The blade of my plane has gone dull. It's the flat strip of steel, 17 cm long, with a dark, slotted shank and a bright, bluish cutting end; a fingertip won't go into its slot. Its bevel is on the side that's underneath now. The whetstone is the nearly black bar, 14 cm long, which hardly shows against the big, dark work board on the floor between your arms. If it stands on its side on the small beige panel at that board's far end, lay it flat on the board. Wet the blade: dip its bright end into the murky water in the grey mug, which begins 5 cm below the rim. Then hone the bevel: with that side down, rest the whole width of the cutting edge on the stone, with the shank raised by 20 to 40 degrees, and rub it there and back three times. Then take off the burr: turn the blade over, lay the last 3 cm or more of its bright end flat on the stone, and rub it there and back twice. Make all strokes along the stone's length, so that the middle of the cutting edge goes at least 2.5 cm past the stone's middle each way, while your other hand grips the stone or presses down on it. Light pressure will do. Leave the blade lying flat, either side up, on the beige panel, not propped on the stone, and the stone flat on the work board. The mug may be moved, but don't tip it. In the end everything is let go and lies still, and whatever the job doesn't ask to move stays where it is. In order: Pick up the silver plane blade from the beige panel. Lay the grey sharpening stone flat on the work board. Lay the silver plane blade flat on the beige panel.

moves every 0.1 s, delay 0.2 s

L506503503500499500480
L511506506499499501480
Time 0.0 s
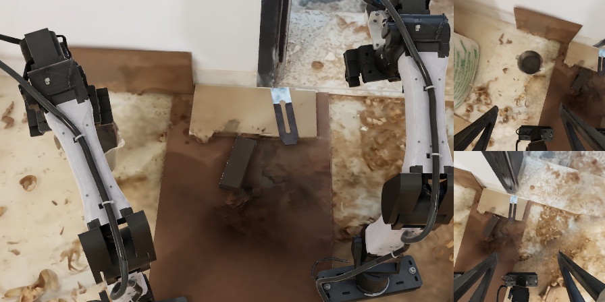C555 R569732459490587548598501519092 L434733432490589545597500522092

L529511515500503501491
L542514522501505502500
L553518525501507502500
L555518526502506502500
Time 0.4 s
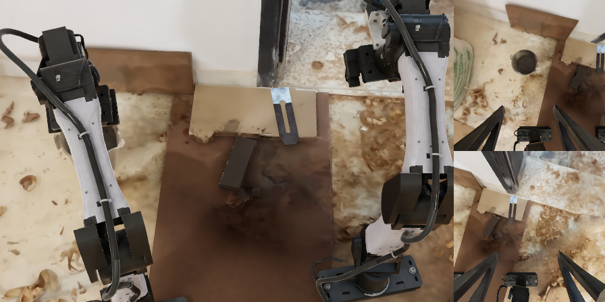C555 R569732459490587548598501519092 L444738437493590544599500514073

L554520527502504502500
L554523529502502502500
L554526529502499502500
L554526529503498502500
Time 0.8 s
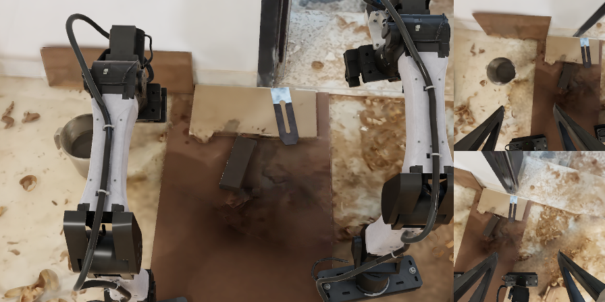C555 R569732459490587548598501519092 L465745446498589546600502499073

L553526529504496502500
L553527529505494502500
L552528529505493501500
L552529529505491500500
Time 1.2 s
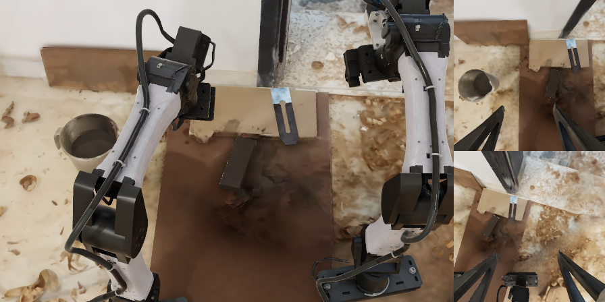C555 R569732459490587548598501519092 L487754456499587549600504495073

L551528530507490500500
L553524532509489499500
L554521534511488497500
L554521534512487496500
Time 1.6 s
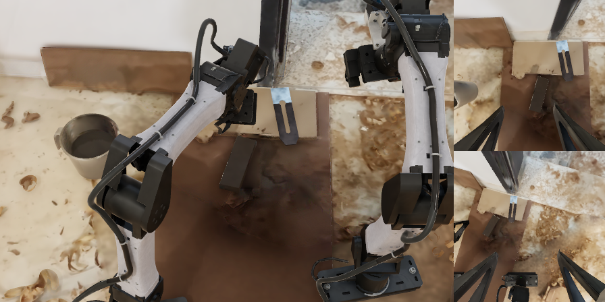C555 R569732459490587548598501519092 L506769464496586551600506498073

L552527532511488496500
L551531531510489496500
L545537527509491497500
L540541524507493497500
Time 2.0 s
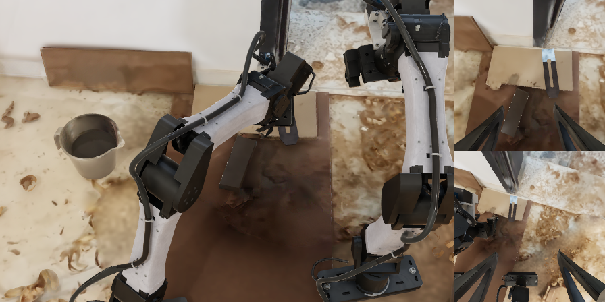C555 R569732459490587548598501519092 L524782473494582557600504505073

L527532517506495498500
L518522514505496498500
L510505511505497498500
L507495510505497498500
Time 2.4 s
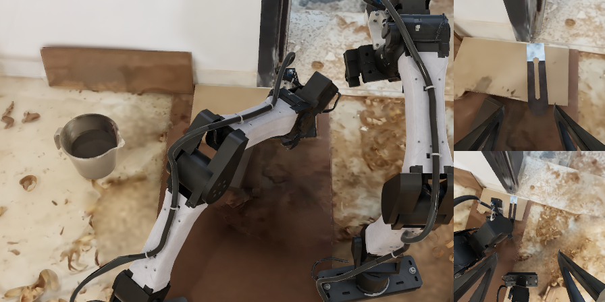C555 R569732459490587548598501519092 L534797478492581558600504508073

L506491509505497498500
L506490508505497498500
L506492507504498498500
L506493507504498499500
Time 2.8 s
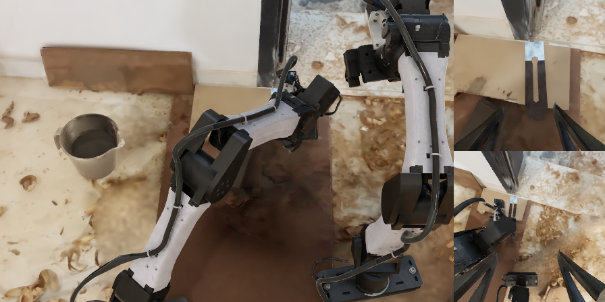C555 R569732459490587548598501519092 L534798478492580559600504509073

L505494505503499499500
L503497503
L501499502
hold
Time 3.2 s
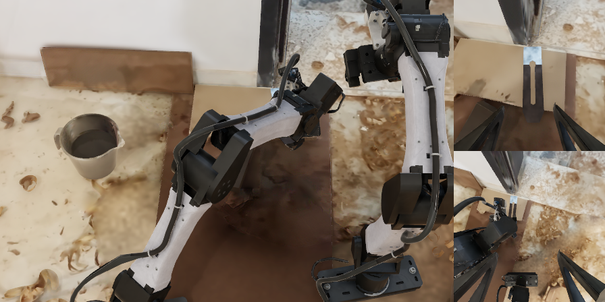C555 R569732459490587548598501519092 L536796480492579561599502510073

hold
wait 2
L501506499501499499500
L502511498503498499500
L502522495
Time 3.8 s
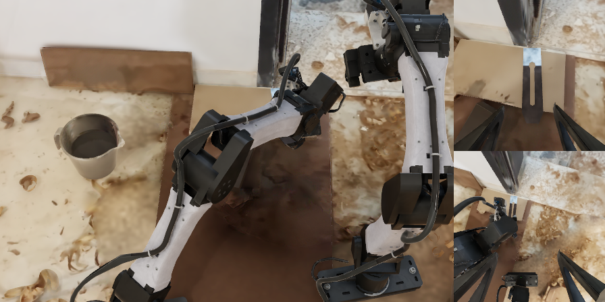C555 R569732459490587548598501519092 L536796481493578562599501511073

L499534489499499502500
L495535489497500503500
L493530490496500503500
L493520493497500503500
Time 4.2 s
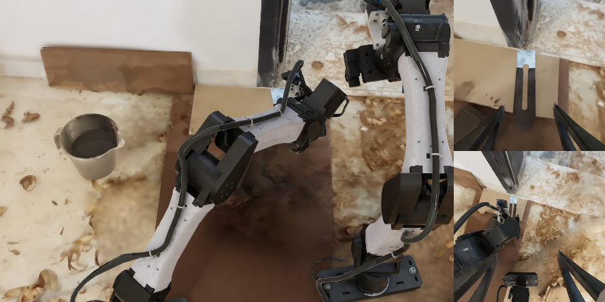C555 R569732459490587548598501519092 L539801481494575566599498512073

L493515494498500502500
L493513493497500503500
L492513492497500503500
L493512493497500503500
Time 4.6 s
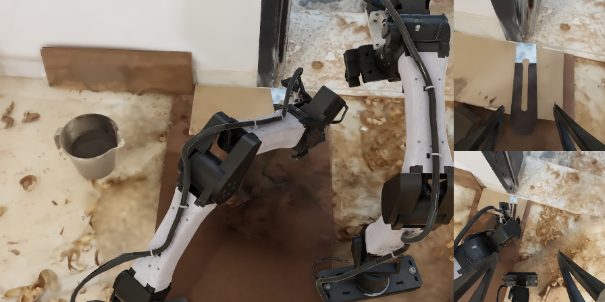C555 R569732459490587548598501519092 L539803481494575566599497512073

L493511493497500503500
L493511493497500503500
L494509494498500503500
L496506496
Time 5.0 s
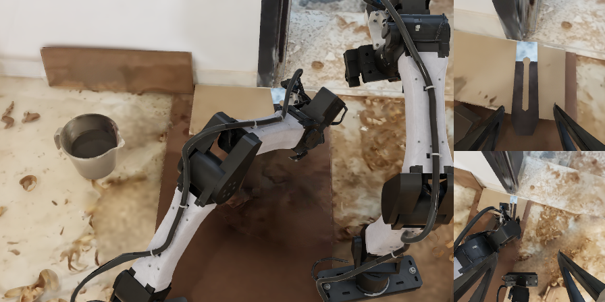C555 R569732459490587548598501519092 L538805480493576565599498512073

L497503498
L499501499
L499501499
L499501499
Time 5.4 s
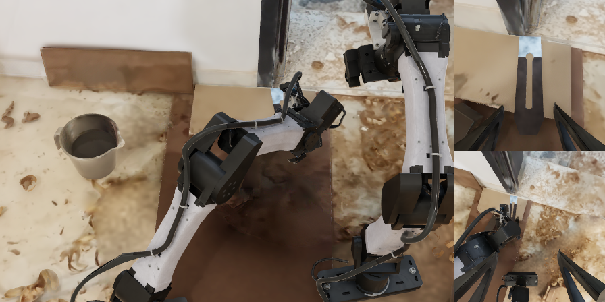C555 R569732459490587548598501519092 L538806479492576565599500512073

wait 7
R500500500500500500483 L499501499499500500460
R500500500500500500483 L499501499499500500460
R500500500500500500492 L499501499499500500460
L500501499499500500460
L500501499499500499460
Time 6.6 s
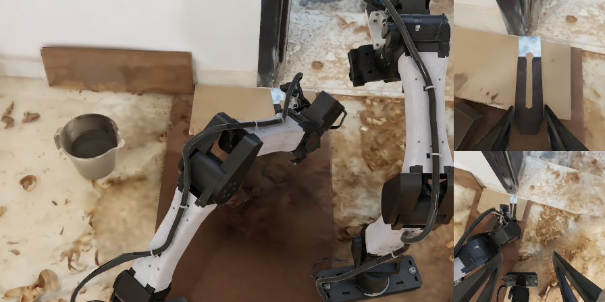C555 R569732459490587548598501519076 L538806479492576565599500512044

L500501500499500499460
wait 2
L502500499
hold
L501497499
L501494500
L500482498
L499471496
L496456494501501499490
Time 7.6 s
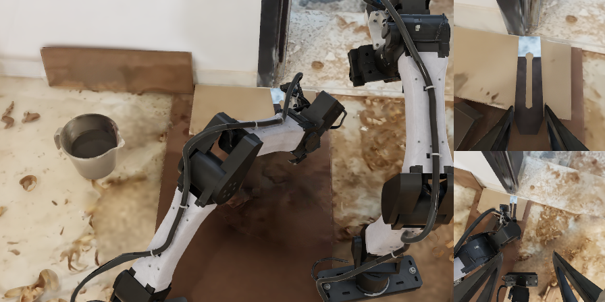C555 R569732459490587548598501519076 L537806479491577564599502512044

L495442495503502497490
L487430494503506497490
L479421495505510498490
L467418497503514502490
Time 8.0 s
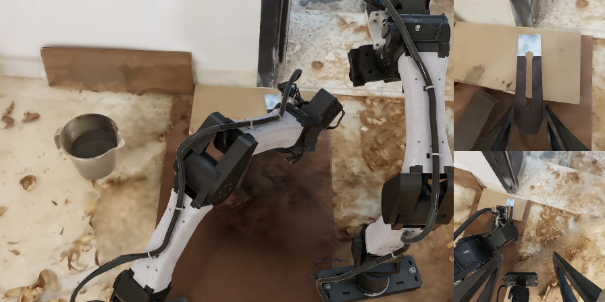C555 R569732459490587548598501519076 L533801472488582556599508509044

L457422498501517506490
L451432497498519509490
L449439495497522510490
R501500500500502500500 L448445494496523509490
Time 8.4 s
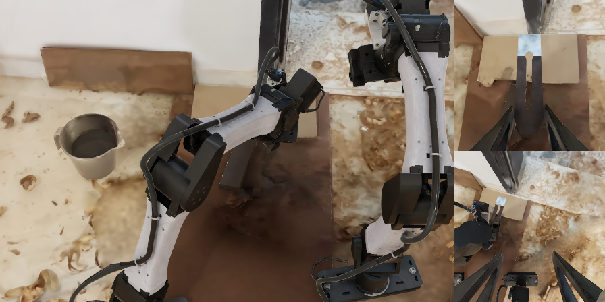C555 R569732459490587548598501519076 L519783466490586550599515494044

R501501500500503501500 L446447493496523508490
R493507499498507502500 L445450492497522507490
R485513497495511504500 L445453492497522506490
R467522495493512504500 L444457492497521504490
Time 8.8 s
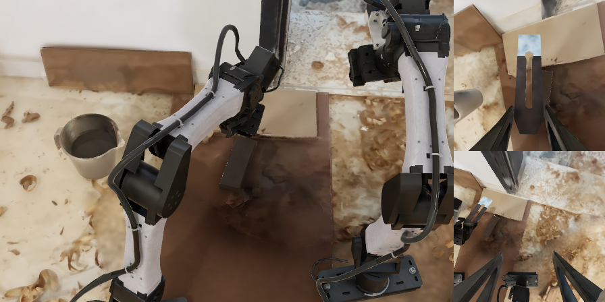C555 R568733459490587547599502517076 L499773461489592538593523472044

R455529494492512504500 L443459492497520503490
R448535492492513503500 L443460493498519501490
R448537492492515502500 L444459494500518499490
R449540494493518501500 L445458497503517497490
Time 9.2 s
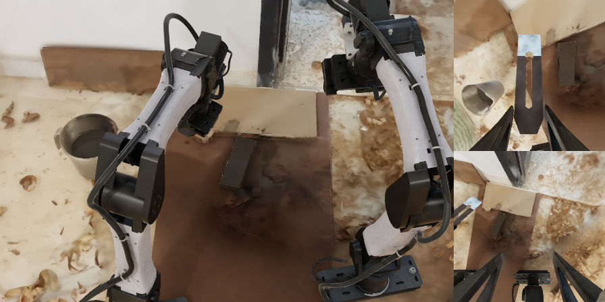C555 R553742457488591539599507513076 L477768453488597523587521455044

R449542495494519499500 L444458497505517496490
R451544495496521498500 L443462496506516496490
R451545495498522497500 L443465496506515496490
R454547496501524496500 L442468496508514495490
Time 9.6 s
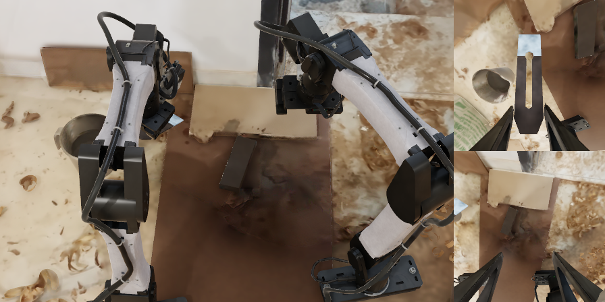C555 R532757453492594532600507503076 L456764448494599513583512446044

R455549496503525496500 L441471497509513495490
R459552496505525496500 L440479497510513495490
R462554497506525496500 L440485497510514495490
R470557497506520496500 L441492497509512496490
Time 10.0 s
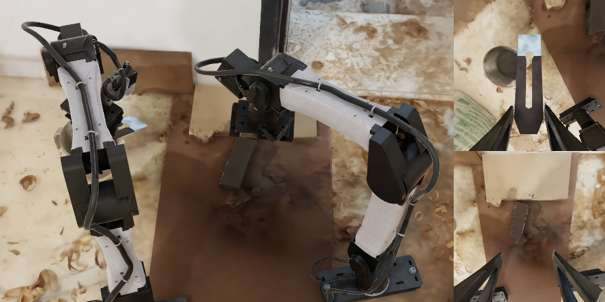C555 R514774450501595531599504486076 L435759442502599512581505442044

R475559497506515496500 L441495496510509497490
R487548498504509496500 L454494499510506498490
R494536499503505497500 L464492501509504500490
R500518501503503498500 L481488507509504501490
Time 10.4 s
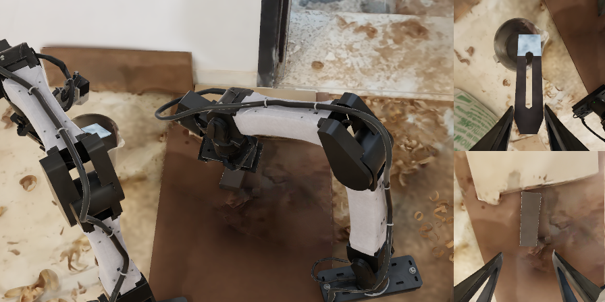C555 R504794448509594533596501473076 L415763436510599513580500440044

R501507502503502498500 L489486509508503502490
R501502502503501498500 L494485510508503503490
R501502502503501498500 L493485510508502503490
R501502501502501498500 L493485510508501503490
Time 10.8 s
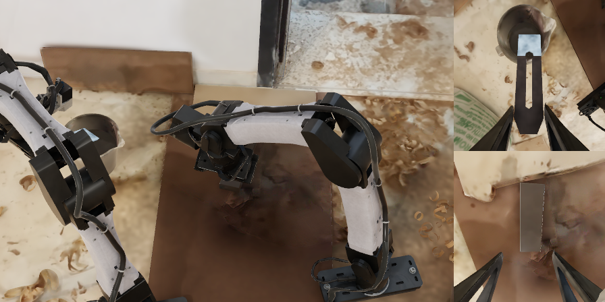C555 R504797448509594533595501470076 L412763436512598513578499438044

R501502501502500498500 L493485510508501503490
R501502501 L495489507506500502490
L497493505504500502490
L498495503503500502490
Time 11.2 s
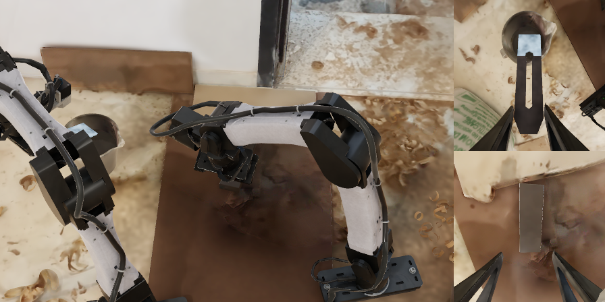C555 R504798448510593535595500470076 L411761437511598517578502437044

L498495502
L499496501
L499496501
L499497500
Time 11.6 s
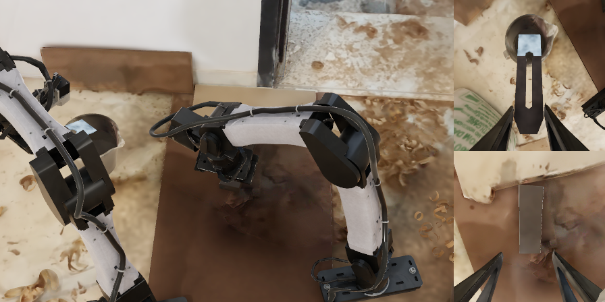C555 R504798448511593535595500470076 L411761438511598519578503437044

L500497500
L500497499
L500498499
L500498499
L500498499
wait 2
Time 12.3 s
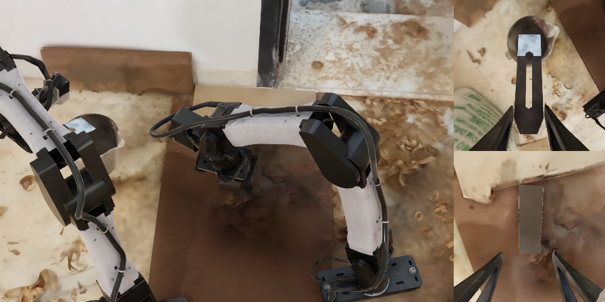C555 R504798448511593535595500470076 L410760438510598520577505437044

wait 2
R500505499 L499504500496498502490
R501510498501501501500 L497507499493496505490
R502518496 L499513505489495508490
R503523495501500501500 L502519511485495510490
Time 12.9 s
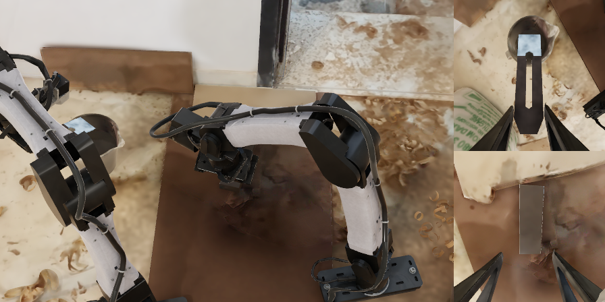C555 R504799448510593536595501470076 L410760438508598519578505438044

R503522496 L507525516483496511490
R504519498 L505531517481496511490
R502513500 L504532516481496511490
R502509500 L504529515483495512490
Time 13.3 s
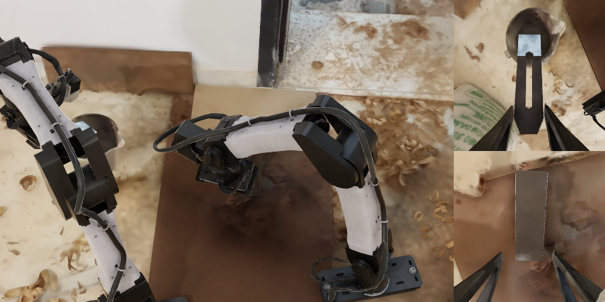C555 R504807447509593536595503470076 L413763442499600507578505437044

R501506500 L505527511484495512490
R501504501 L506525509485496512490
R501502501 L506524508485497511490
L508524508486498510490
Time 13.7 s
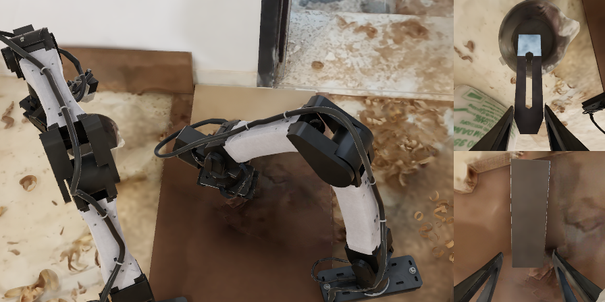C555 R504810447509593536595502470076 L417770448490599495578505437044

L507521506488499508490
L505518503490500506490
L501511499494501502490
L500507497497502498490
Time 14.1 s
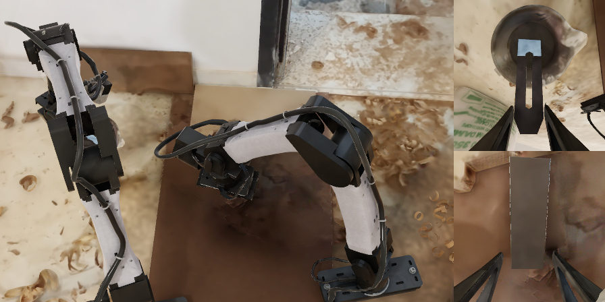C555 R504810447509593536595502470076 L420774451485598488577505437044

L496501494500502494490
L494495490503503492490
L490488486507503489490
L492482485511504488490
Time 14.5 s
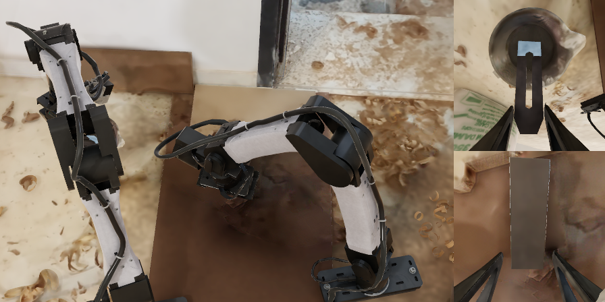C555 R504810447509593536595502470076 L419774450489599489577502436044

L494481483513506487490
L496483482514506486490
L495485480514505486490
L493485479513504487490
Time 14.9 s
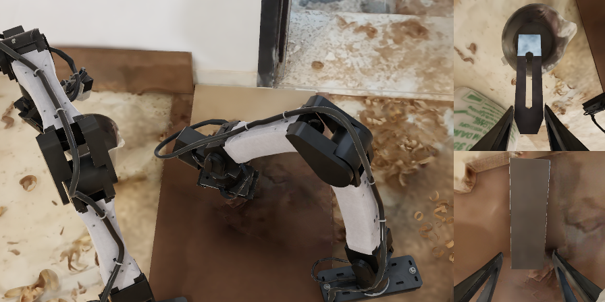C555 R504810447509593537595502470076 L413766445499600505577504437044

L495490483509503491490
L498496486505502493490
L504503491501502494490
L507506494499502495490
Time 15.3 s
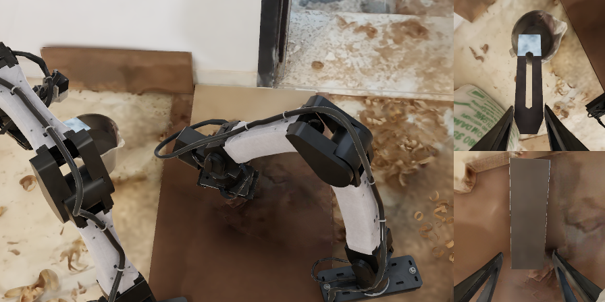C555 R504810447509593537595502470076 L408759439506598519578508438044

L508507495498502495490
L508507495498501496490
L507507496498501496490
L507507495497500496490
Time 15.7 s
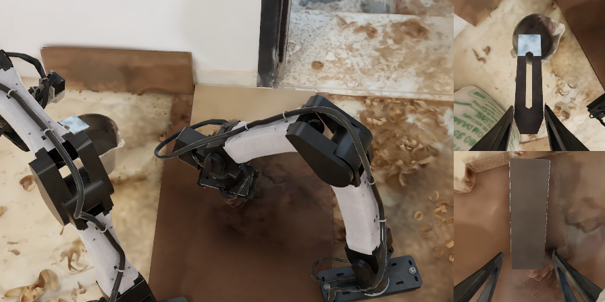C555 R504810447509593537595502470076 L408759439507597521578508437044

L505505497498500497490
L503504498
L502503499
hold
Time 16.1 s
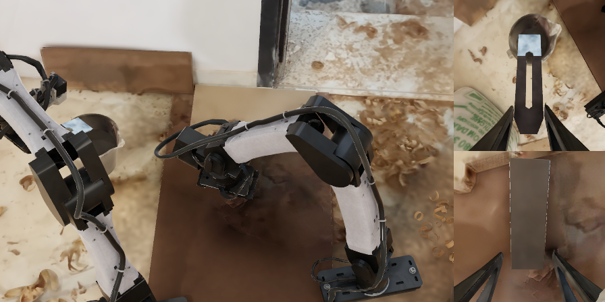C555 R504810447509593537595502470076 L409760438510598520578505437044

hold
hold
R500500500500500500460
R500500500500500500460
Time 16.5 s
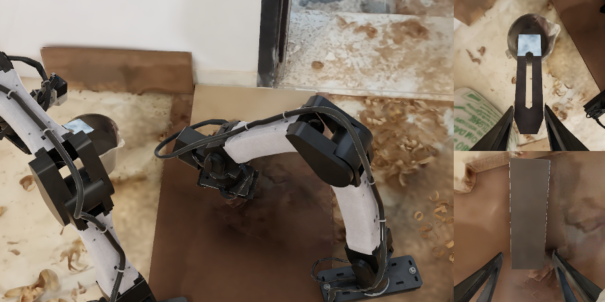C555 R504810447509593537595502470076 L410761438510598519578504437044

R500500500500500500460
R499500500500500500460
R499500500500500500460
R500500500500500500460
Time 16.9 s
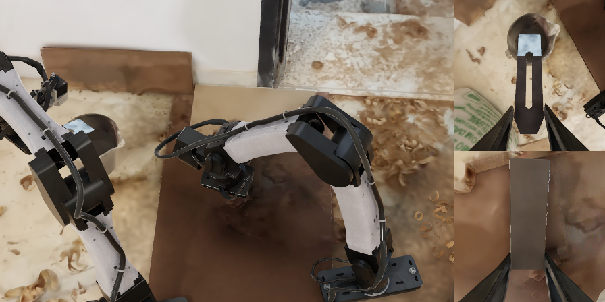C555 R504810447509593537595502470045 L410761438510598519578504437044

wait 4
R500497499499497499490
R500495499499494499490
R501492496498484498490
R502489492497474497490
R506489488497465498490
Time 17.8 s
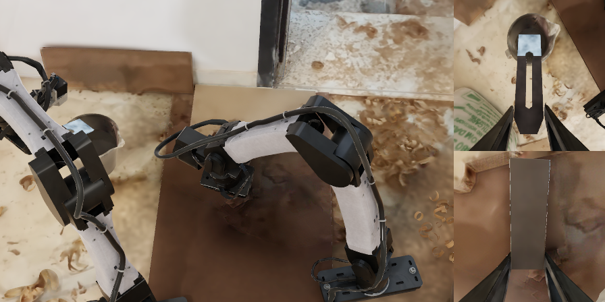C555 R504810447509593537596501473045 L410761438510598519578504437044

R505489486498460500490
R505489487498457502490
R505489490498455502490
R504489492499454502490
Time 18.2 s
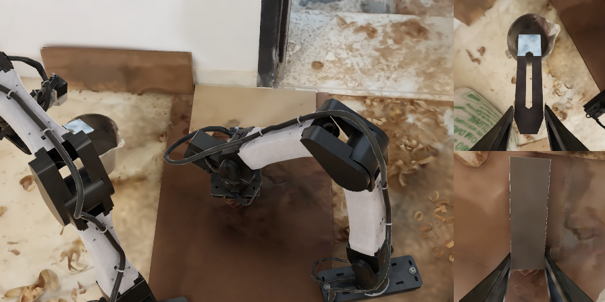C555 R508810443499593536600499506045 L410761438510598519578504437044

R502489493499453502490
R500489495500453503490
R499489496500453504490
R497488497501452505490
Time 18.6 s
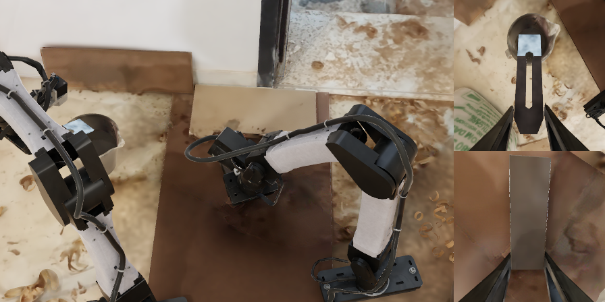C555 R511809441485594531590500544045 L410761438510598519578504437044

R496488497501452506490
R495488500501456506490
R495488502501461506490
R494490503501471506490
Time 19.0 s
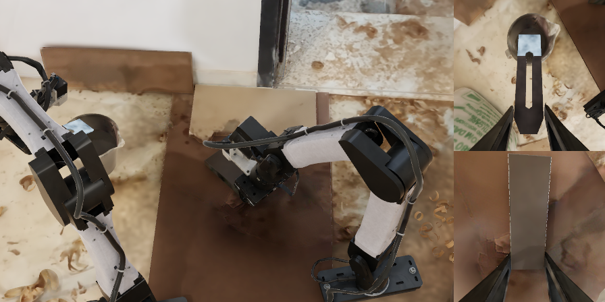C555 R514809442475594521566501575045 L410761438510598519578504437044

R493492504501480506490
R490495502500487506490
R490497502500492506490
R489498501500494506490
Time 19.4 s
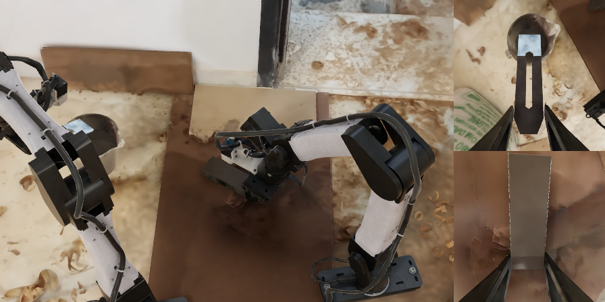C555 R516810443471594516550501586045 L410761438510598519578504437044

R491498499499495505490
R492498499499496505490
R492498499499496505490
R492498499499496505490
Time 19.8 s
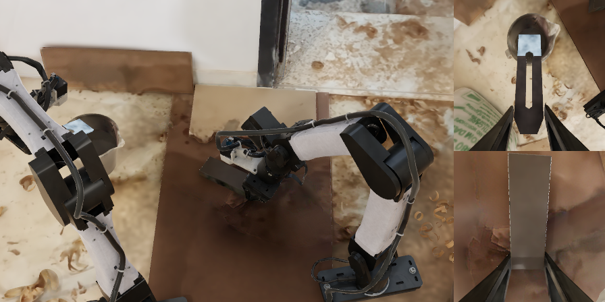C555 R515810443470594516549501587045 L410761438510598519578504437044

R492498499499496505490
R492498499499497505490
R493498498498497504490
R495498498498498503490
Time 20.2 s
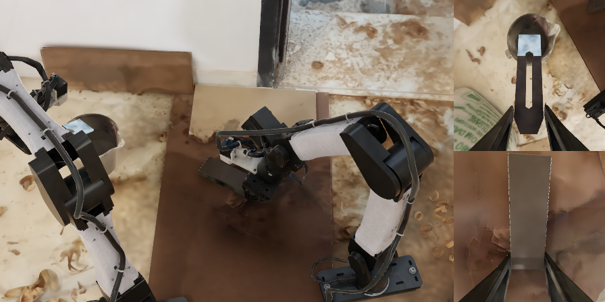C555 R514810444468593516547501588045 L410761438510598519578504437044

R495498498499498503490
R495498498
R496498498
R498499499
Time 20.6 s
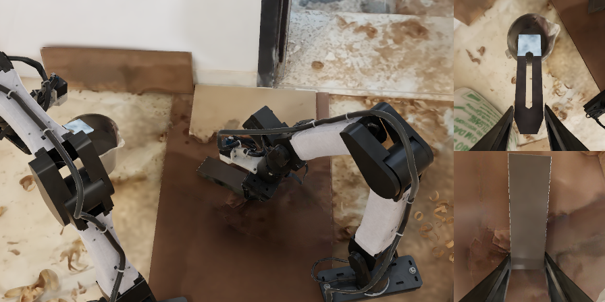C555 R513810444466593515546503589045 L410761438510598519578504437044

R499499499
hold
R499499499499500500521 L507499499499498500490
R499499499499500500521 L514497497498495500490
R498499498500500503519 L532494493497492500490
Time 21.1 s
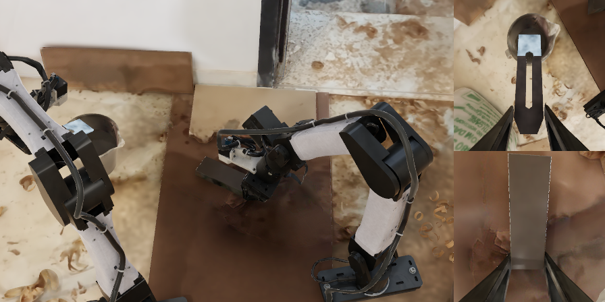C555 R513810443465593514546504589047 L410761437511598519578504437044

R500499500502502504500 L548487491497491502490
R502501499505503511500 L559484490498491503490
R506502496507504516500 L562487489497490503490
R509501496510505519500 L563495488495491503490
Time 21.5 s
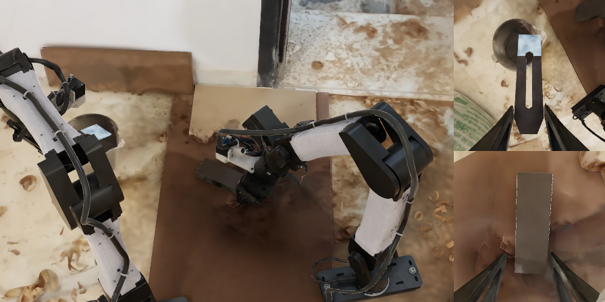C555 R510809443456588515543506590065 L424760436512598515580499440044

R511501497510506520500 L562500488494492504490
R512504495509505518500 L561504488495493505490
R512506495507505516500 L559507488496493505490
R511507495506504513500 L557511489497494506490
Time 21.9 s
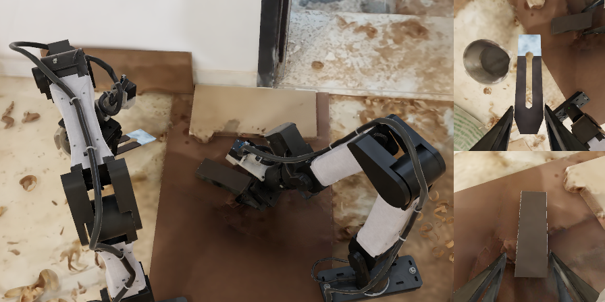C555 R510808444434569530544503590065 L449761432511599508580496440044

R513513495504504509500 L555514492499494507490
R513515496501504505500 L553521493501495507490
R513514497499505502500 L550526494502495507490
R511510499498505500500 L540531495502496506490
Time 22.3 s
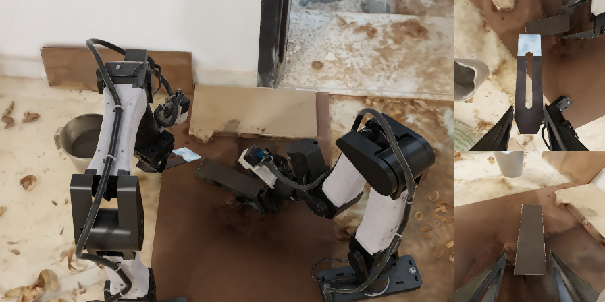C555 R510807443423552537543500590065 L471767428508600502577495437044

R510509500497505498500 L531534497502496505490
R509507501497505498500 L516530499502496505490
R509506502498505498500 L506525501502497504490
R509507502498505497500 L499517503502497504490
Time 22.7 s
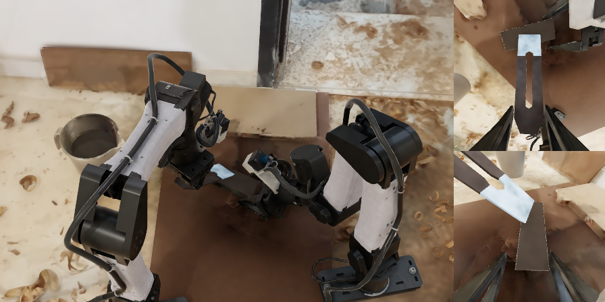C555 R511807443422551537543500590065 L485778426506600502576497435044

R507506502498505498500 L497510504502498504490
R505504503499504498500 L497505505502499504490
R504503502499503498500 L498503506502499503490
R502501502 L498503506502499503490
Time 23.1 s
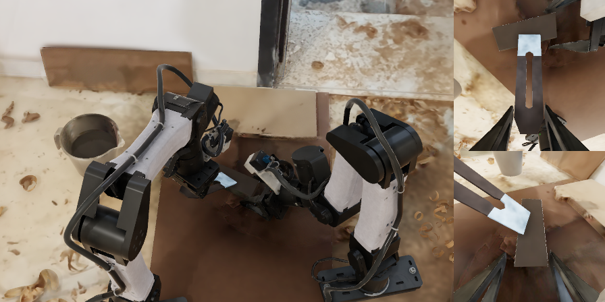C555 R512809443424552538546502589065 L485782425505600502577497437044

R502501501 L498503506502499503490
L498502506502499503490
L498502504502499503490
L498501503
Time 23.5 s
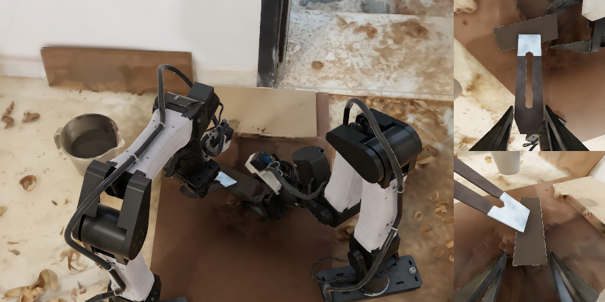C555 R513809443424553538546502589065 L485782426504600503578498437044

hold
hold
hold
hold
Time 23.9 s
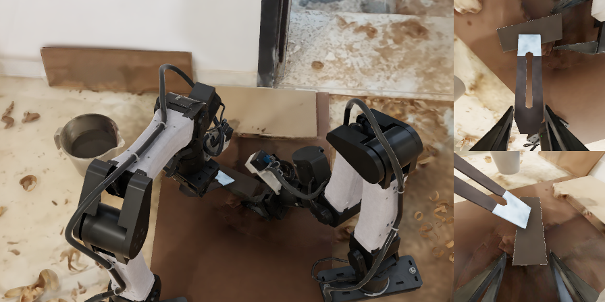C555 R513809443424553539547502588065 L485782427502600504578501438044

hold
R501500502501500500460 L500501500
R502500504501500500460 L500503502500501500490
R502501503501500499460 L498504502499500500490
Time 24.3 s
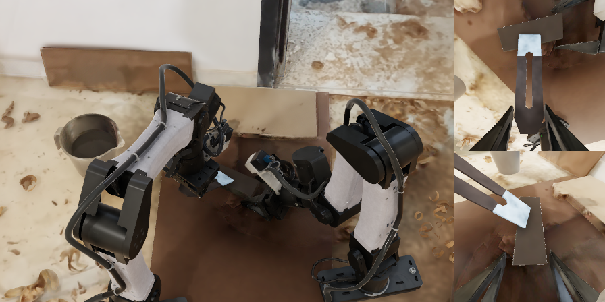C555 R513809443424553539547502588046 L485783427502600504578501438044

R501500503500500500460 L494505503498499501490
R501500503500500500460 L489505504498496501490
R500500503501500500460 L483505506498494501490
R500500503 L479505507498492501490
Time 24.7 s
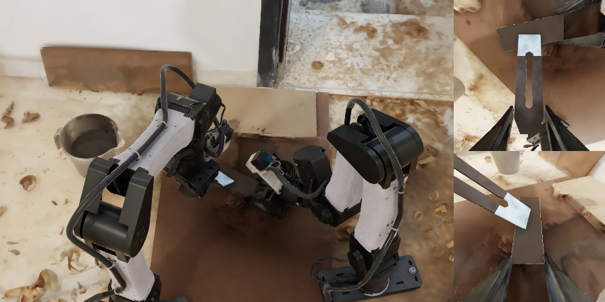C555 R513809443424553538546502589045 L485784427502600503578501438044

R500500503 L478505506498492501490
R500500503 L482504505498494501490
R500500502 L485504503498495502490
R500500502 L495504500499499502490
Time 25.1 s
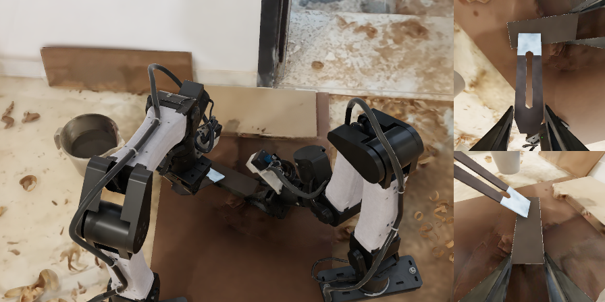C555 R513809443424553538546502589045 L480784429502600503583500445045

R500500502 L501504498499502502490
R500500502 L512504494498507502490
R500500502 L521505491498511502490
R500500502 L529505487498514501490
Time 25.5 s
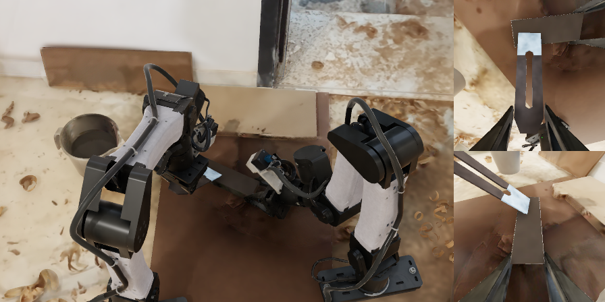C555 R513809443424553538546502589045 L479784429500600503583501444044

L533505484497516500490
L525504486497512500490
L518504489497509500490
R500500502 L505503495498503499490
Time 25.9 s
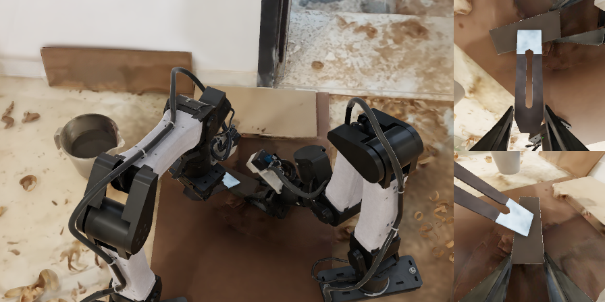C555 R513809443424553538546502589045 L489785425499600503573503431044

R500500502 L497503499498499499490
R500500502 L485503505497494499490
R500500502 L476503509497489499490
L468503512498486500490
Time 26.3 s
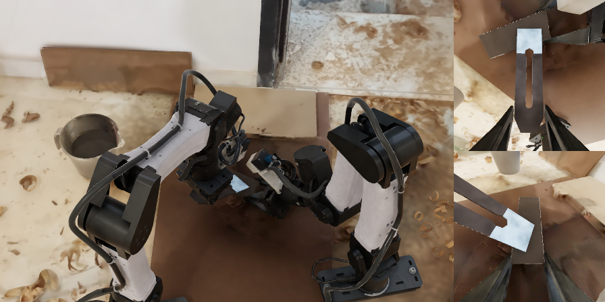C555 R513809443424553538546502589045 L490786425499600502572502431044

R500500502 L467503511498486500490
R500500502 L472503508498489500490
L478503505498491500490
R500500502 L492503501498497500490
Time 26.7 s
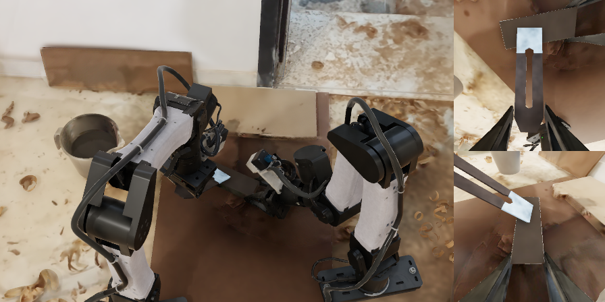C555 R513809443424553538546502589045 L480786429500600501582501443044

R500500502 L501503497498502500490
R500500502 L514503493498507501490
R500500502 L523503490498511501490
R500500502 L531504485498515500490
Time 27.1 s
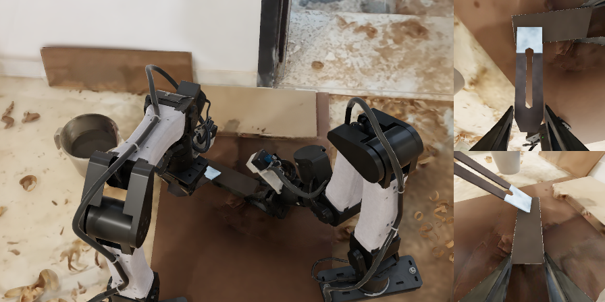C555 R513809443424553538546502589045 L479786429498600501583502445045

L532504484497515499490
L524503486497512499490
L518503489497510499490
L506503495497504499490
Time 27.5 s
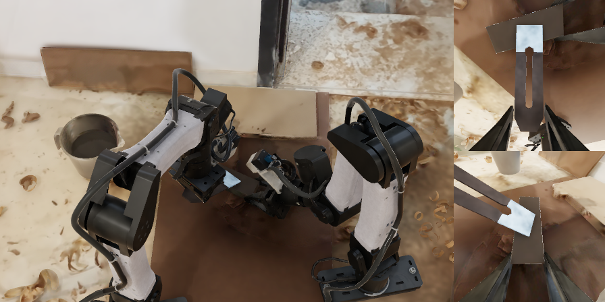C555 R513809443424553538546502589045 L488787425498600501573502432045

L498503499497500499490
L486503505497494499490
L477503508497490499490
L468503511498486500490
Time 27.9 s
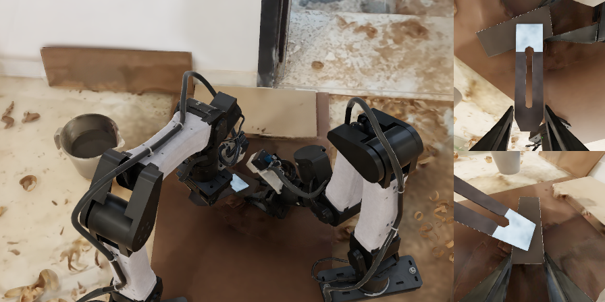C555 R513809443424553538546502589045 L490787425499600500573501431044

R500500502 L466503511498486500490
L472503508498489500490
L478503505498491500490
R500500502 L492503501498498501490
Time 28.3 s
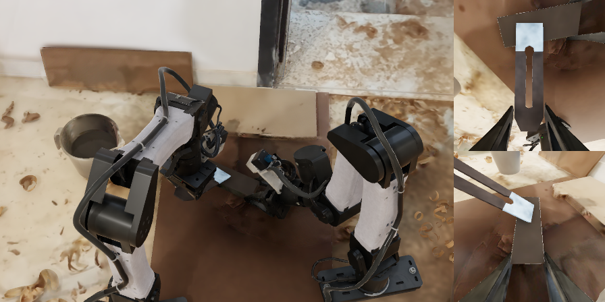C555 R513809443424553538546502589045 L480788429499600499583500444045

L501503498498502501490
L514503493498507501490
L523503490498512501490
L531503486497515500490
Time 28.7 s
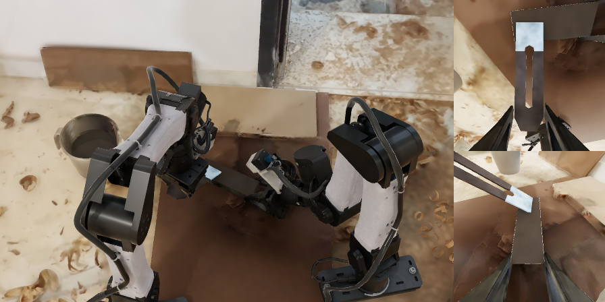C555 R513809443424553538546502589045 L479788429497600499583502445045

R500500502 L532503484497515499490
L525503487497512499490
L519503489497510499490
L506502495497504499490
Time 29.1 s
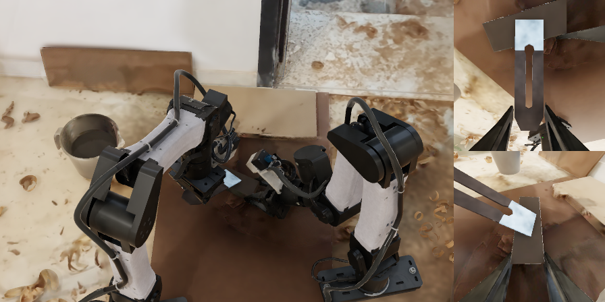C555 R513809443424553538546502589045 L488788425496600499573502432044

L498502499497500499490
L486502504497494499490
L478503508497490499490
L470503511498487500490
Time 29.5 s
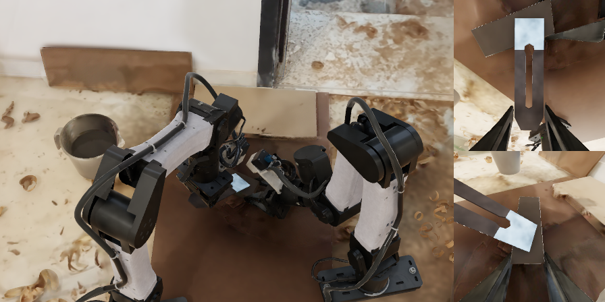C555 R513809443424553538546502589045 L489789424497600498573501431044

L468502510498487500490
L474502507498489500490
L479502505498492500490
L488502502498496500490
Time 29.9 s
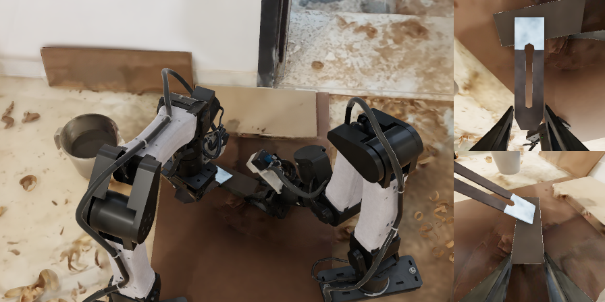C555 R513809443424553538546502589045 L480789428498600497582500443045

L492502500
L495502499
L495502499
L495502499
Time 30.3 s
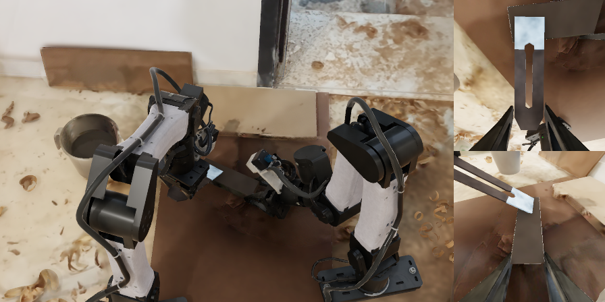C555 R513809443424553538546502589045 L479789429498600497584500445045

L495502499
L496502499
L497501499
L497501499
L497501500
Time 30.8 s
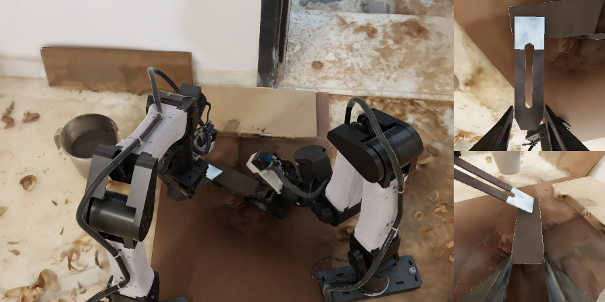C555 R513809443424553538546502589045 L478789429499600496584499445045

L498501500
L498501500
L498501500
R500500502 L498501500
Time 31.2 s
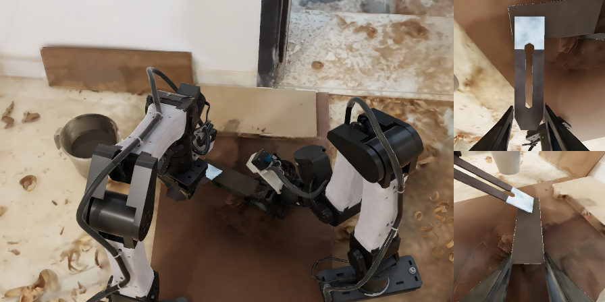C555 R513809443424553538546502589045 L478789429499600496584498446045

L498501500
L498501500
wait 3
R500500502500501499530 L499495501
R500500502500501499530 L499489501500498501490
R500500501500501500526 L502475502502492498490
R497500494 L506463503505486494490
R497494493498497501500 L515457511514479487490
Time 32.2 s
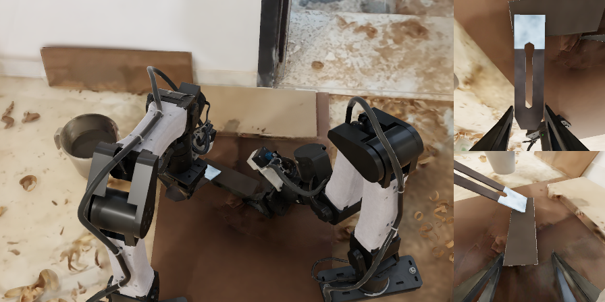C555 R514809446426553541549500587074 L476788427496600492585499448045

R497487493498497501500 L521455517521473481490
R495471493495500505500 L524455516525469475490
R493457495493502511500 L527459516525468471490
R490444502489507521500 L528466510521469468490
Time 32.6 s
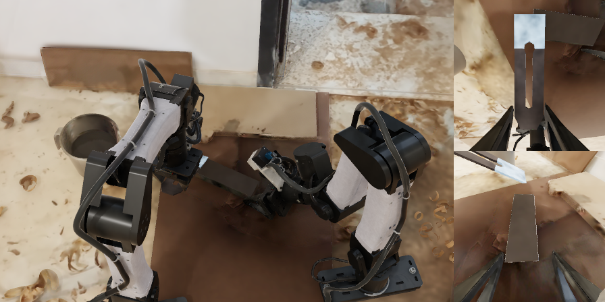C555 R516809443429559538550503587074 L476779432502600506596499472045

R488438507485512529500 L529471508518471466490
R491443506479514534500 L530472508517473463490
R493448504475514537500 L531471508517475460490
R494451504472513538500 L532470509516478458490
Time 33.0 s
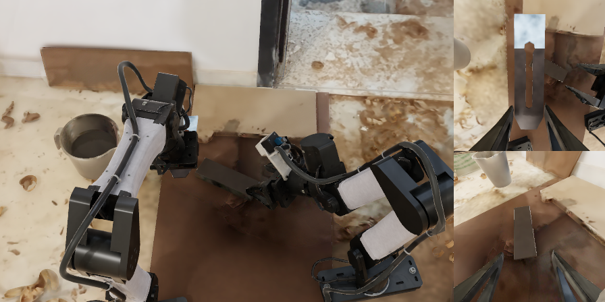C555 R517796445425550543559522577074 L480774438520592534598478503045

R495452503471512539500 L533470508515481456490
R496452503470510540500 L534471508513485455490
R497452503470508540500 L533473506512489455490
R496454503468504539500 L533474505510494456490
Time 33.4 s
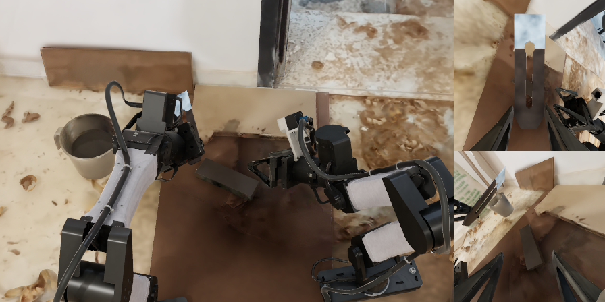C555 R518784450419534548558560555074 L486770445537572559579442521045

R495454503467502539500 L532475503509498457490
R491453506466498538500 L531476502509502460490
R488454509466495537500 L530479501507506462490
R482461511469490533500 L528485500504509466490
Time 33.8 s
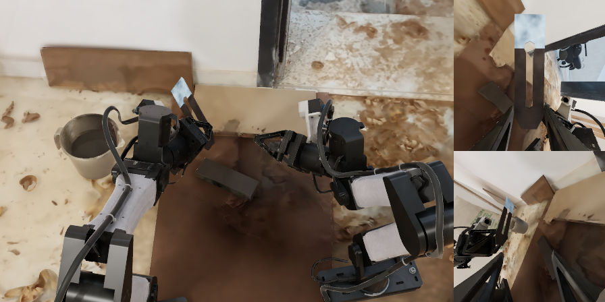C555 R519774454415518550536589527074 L492766452551542575547413517045

R478467511472487529500 L528488498503511469490
R479477507479487521500 L527487498504513473490
R482482502487488515500 L525488498505514476490
R487485496494490509500 L522489495506514483490
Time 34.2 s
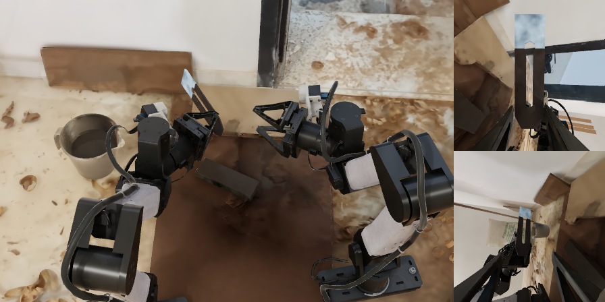C555 R515766461410505544507600503074 L496764457560518578516402510045

R490487494497492506500 L519489493506512489490
R492486492500493504500 L516487490505511495490
R493486493502493503500 L514484489506510498490
R493486493503493503500 L513482488507510499490
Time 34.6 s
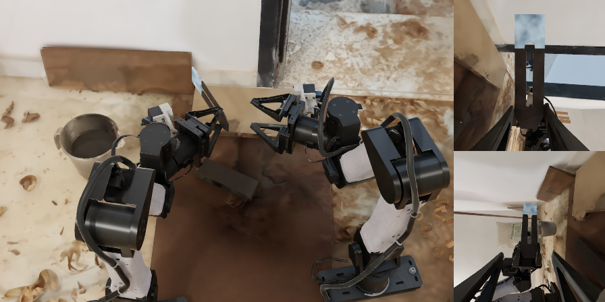C555 R514766462409503542502600496074 L498766459564508576502400508045

R493486493503493503500 L513482488508509499490
R494489493502494502500 L513482488508509500490
R495494494501496501500 L512483488508509500490
R497495496 L511484489507508500490
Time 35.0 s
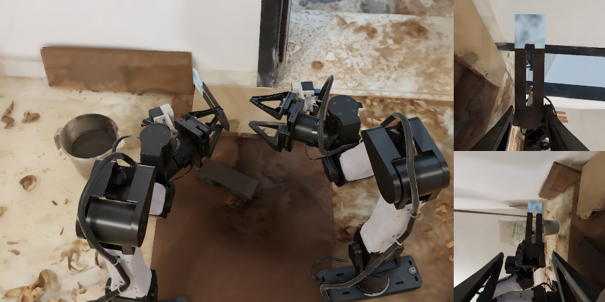C555 R513763462408501538500600497074 L499765459565506575501400508045

R498496498 L510486491506507501490
R499496499 L507489493505504501490
R500497500 L504493496504502501490
R500497500 L502497499
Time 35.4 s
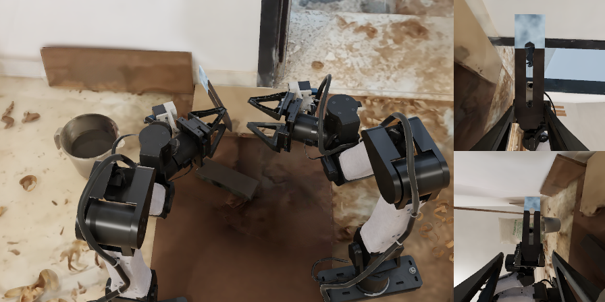C555 R512763461407501536499600497074 L500762457570503572500400504045

hold
hold
hold
hold
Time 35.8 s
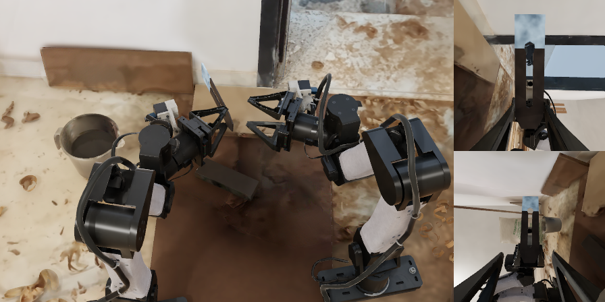C555 R512762460407500536499600498074 L501762457570502571501400502045

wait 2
R498501503
R496502505500502500500
R489503509
R483506512499503501500
R478507514
R477509515497503500500
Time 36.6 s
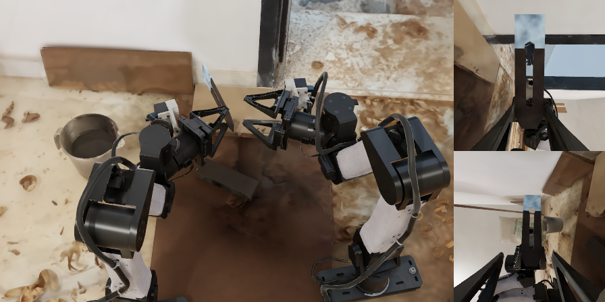C555 R508761461406498535498600500074 L501762457571502571501400502045

R479508514497502500500
R482506513
R487507509498502499500
R492507507
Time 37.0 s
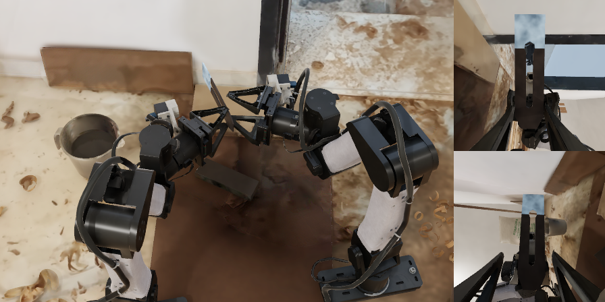C555 R500761464406498534498600500074 L501762457571502571501400502045

R497509506
R499511506497501499500
R500511505497501499500
R500510504
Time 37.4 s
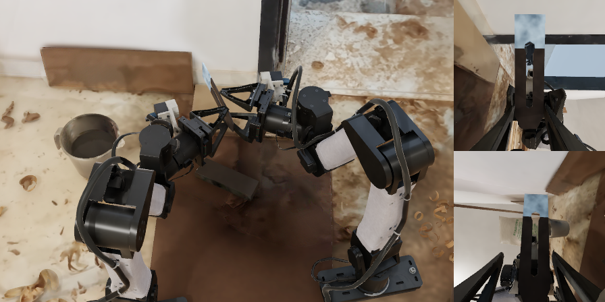C555 R498761464406498534497600500074 L501762457571502571501400502045

R501508503
R501508503
R501507503
R501504502
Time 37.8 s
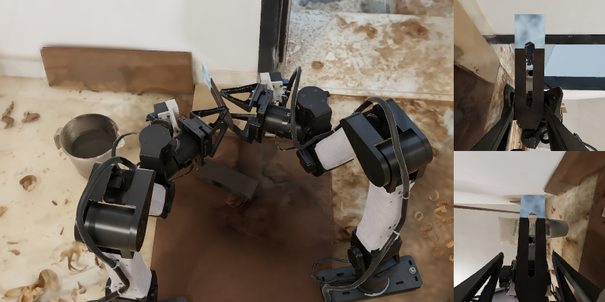C555 R497762465406499534498600499074 L501762457571502571501400502045

R501502502
hold
hold
hold
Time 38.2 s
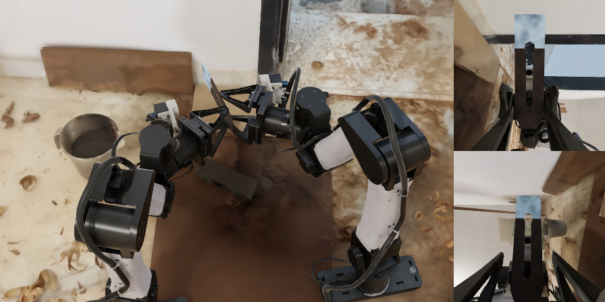C555 R497763465406499534498600498074 L501762457571502571501400502045

hold
R501500500500500500493
R501499500500500500493
R501499499500500500486
R501499499500500500486
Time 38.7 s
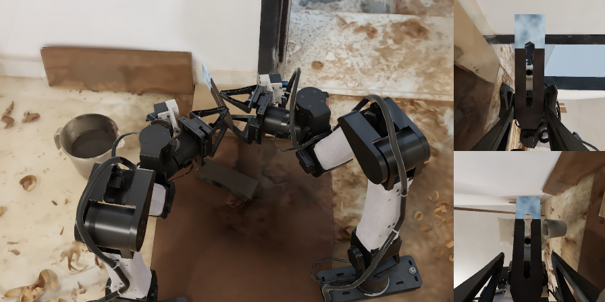C555 R497763465406499534498600498069 L501762457571502571501400502045

R501499499500500500486
R501499499500500500486
R501499499500500500486
R501499499500500500486
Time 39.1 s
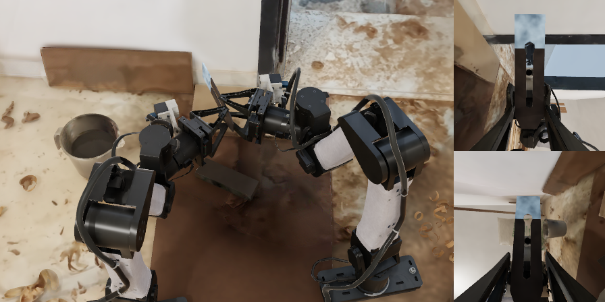C555 R497763465406499534498600498047 L501762457571502571501400502045

R501499499500500500486
R501499499500500500493
R501499499500500500493
R501499499500500500493
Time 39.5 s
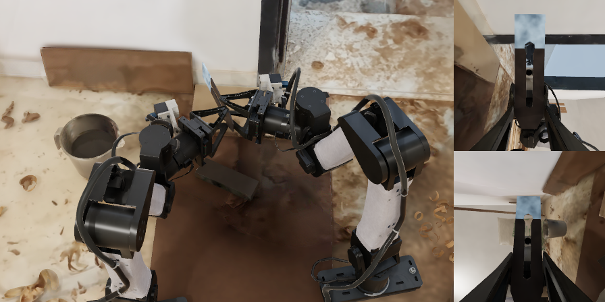C555 R497763465406499534498600498044 L501762457571502571501400502045

L500500500500500500531
L500500500500500500531
L500500500499500500526
R501498499
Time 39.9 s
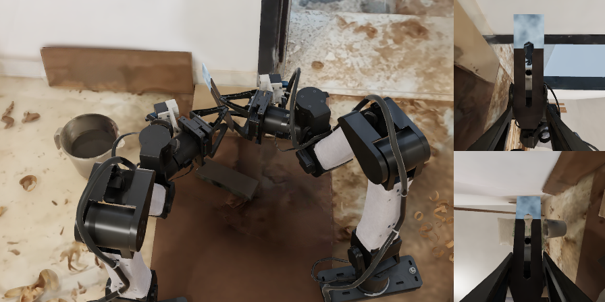C555 R497764465406500534499600497044 L501761457571502571501400501074

R501498499
hold
hold
L500501499
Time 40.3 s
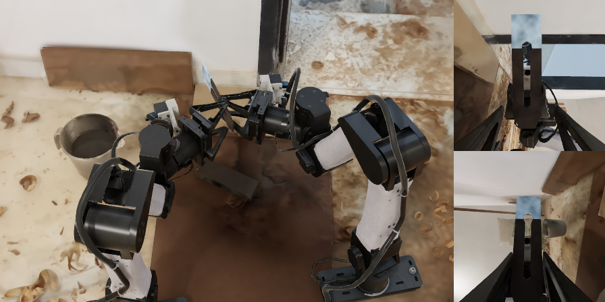C555 R497763465406499534498600497044 L501761456571502571501400502075

L501500498500501500500
L497500492500503500500
L493501485500504500500
R500500499501499500490 L484503476502503503500
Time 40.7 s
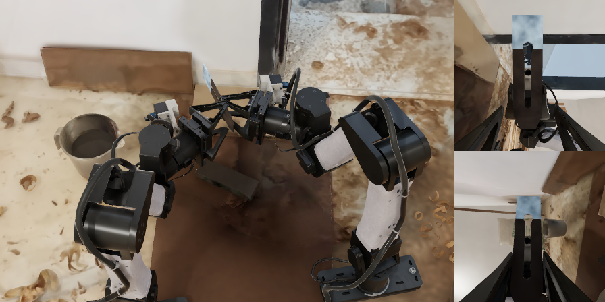C555 R497763465406499534498600497044 L501761456571502571501400501075

R500500497 L473507470503502507500
R509502495505500497490 L469510475508499517500
R519504493510503494490 L470511480514497526500
R532506492517509486490 L478515489517499535500
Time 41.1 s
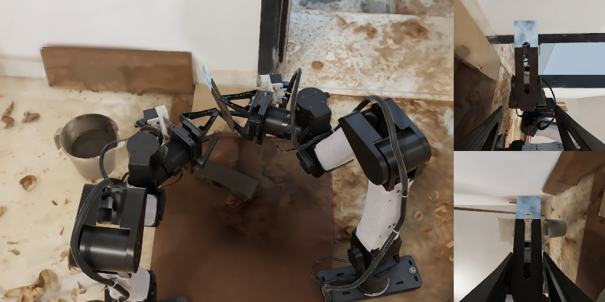C555 R498763465406499535498600498044 L494761449570504571506400500075

R540511491522514478490 L484518497517501541500
R539512489527515471490 L490516504518505545500
R536511491530514466490 L492506512522509546500
R533514491529511462490 L493503516523512546500
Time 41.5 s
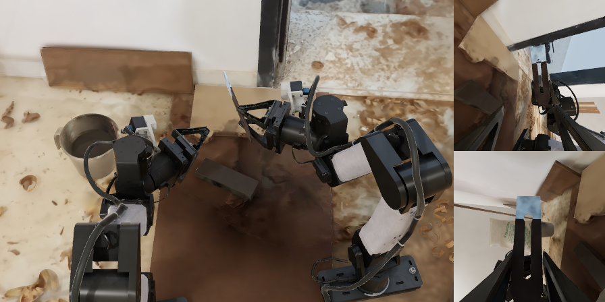C555 R511767460412511545517598509044 L489769445567525570540408495075

R533516493529508460490 L495506516521515546500
R531519494527504458490 L496511516518519545500
R530522493525501456490 L498514516517522544500
R527523494522496455490 L498514515516526542500
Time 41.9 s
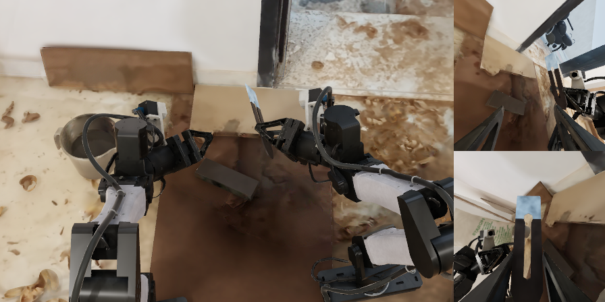C555 R521772454424531557553580527044 L488772448562544565572434477075

R523521495521492455490 L498515514515528540500
R518520497519488456490 L499514514515531538500
R514515499519484457490 L499515514514533536500
R508512501516482461490 L499516513513536534500
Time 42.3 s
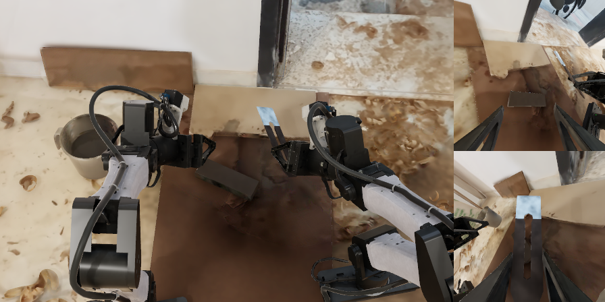C555 R531784449441555559580545539044 L488777450557563553581467451075

R504511502513481465490 L499517512512537532500
R499508503508485474490 L500518511511540529500
R497505503505489482490 L500518511510541526500
R495498505504493489490 L500518510509543524500
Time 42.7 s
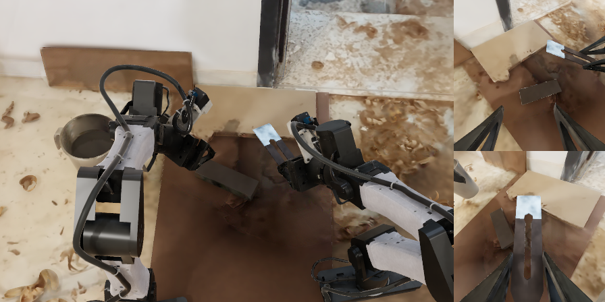C555 R533791447452568556582511556044 L488782452552577537564494423075

R495495505503495494490 L500519509508544522500
R495493505502497497490 L500519508507546519500
R495493504501498498490 L499520508505547516500
R494493504 L499521507504547513500
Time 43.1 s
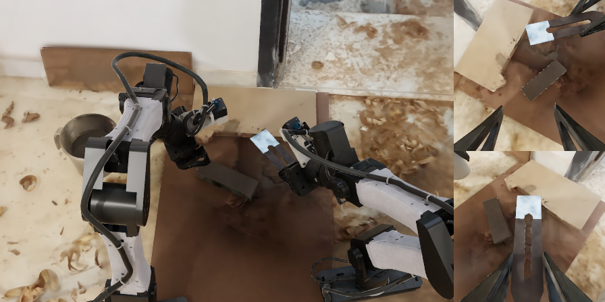C555 R534792447455570555580503560044 L488786453545587518527506404075

R494493504 L500521507504548511500
R495494504 L500523505501545508500
R498497502 L501524505499542506500
L501524504498531503500
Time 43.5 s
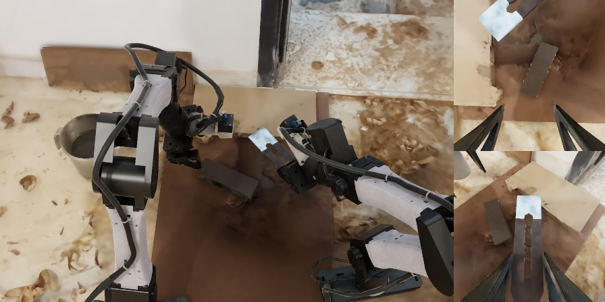C555 R532791448455570555579502561044 L487790454538593498481506402075

L501522503497521501500
L501516501497512500500
L501512501498507500500
L501510500498504500500
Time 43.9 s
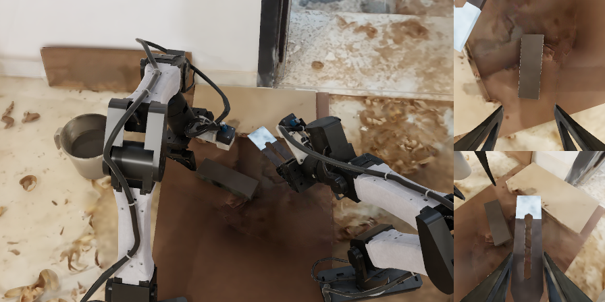C555 R532791448456571555579502561044 L487795455533593487457503410075

L501509499498502500500
L501509499497502500500
L501509499497501500500
L501508499
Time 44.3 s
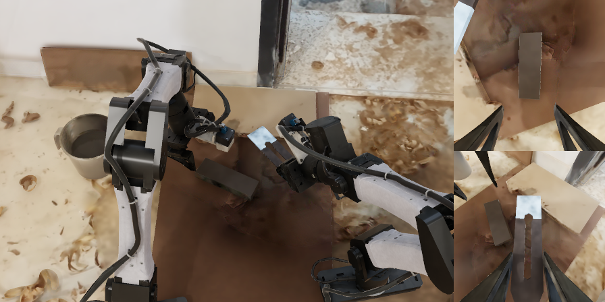C555 R532791448456571555579502561044 L487795456533594487455503411075

L501505499
hold
hold
hold
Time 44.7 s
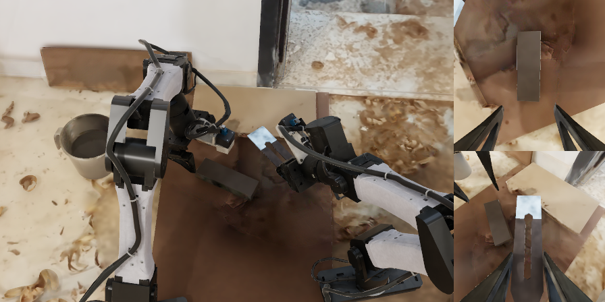C555 R532791448456571555579502561044 L487797455532593484454501411075

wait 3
L502506500
L503513500
L504522499
L504530495
L502528492497499500500
L500522491496499501500
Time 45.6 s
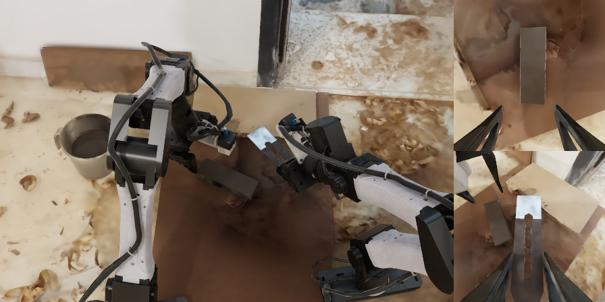C555 R532791448456571555579502561044 L489802457533594486453504412075

L499514493497498500500
L499510494
L499508494
L499506494
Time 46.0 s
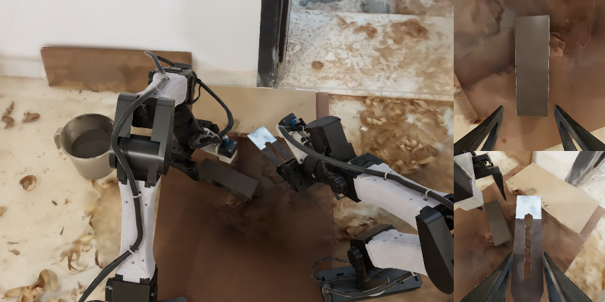C555 R532791448456571555579502561044 L489807456532593485453503412075

L499505495
L499505495
L499505495
L500504495
L500502497
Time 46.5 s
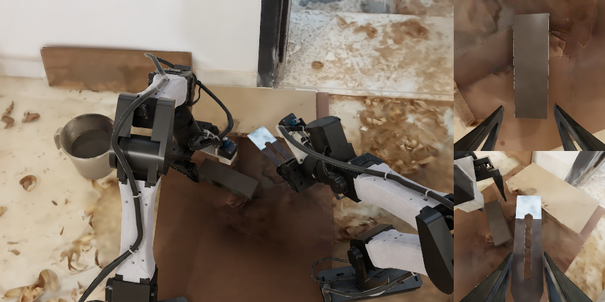C555 R532791448456571555579502561044 L489808455532593484453502412075

hold
hold
hold
L500500500500500500460
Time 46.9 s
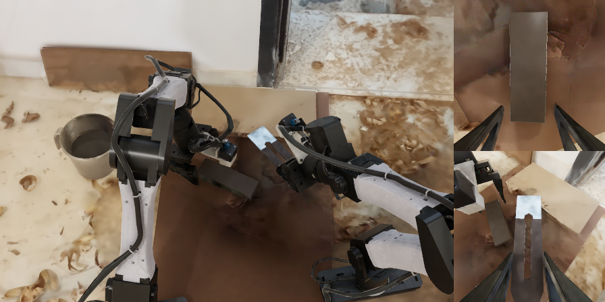C555 R532791448456571555579502561044 L489809455532593484454500411075

L500500500500500500460
L500500500500500500460
L500500500500500500460
L500500500500500500460
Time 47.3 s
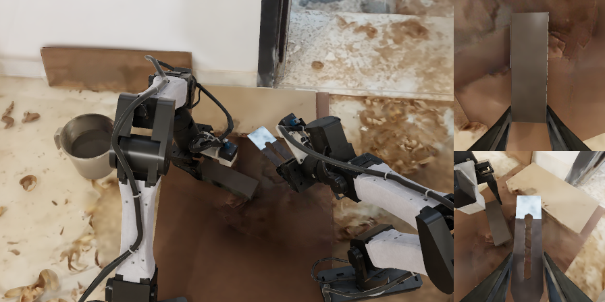C555 R532791448456571555579502561044 L489809455533593484454501411047

L500500500500500500460
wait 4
L500497499500498500490
L500495499499496500490
L499492497498487501490
L498488494497479501490
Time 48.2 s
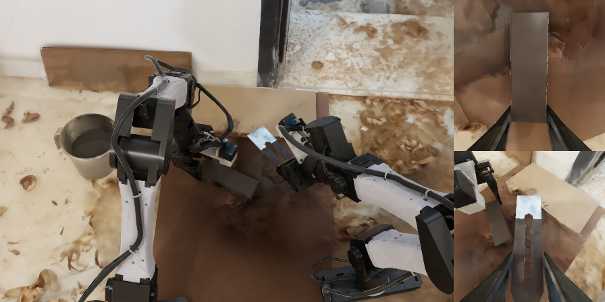C555 R532791448456571555579502561044 L489809455533593484455500411047

L496488489497470501490
L494487485498465502490
L494488483498461502490
L493488485498459502490
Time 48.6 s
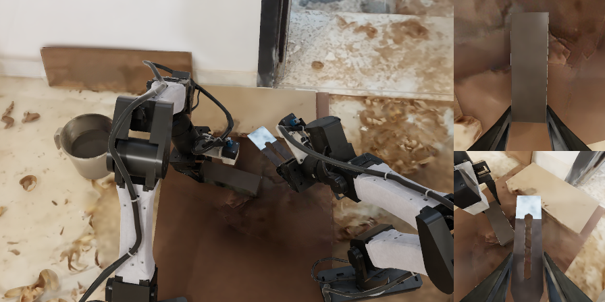C555 R532791448456571555579502561044 L489808451535593490476499403047

L494488487499458502490
L495488489500457503490
L496489490501456503490
L497489491501456503490
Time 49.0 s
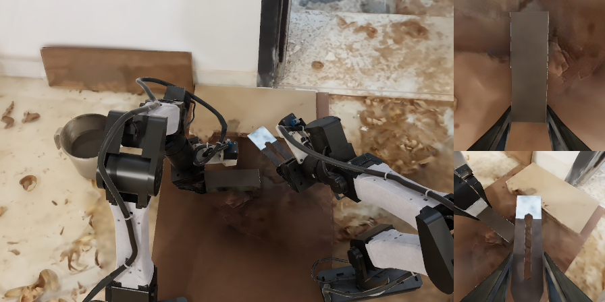C555 R532791448456571555579502561044 L488808445535593502515496401047

L497489493502455504490
L497489494502455504490
L499489497503459504490
L500489498505464503490
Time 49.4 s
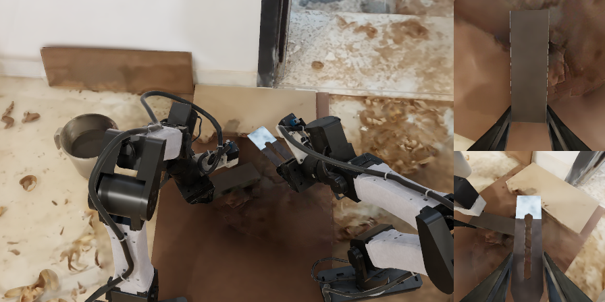C555 R532791448456571555579502561044 L490808439531594514551496414047

L500491502506474503490
L499493504506483503490
L496495507505489503490
L493497508505492503490
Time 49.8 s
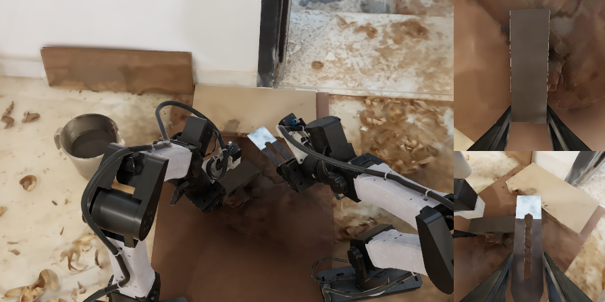C555 R532791448456571555579502561044 L494808435526594520570496429047

L492498509505494504490
L492499508505495504490
L492499508505496504490
L492499508505497505490
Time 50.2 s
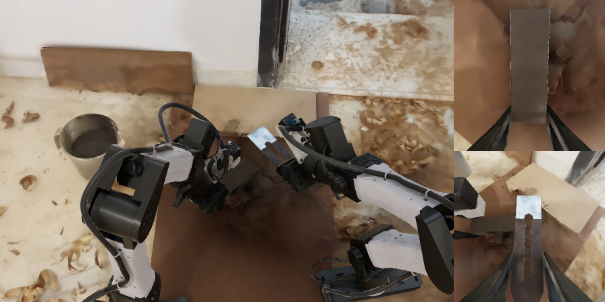C555 R532791448456571555579502561044 L494808435526594522573495432047

L492499507505498505490
L492499508505498505490
L492499507504498505490
L492499507504498505490
L492499508504498505490
L492499507504498504490
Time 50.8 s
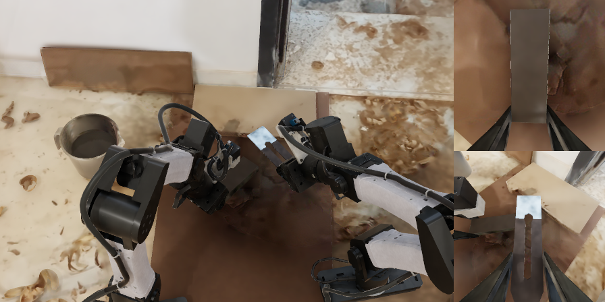C555 R532791448456571555579502561044 L494808435526594523574496432047

L493499507504498504490
L493499507504498504490
L493499507504498504490
L493499507504498504490
L493499507504498504490
L493499507504498504490
L493499507504498504490
L493499507504498504490
L493499507503498504490
L493499506503498504520
L494498507504498504520
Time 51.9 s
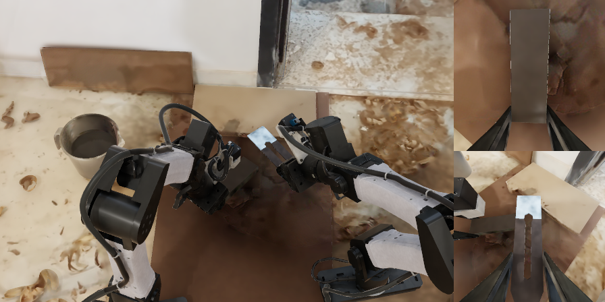C555 R532791448456571555579502561044 L494808435525594523574497432047

R498500498500499500490 L496498505504499501517
R497500496500498500490 L501499499503500496500
R487506484500491499490 L504499496508500487500
R477511473501486499490 L506496495513500481500
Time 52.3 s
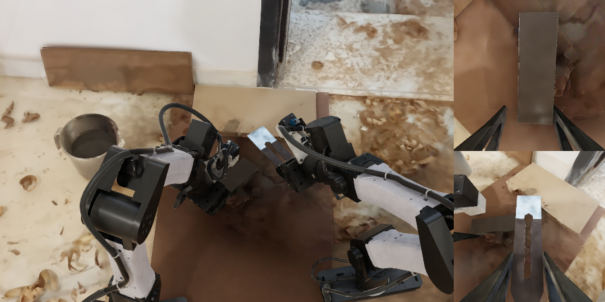C555 R532791448455571555579502562044 L493809437523594527575501433065

R473525466501482498490 L505497492515500478500
R476540463500482498490 L505498490515501478500
R489547471498488496490 L504499489514502480500
R500546479497494495490 L504500488513504482500
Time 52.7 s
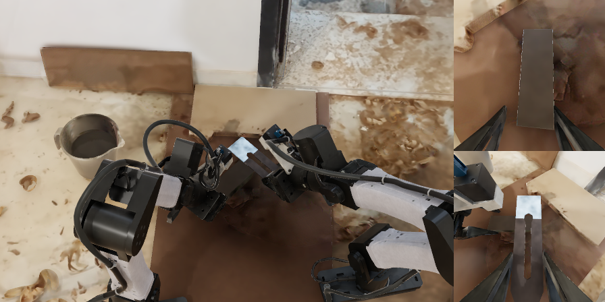C555 R521793440444568548566501575044 L493809438539578548576502435065

R506533488497498495490 L504501488511504485500
R508524491498499496490 L504504489508505487500
R507516493499499497490 L503505490504504490500
R507513493 L502505492502504493500
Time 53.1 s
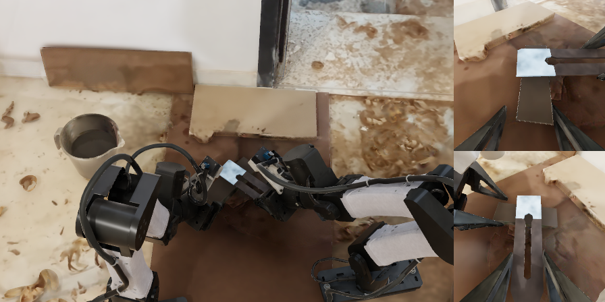C555 R519802436443570544562501579044 L493809437550560563576504435065

R508513492499499497490 L503504493500503495500
R507512492499499497490 L503504493498503497500
R507512493 L503503493497503498500
R505509495 L503503494497503498500
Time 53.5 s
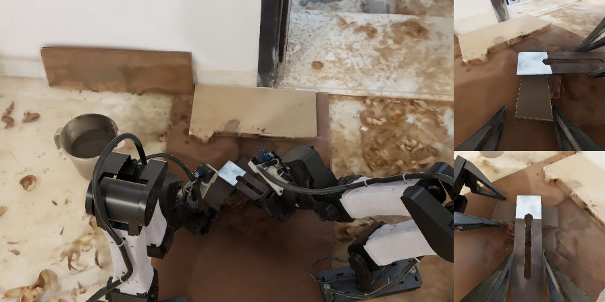C555 R520803436444570544562501579044 L493809437553554565576504435065

R503505497 L503503494497503498500
R502502498 L503503494497503498500
L503503495497503499500
L502503496498502499500
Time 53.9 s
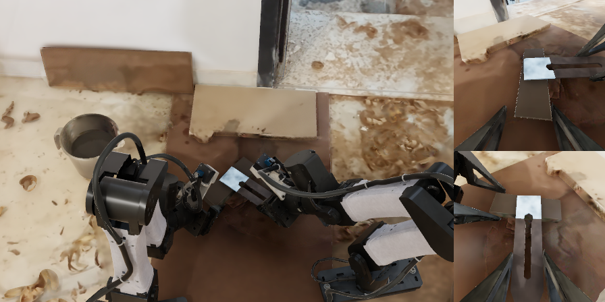C555 R521806435445571543561500579044 L493809436554554564575502434065

L501502497
L501502497
L501502497
L501502498
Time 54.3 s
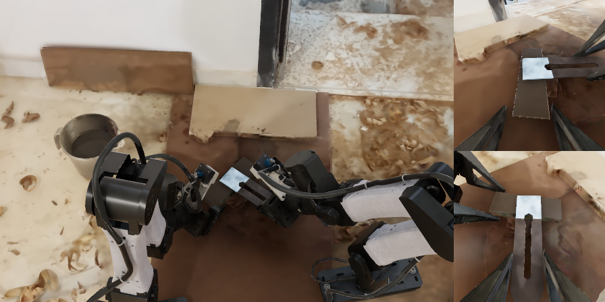C555 R521806435445572543561500579044 L493809436555554563575501434065

L501501498
L501502498
hold
L500502498
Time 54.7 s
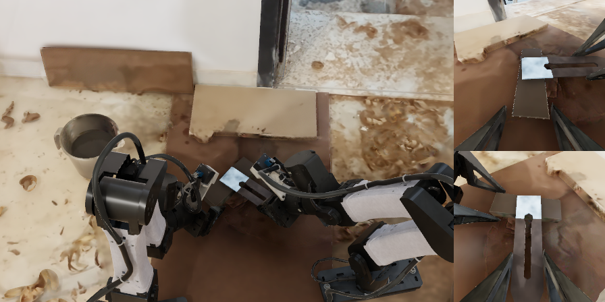C555 R521805434445571543561500579044 L493809436556554563574502433065

L500502498
L501502498
L500501499
L500502499
L500502499
hold
R500500499498500500490 L500502498498500500460
R500500498497500499490 L501502498498500500460
R501498502496501498490 L501501499499499500460
R501496506496503497490 L500501499499499500460
R505496511496505496490 L499501499499499500460
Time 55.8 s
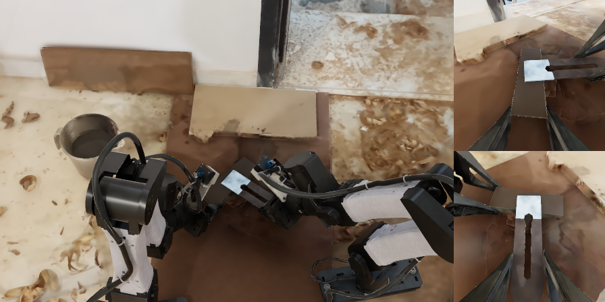C555 R522806434446574541561500579044 L494809436556554563574501433047

R509498515496508496490
R512499517496509496490
R515500519497511496490
R513500516497510496490
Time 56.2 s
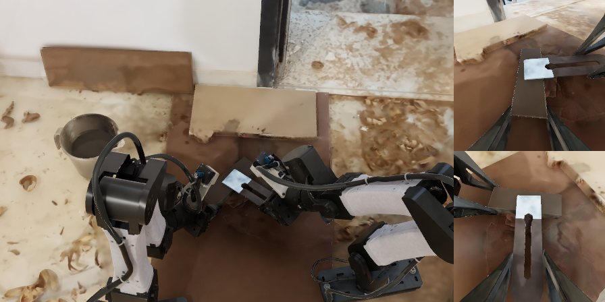C555 R523805435449577539563502578044 L494809436556554563574501433047

R511501514498508496490
R505501508498505496490
R500501503498502496490
R492501495498497496490
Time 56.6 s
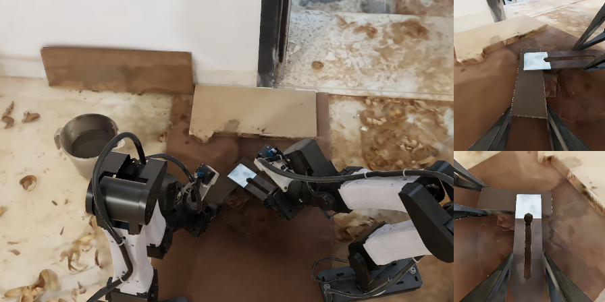C555 R525805437453579540566502575044 L494809436556554563574501433047

R486502488498493496490
R481502480497489497490
R478502476496487497490
R481502479496488497490
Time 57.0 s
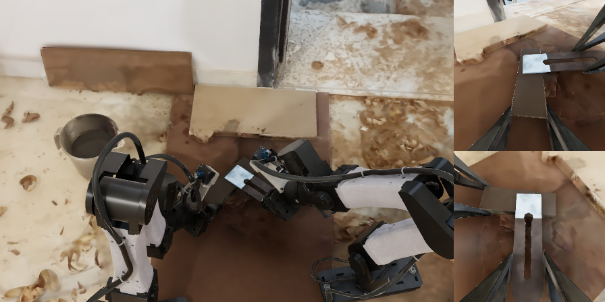C555 R522805434453580538562499579045 L494809436556554563574501433047

R485501484497491498490
R494501495497497498490
R500501503497501498490
R508500513497506498490
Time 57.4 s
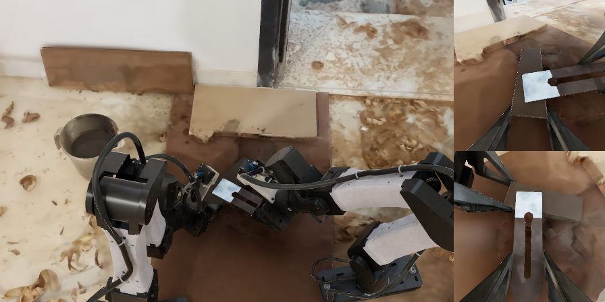C555 R517805429452582532554499584044 L494809436556554563574501433047

R514501520497510498490
R521501527497514497490
R524501529497516497490
R520500524498514497490
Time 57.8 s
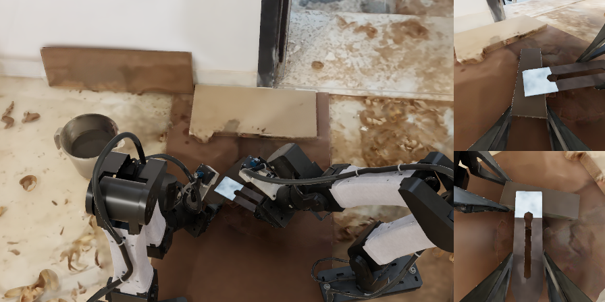C555 R521806432454583532559501581045 L494809436556554563574501433047

R516499520498511497490
R507499512499506497490
R500499506499502497490
R491499496499496497490
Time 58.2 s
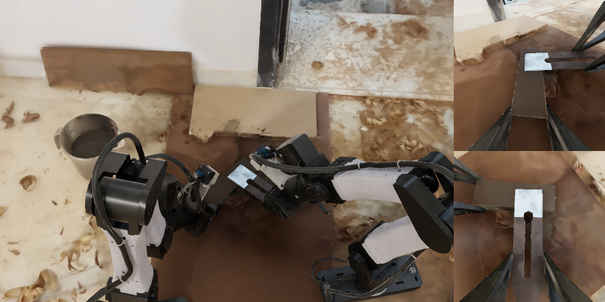C555 R525806437459584534566502575044 L494809436556554563574501433047

R484499489499492497490
R479500481498489497490
R476500478497487497490
R481500482497489498490
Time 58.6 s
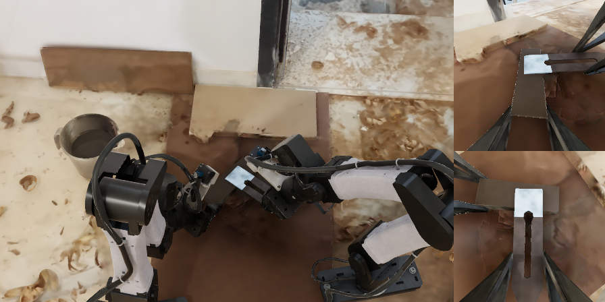C555 R522806434459585532561500579045 L494809436556554563574501433047

R485499487497492498490
R493499497497497498490
R498499504497501498490
R506500513497506498490
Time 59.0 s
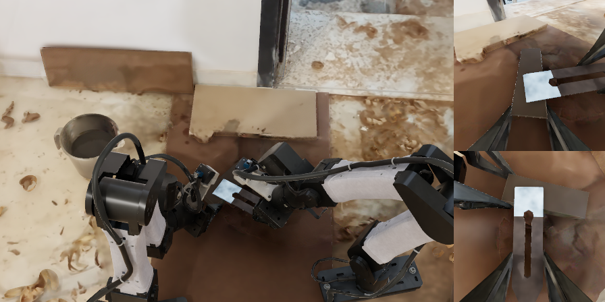C555 R518806429459587527554500584044 L494809436556554563574501433047

R512500520498510498490
R519500527498514498490
R523500529498516497490
R519499525498514497490
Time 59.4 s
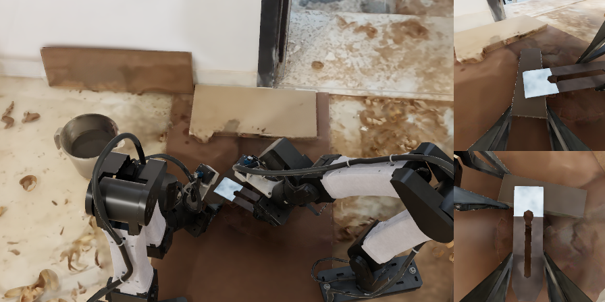C555 R520806432461588527559501581045 L494809436556554563574501433047

R514499520499511497490
R509499515499508497490
R506499512498506497490
R505499511499505497490
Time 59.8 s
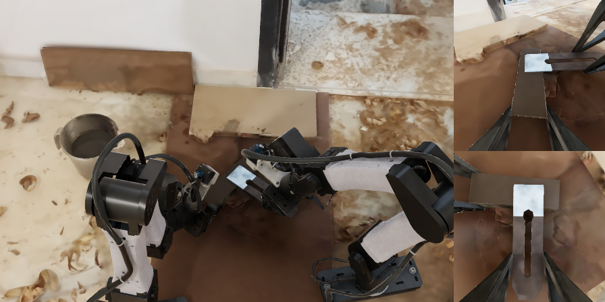C555 R525806436465589529566502575044 L494809436556554563574501433047

R505499510499505498490
R505500509499504498490
R504500509499504498490
R503500506500503498490
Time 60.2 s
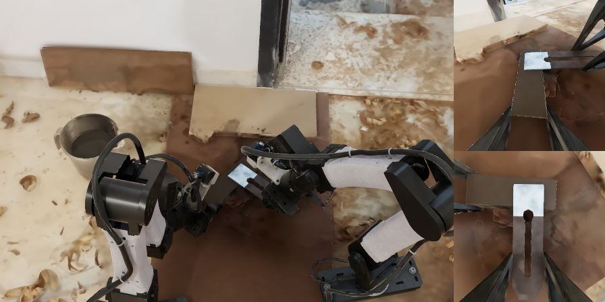C555 R525806437466590528567502574044 L494809436556554563574501433047

R502500504
R502500503
R502500502
R502500501
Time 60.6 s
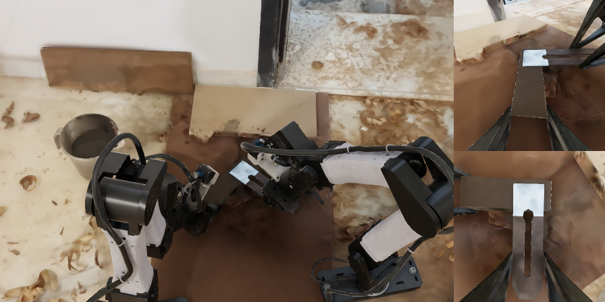C555 R526806439468590528568501573044 L494809436556554563574501433047

hold
hold
R500496500500500500490 L500500500500500500539
R499491500500498500490 L500500500500500500539
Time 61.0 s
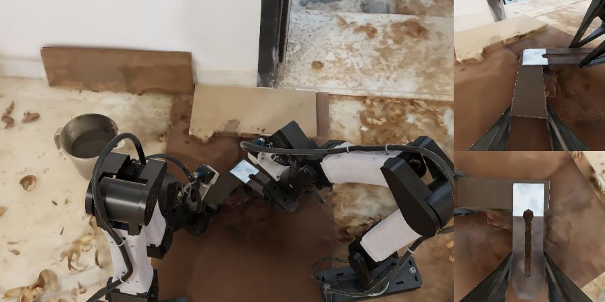C555 R526806439468590529569501573044 L494809436556554563574501433047

R499481509501493500490 L499499501500499501530
R497472519502488501490 L494499505501497502500
R496467539503482501490 L493490507500496502500
R494467553503476502490 L492482507500495502500
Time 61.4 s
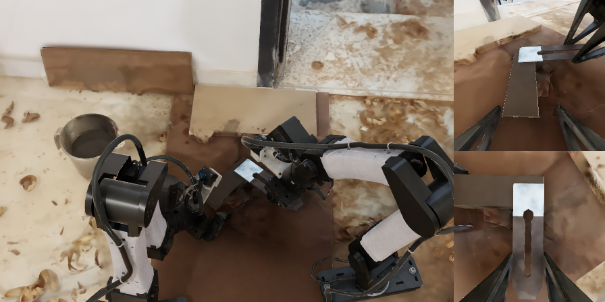C555 R530803441474593527570499572044 L496809434559554560572499431084

R495475559501471502490 L488472509500492503500
R496480560501467503490 L487463514501489502500
R494487562502463506490 L483456520501486503500
R493490563503462509490 L480449526502484503500
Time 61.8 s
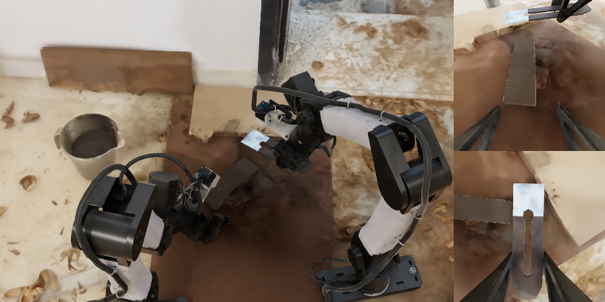C555 R534796461475595520559499580044 L492808429553565554576492435084

R487498562502466510490 L474441531504481504500
R481504560502470511490 L468436533504478505500
R471510548502477511490 L460433532502474508500
R466513535502483510490 L455431530501471510500
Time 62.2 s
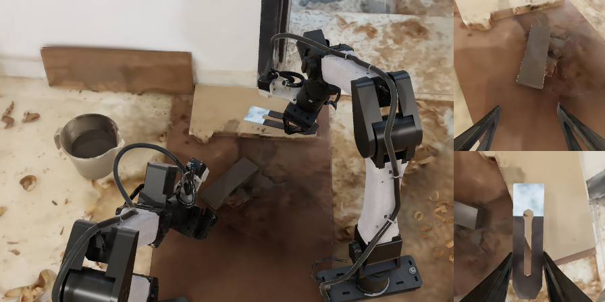C555 R536798484470595510537503593044 L484802426537579549587489452084

R468511517502488509490 L452429530501471511500
R472508506502490508490 L451430527500471511500
R475504500502491508490 L462440527502478508500
R476503499502492508490 L473452526505485506500
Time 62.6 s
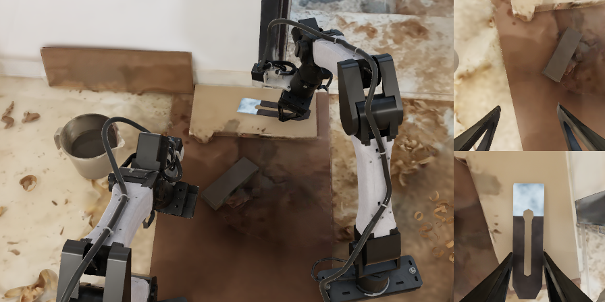C555 R533805493467594507530504595044 L471788426513591540598494481084

R477503497501493507490 L484465523508493504500
R479504495500493507490 L490471522510497502500
R479503494500493506490 L494474521511499501500
R480503493500493506490 L495475521511499501500
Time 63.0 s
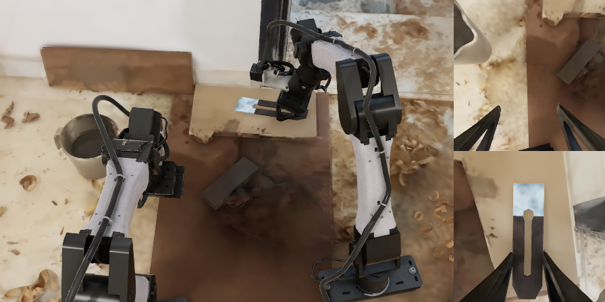C555 R532805494466594508529502596044 L466782428504593536600499493084

R480503493500493506490 L496475520511500501500
R481503493499493506490 L496475520511500501500
R481502492499493506490 L497480517509500500500
R481502492499493506490 L498486511507501500500
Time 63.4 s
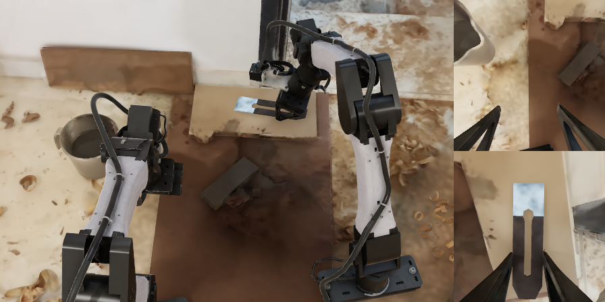C555 R532806495466594509529502596044 L465779430503592539600499494084

R483502493499494505490 L499492506504502501500
R489501494499496504490 L501495503502502501500
R495500496500498503490 L501496502
R499500498 L501497501
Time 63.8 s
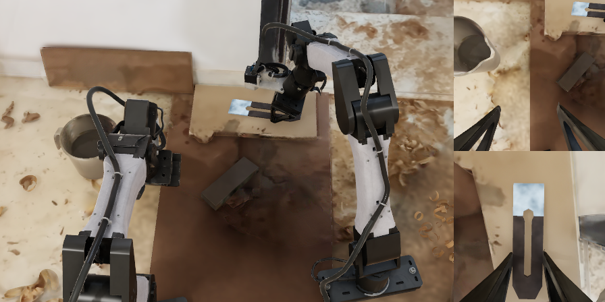C555 R527806493462592506524503597044 L464777432503590543600500494084

hold
R501498500
R501498500
R501498500
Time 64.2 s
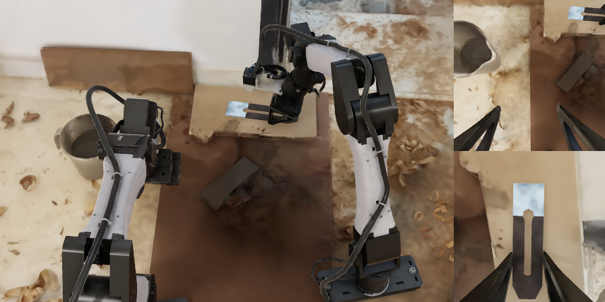C555 R527807493460592506523504597044 L464776433502590544600501494084

R501498500
R501498500
R501498500
R501498500
hold
R501498500500500500526
R501499500500500500526
R501499500500500499517
hold
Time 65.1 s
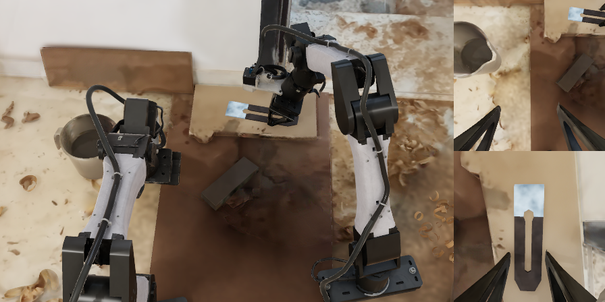C555 R526807492460591506523504597068 L464776433502590544600501494084

R501499501
R502499501
R502499502
R501499502
R501495502
R501492502
R501482503
R500472505
R499460508504500501500
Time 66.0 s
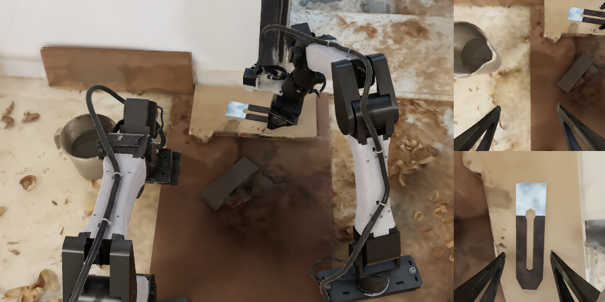C555 R527806491461592503523506597069 L464776433502590544600501494084

R498451509506500502500
R499445504506500502500
R501444498505500502500
R505449491505500502500
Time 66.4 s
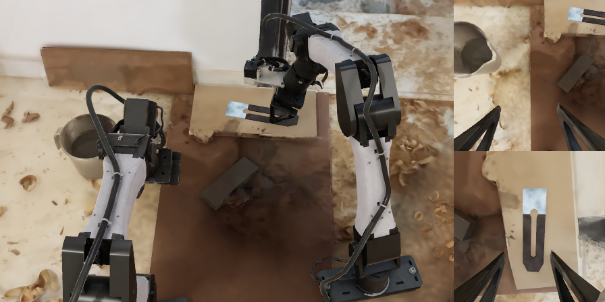C555 R528795490462592502523507597069 L464776433502590544600501494084

R507454486505500502500
R506465486504500502500
R507477487503500501500
R506492492
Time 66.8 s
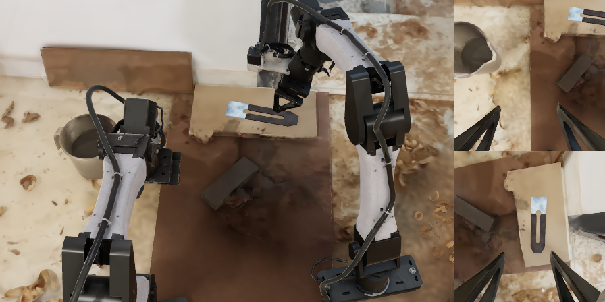C555 R529779485461592506523503597069 L464776433502590544600501494084

R505501495
R504503498
R504503498
R504503498
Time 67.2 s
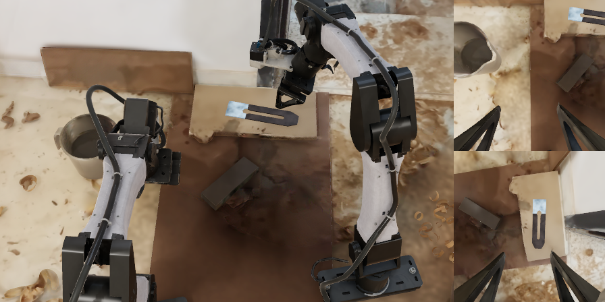C555 R529776483461592508523502597069 L464776433502590544600501494084

R503502498
hold
hold
hold
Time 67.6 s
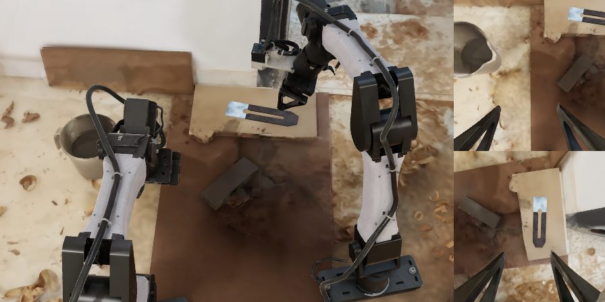C555 R530777483461592507523503597069 L464776433502590544600501494084

hold
hold
hold
hold
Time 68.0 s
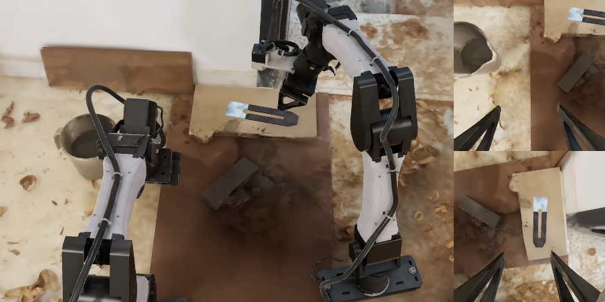C555 R530777483461592507523503597069 L464776433502590544600501494084

hold
hold
hold
hold
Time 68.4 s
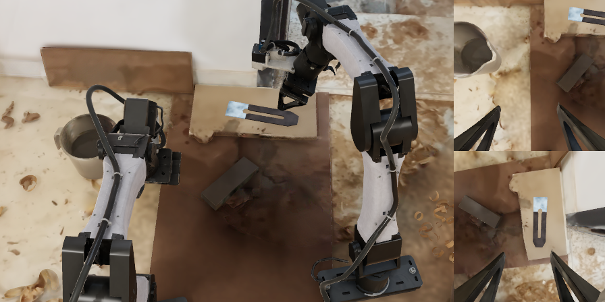C555 R530777483461592507523502597069 L464776433502590544600501494084

hold
hold
hold
hold
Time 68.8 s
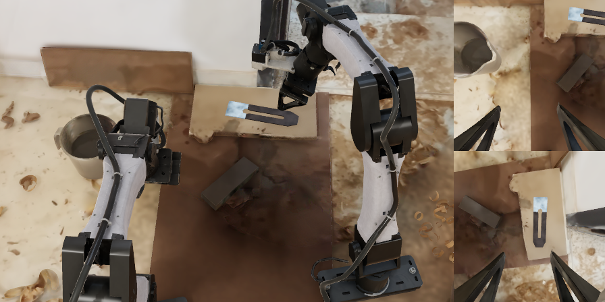C555 R530777483461592507523503597069 L464776433502590544600501494084

done
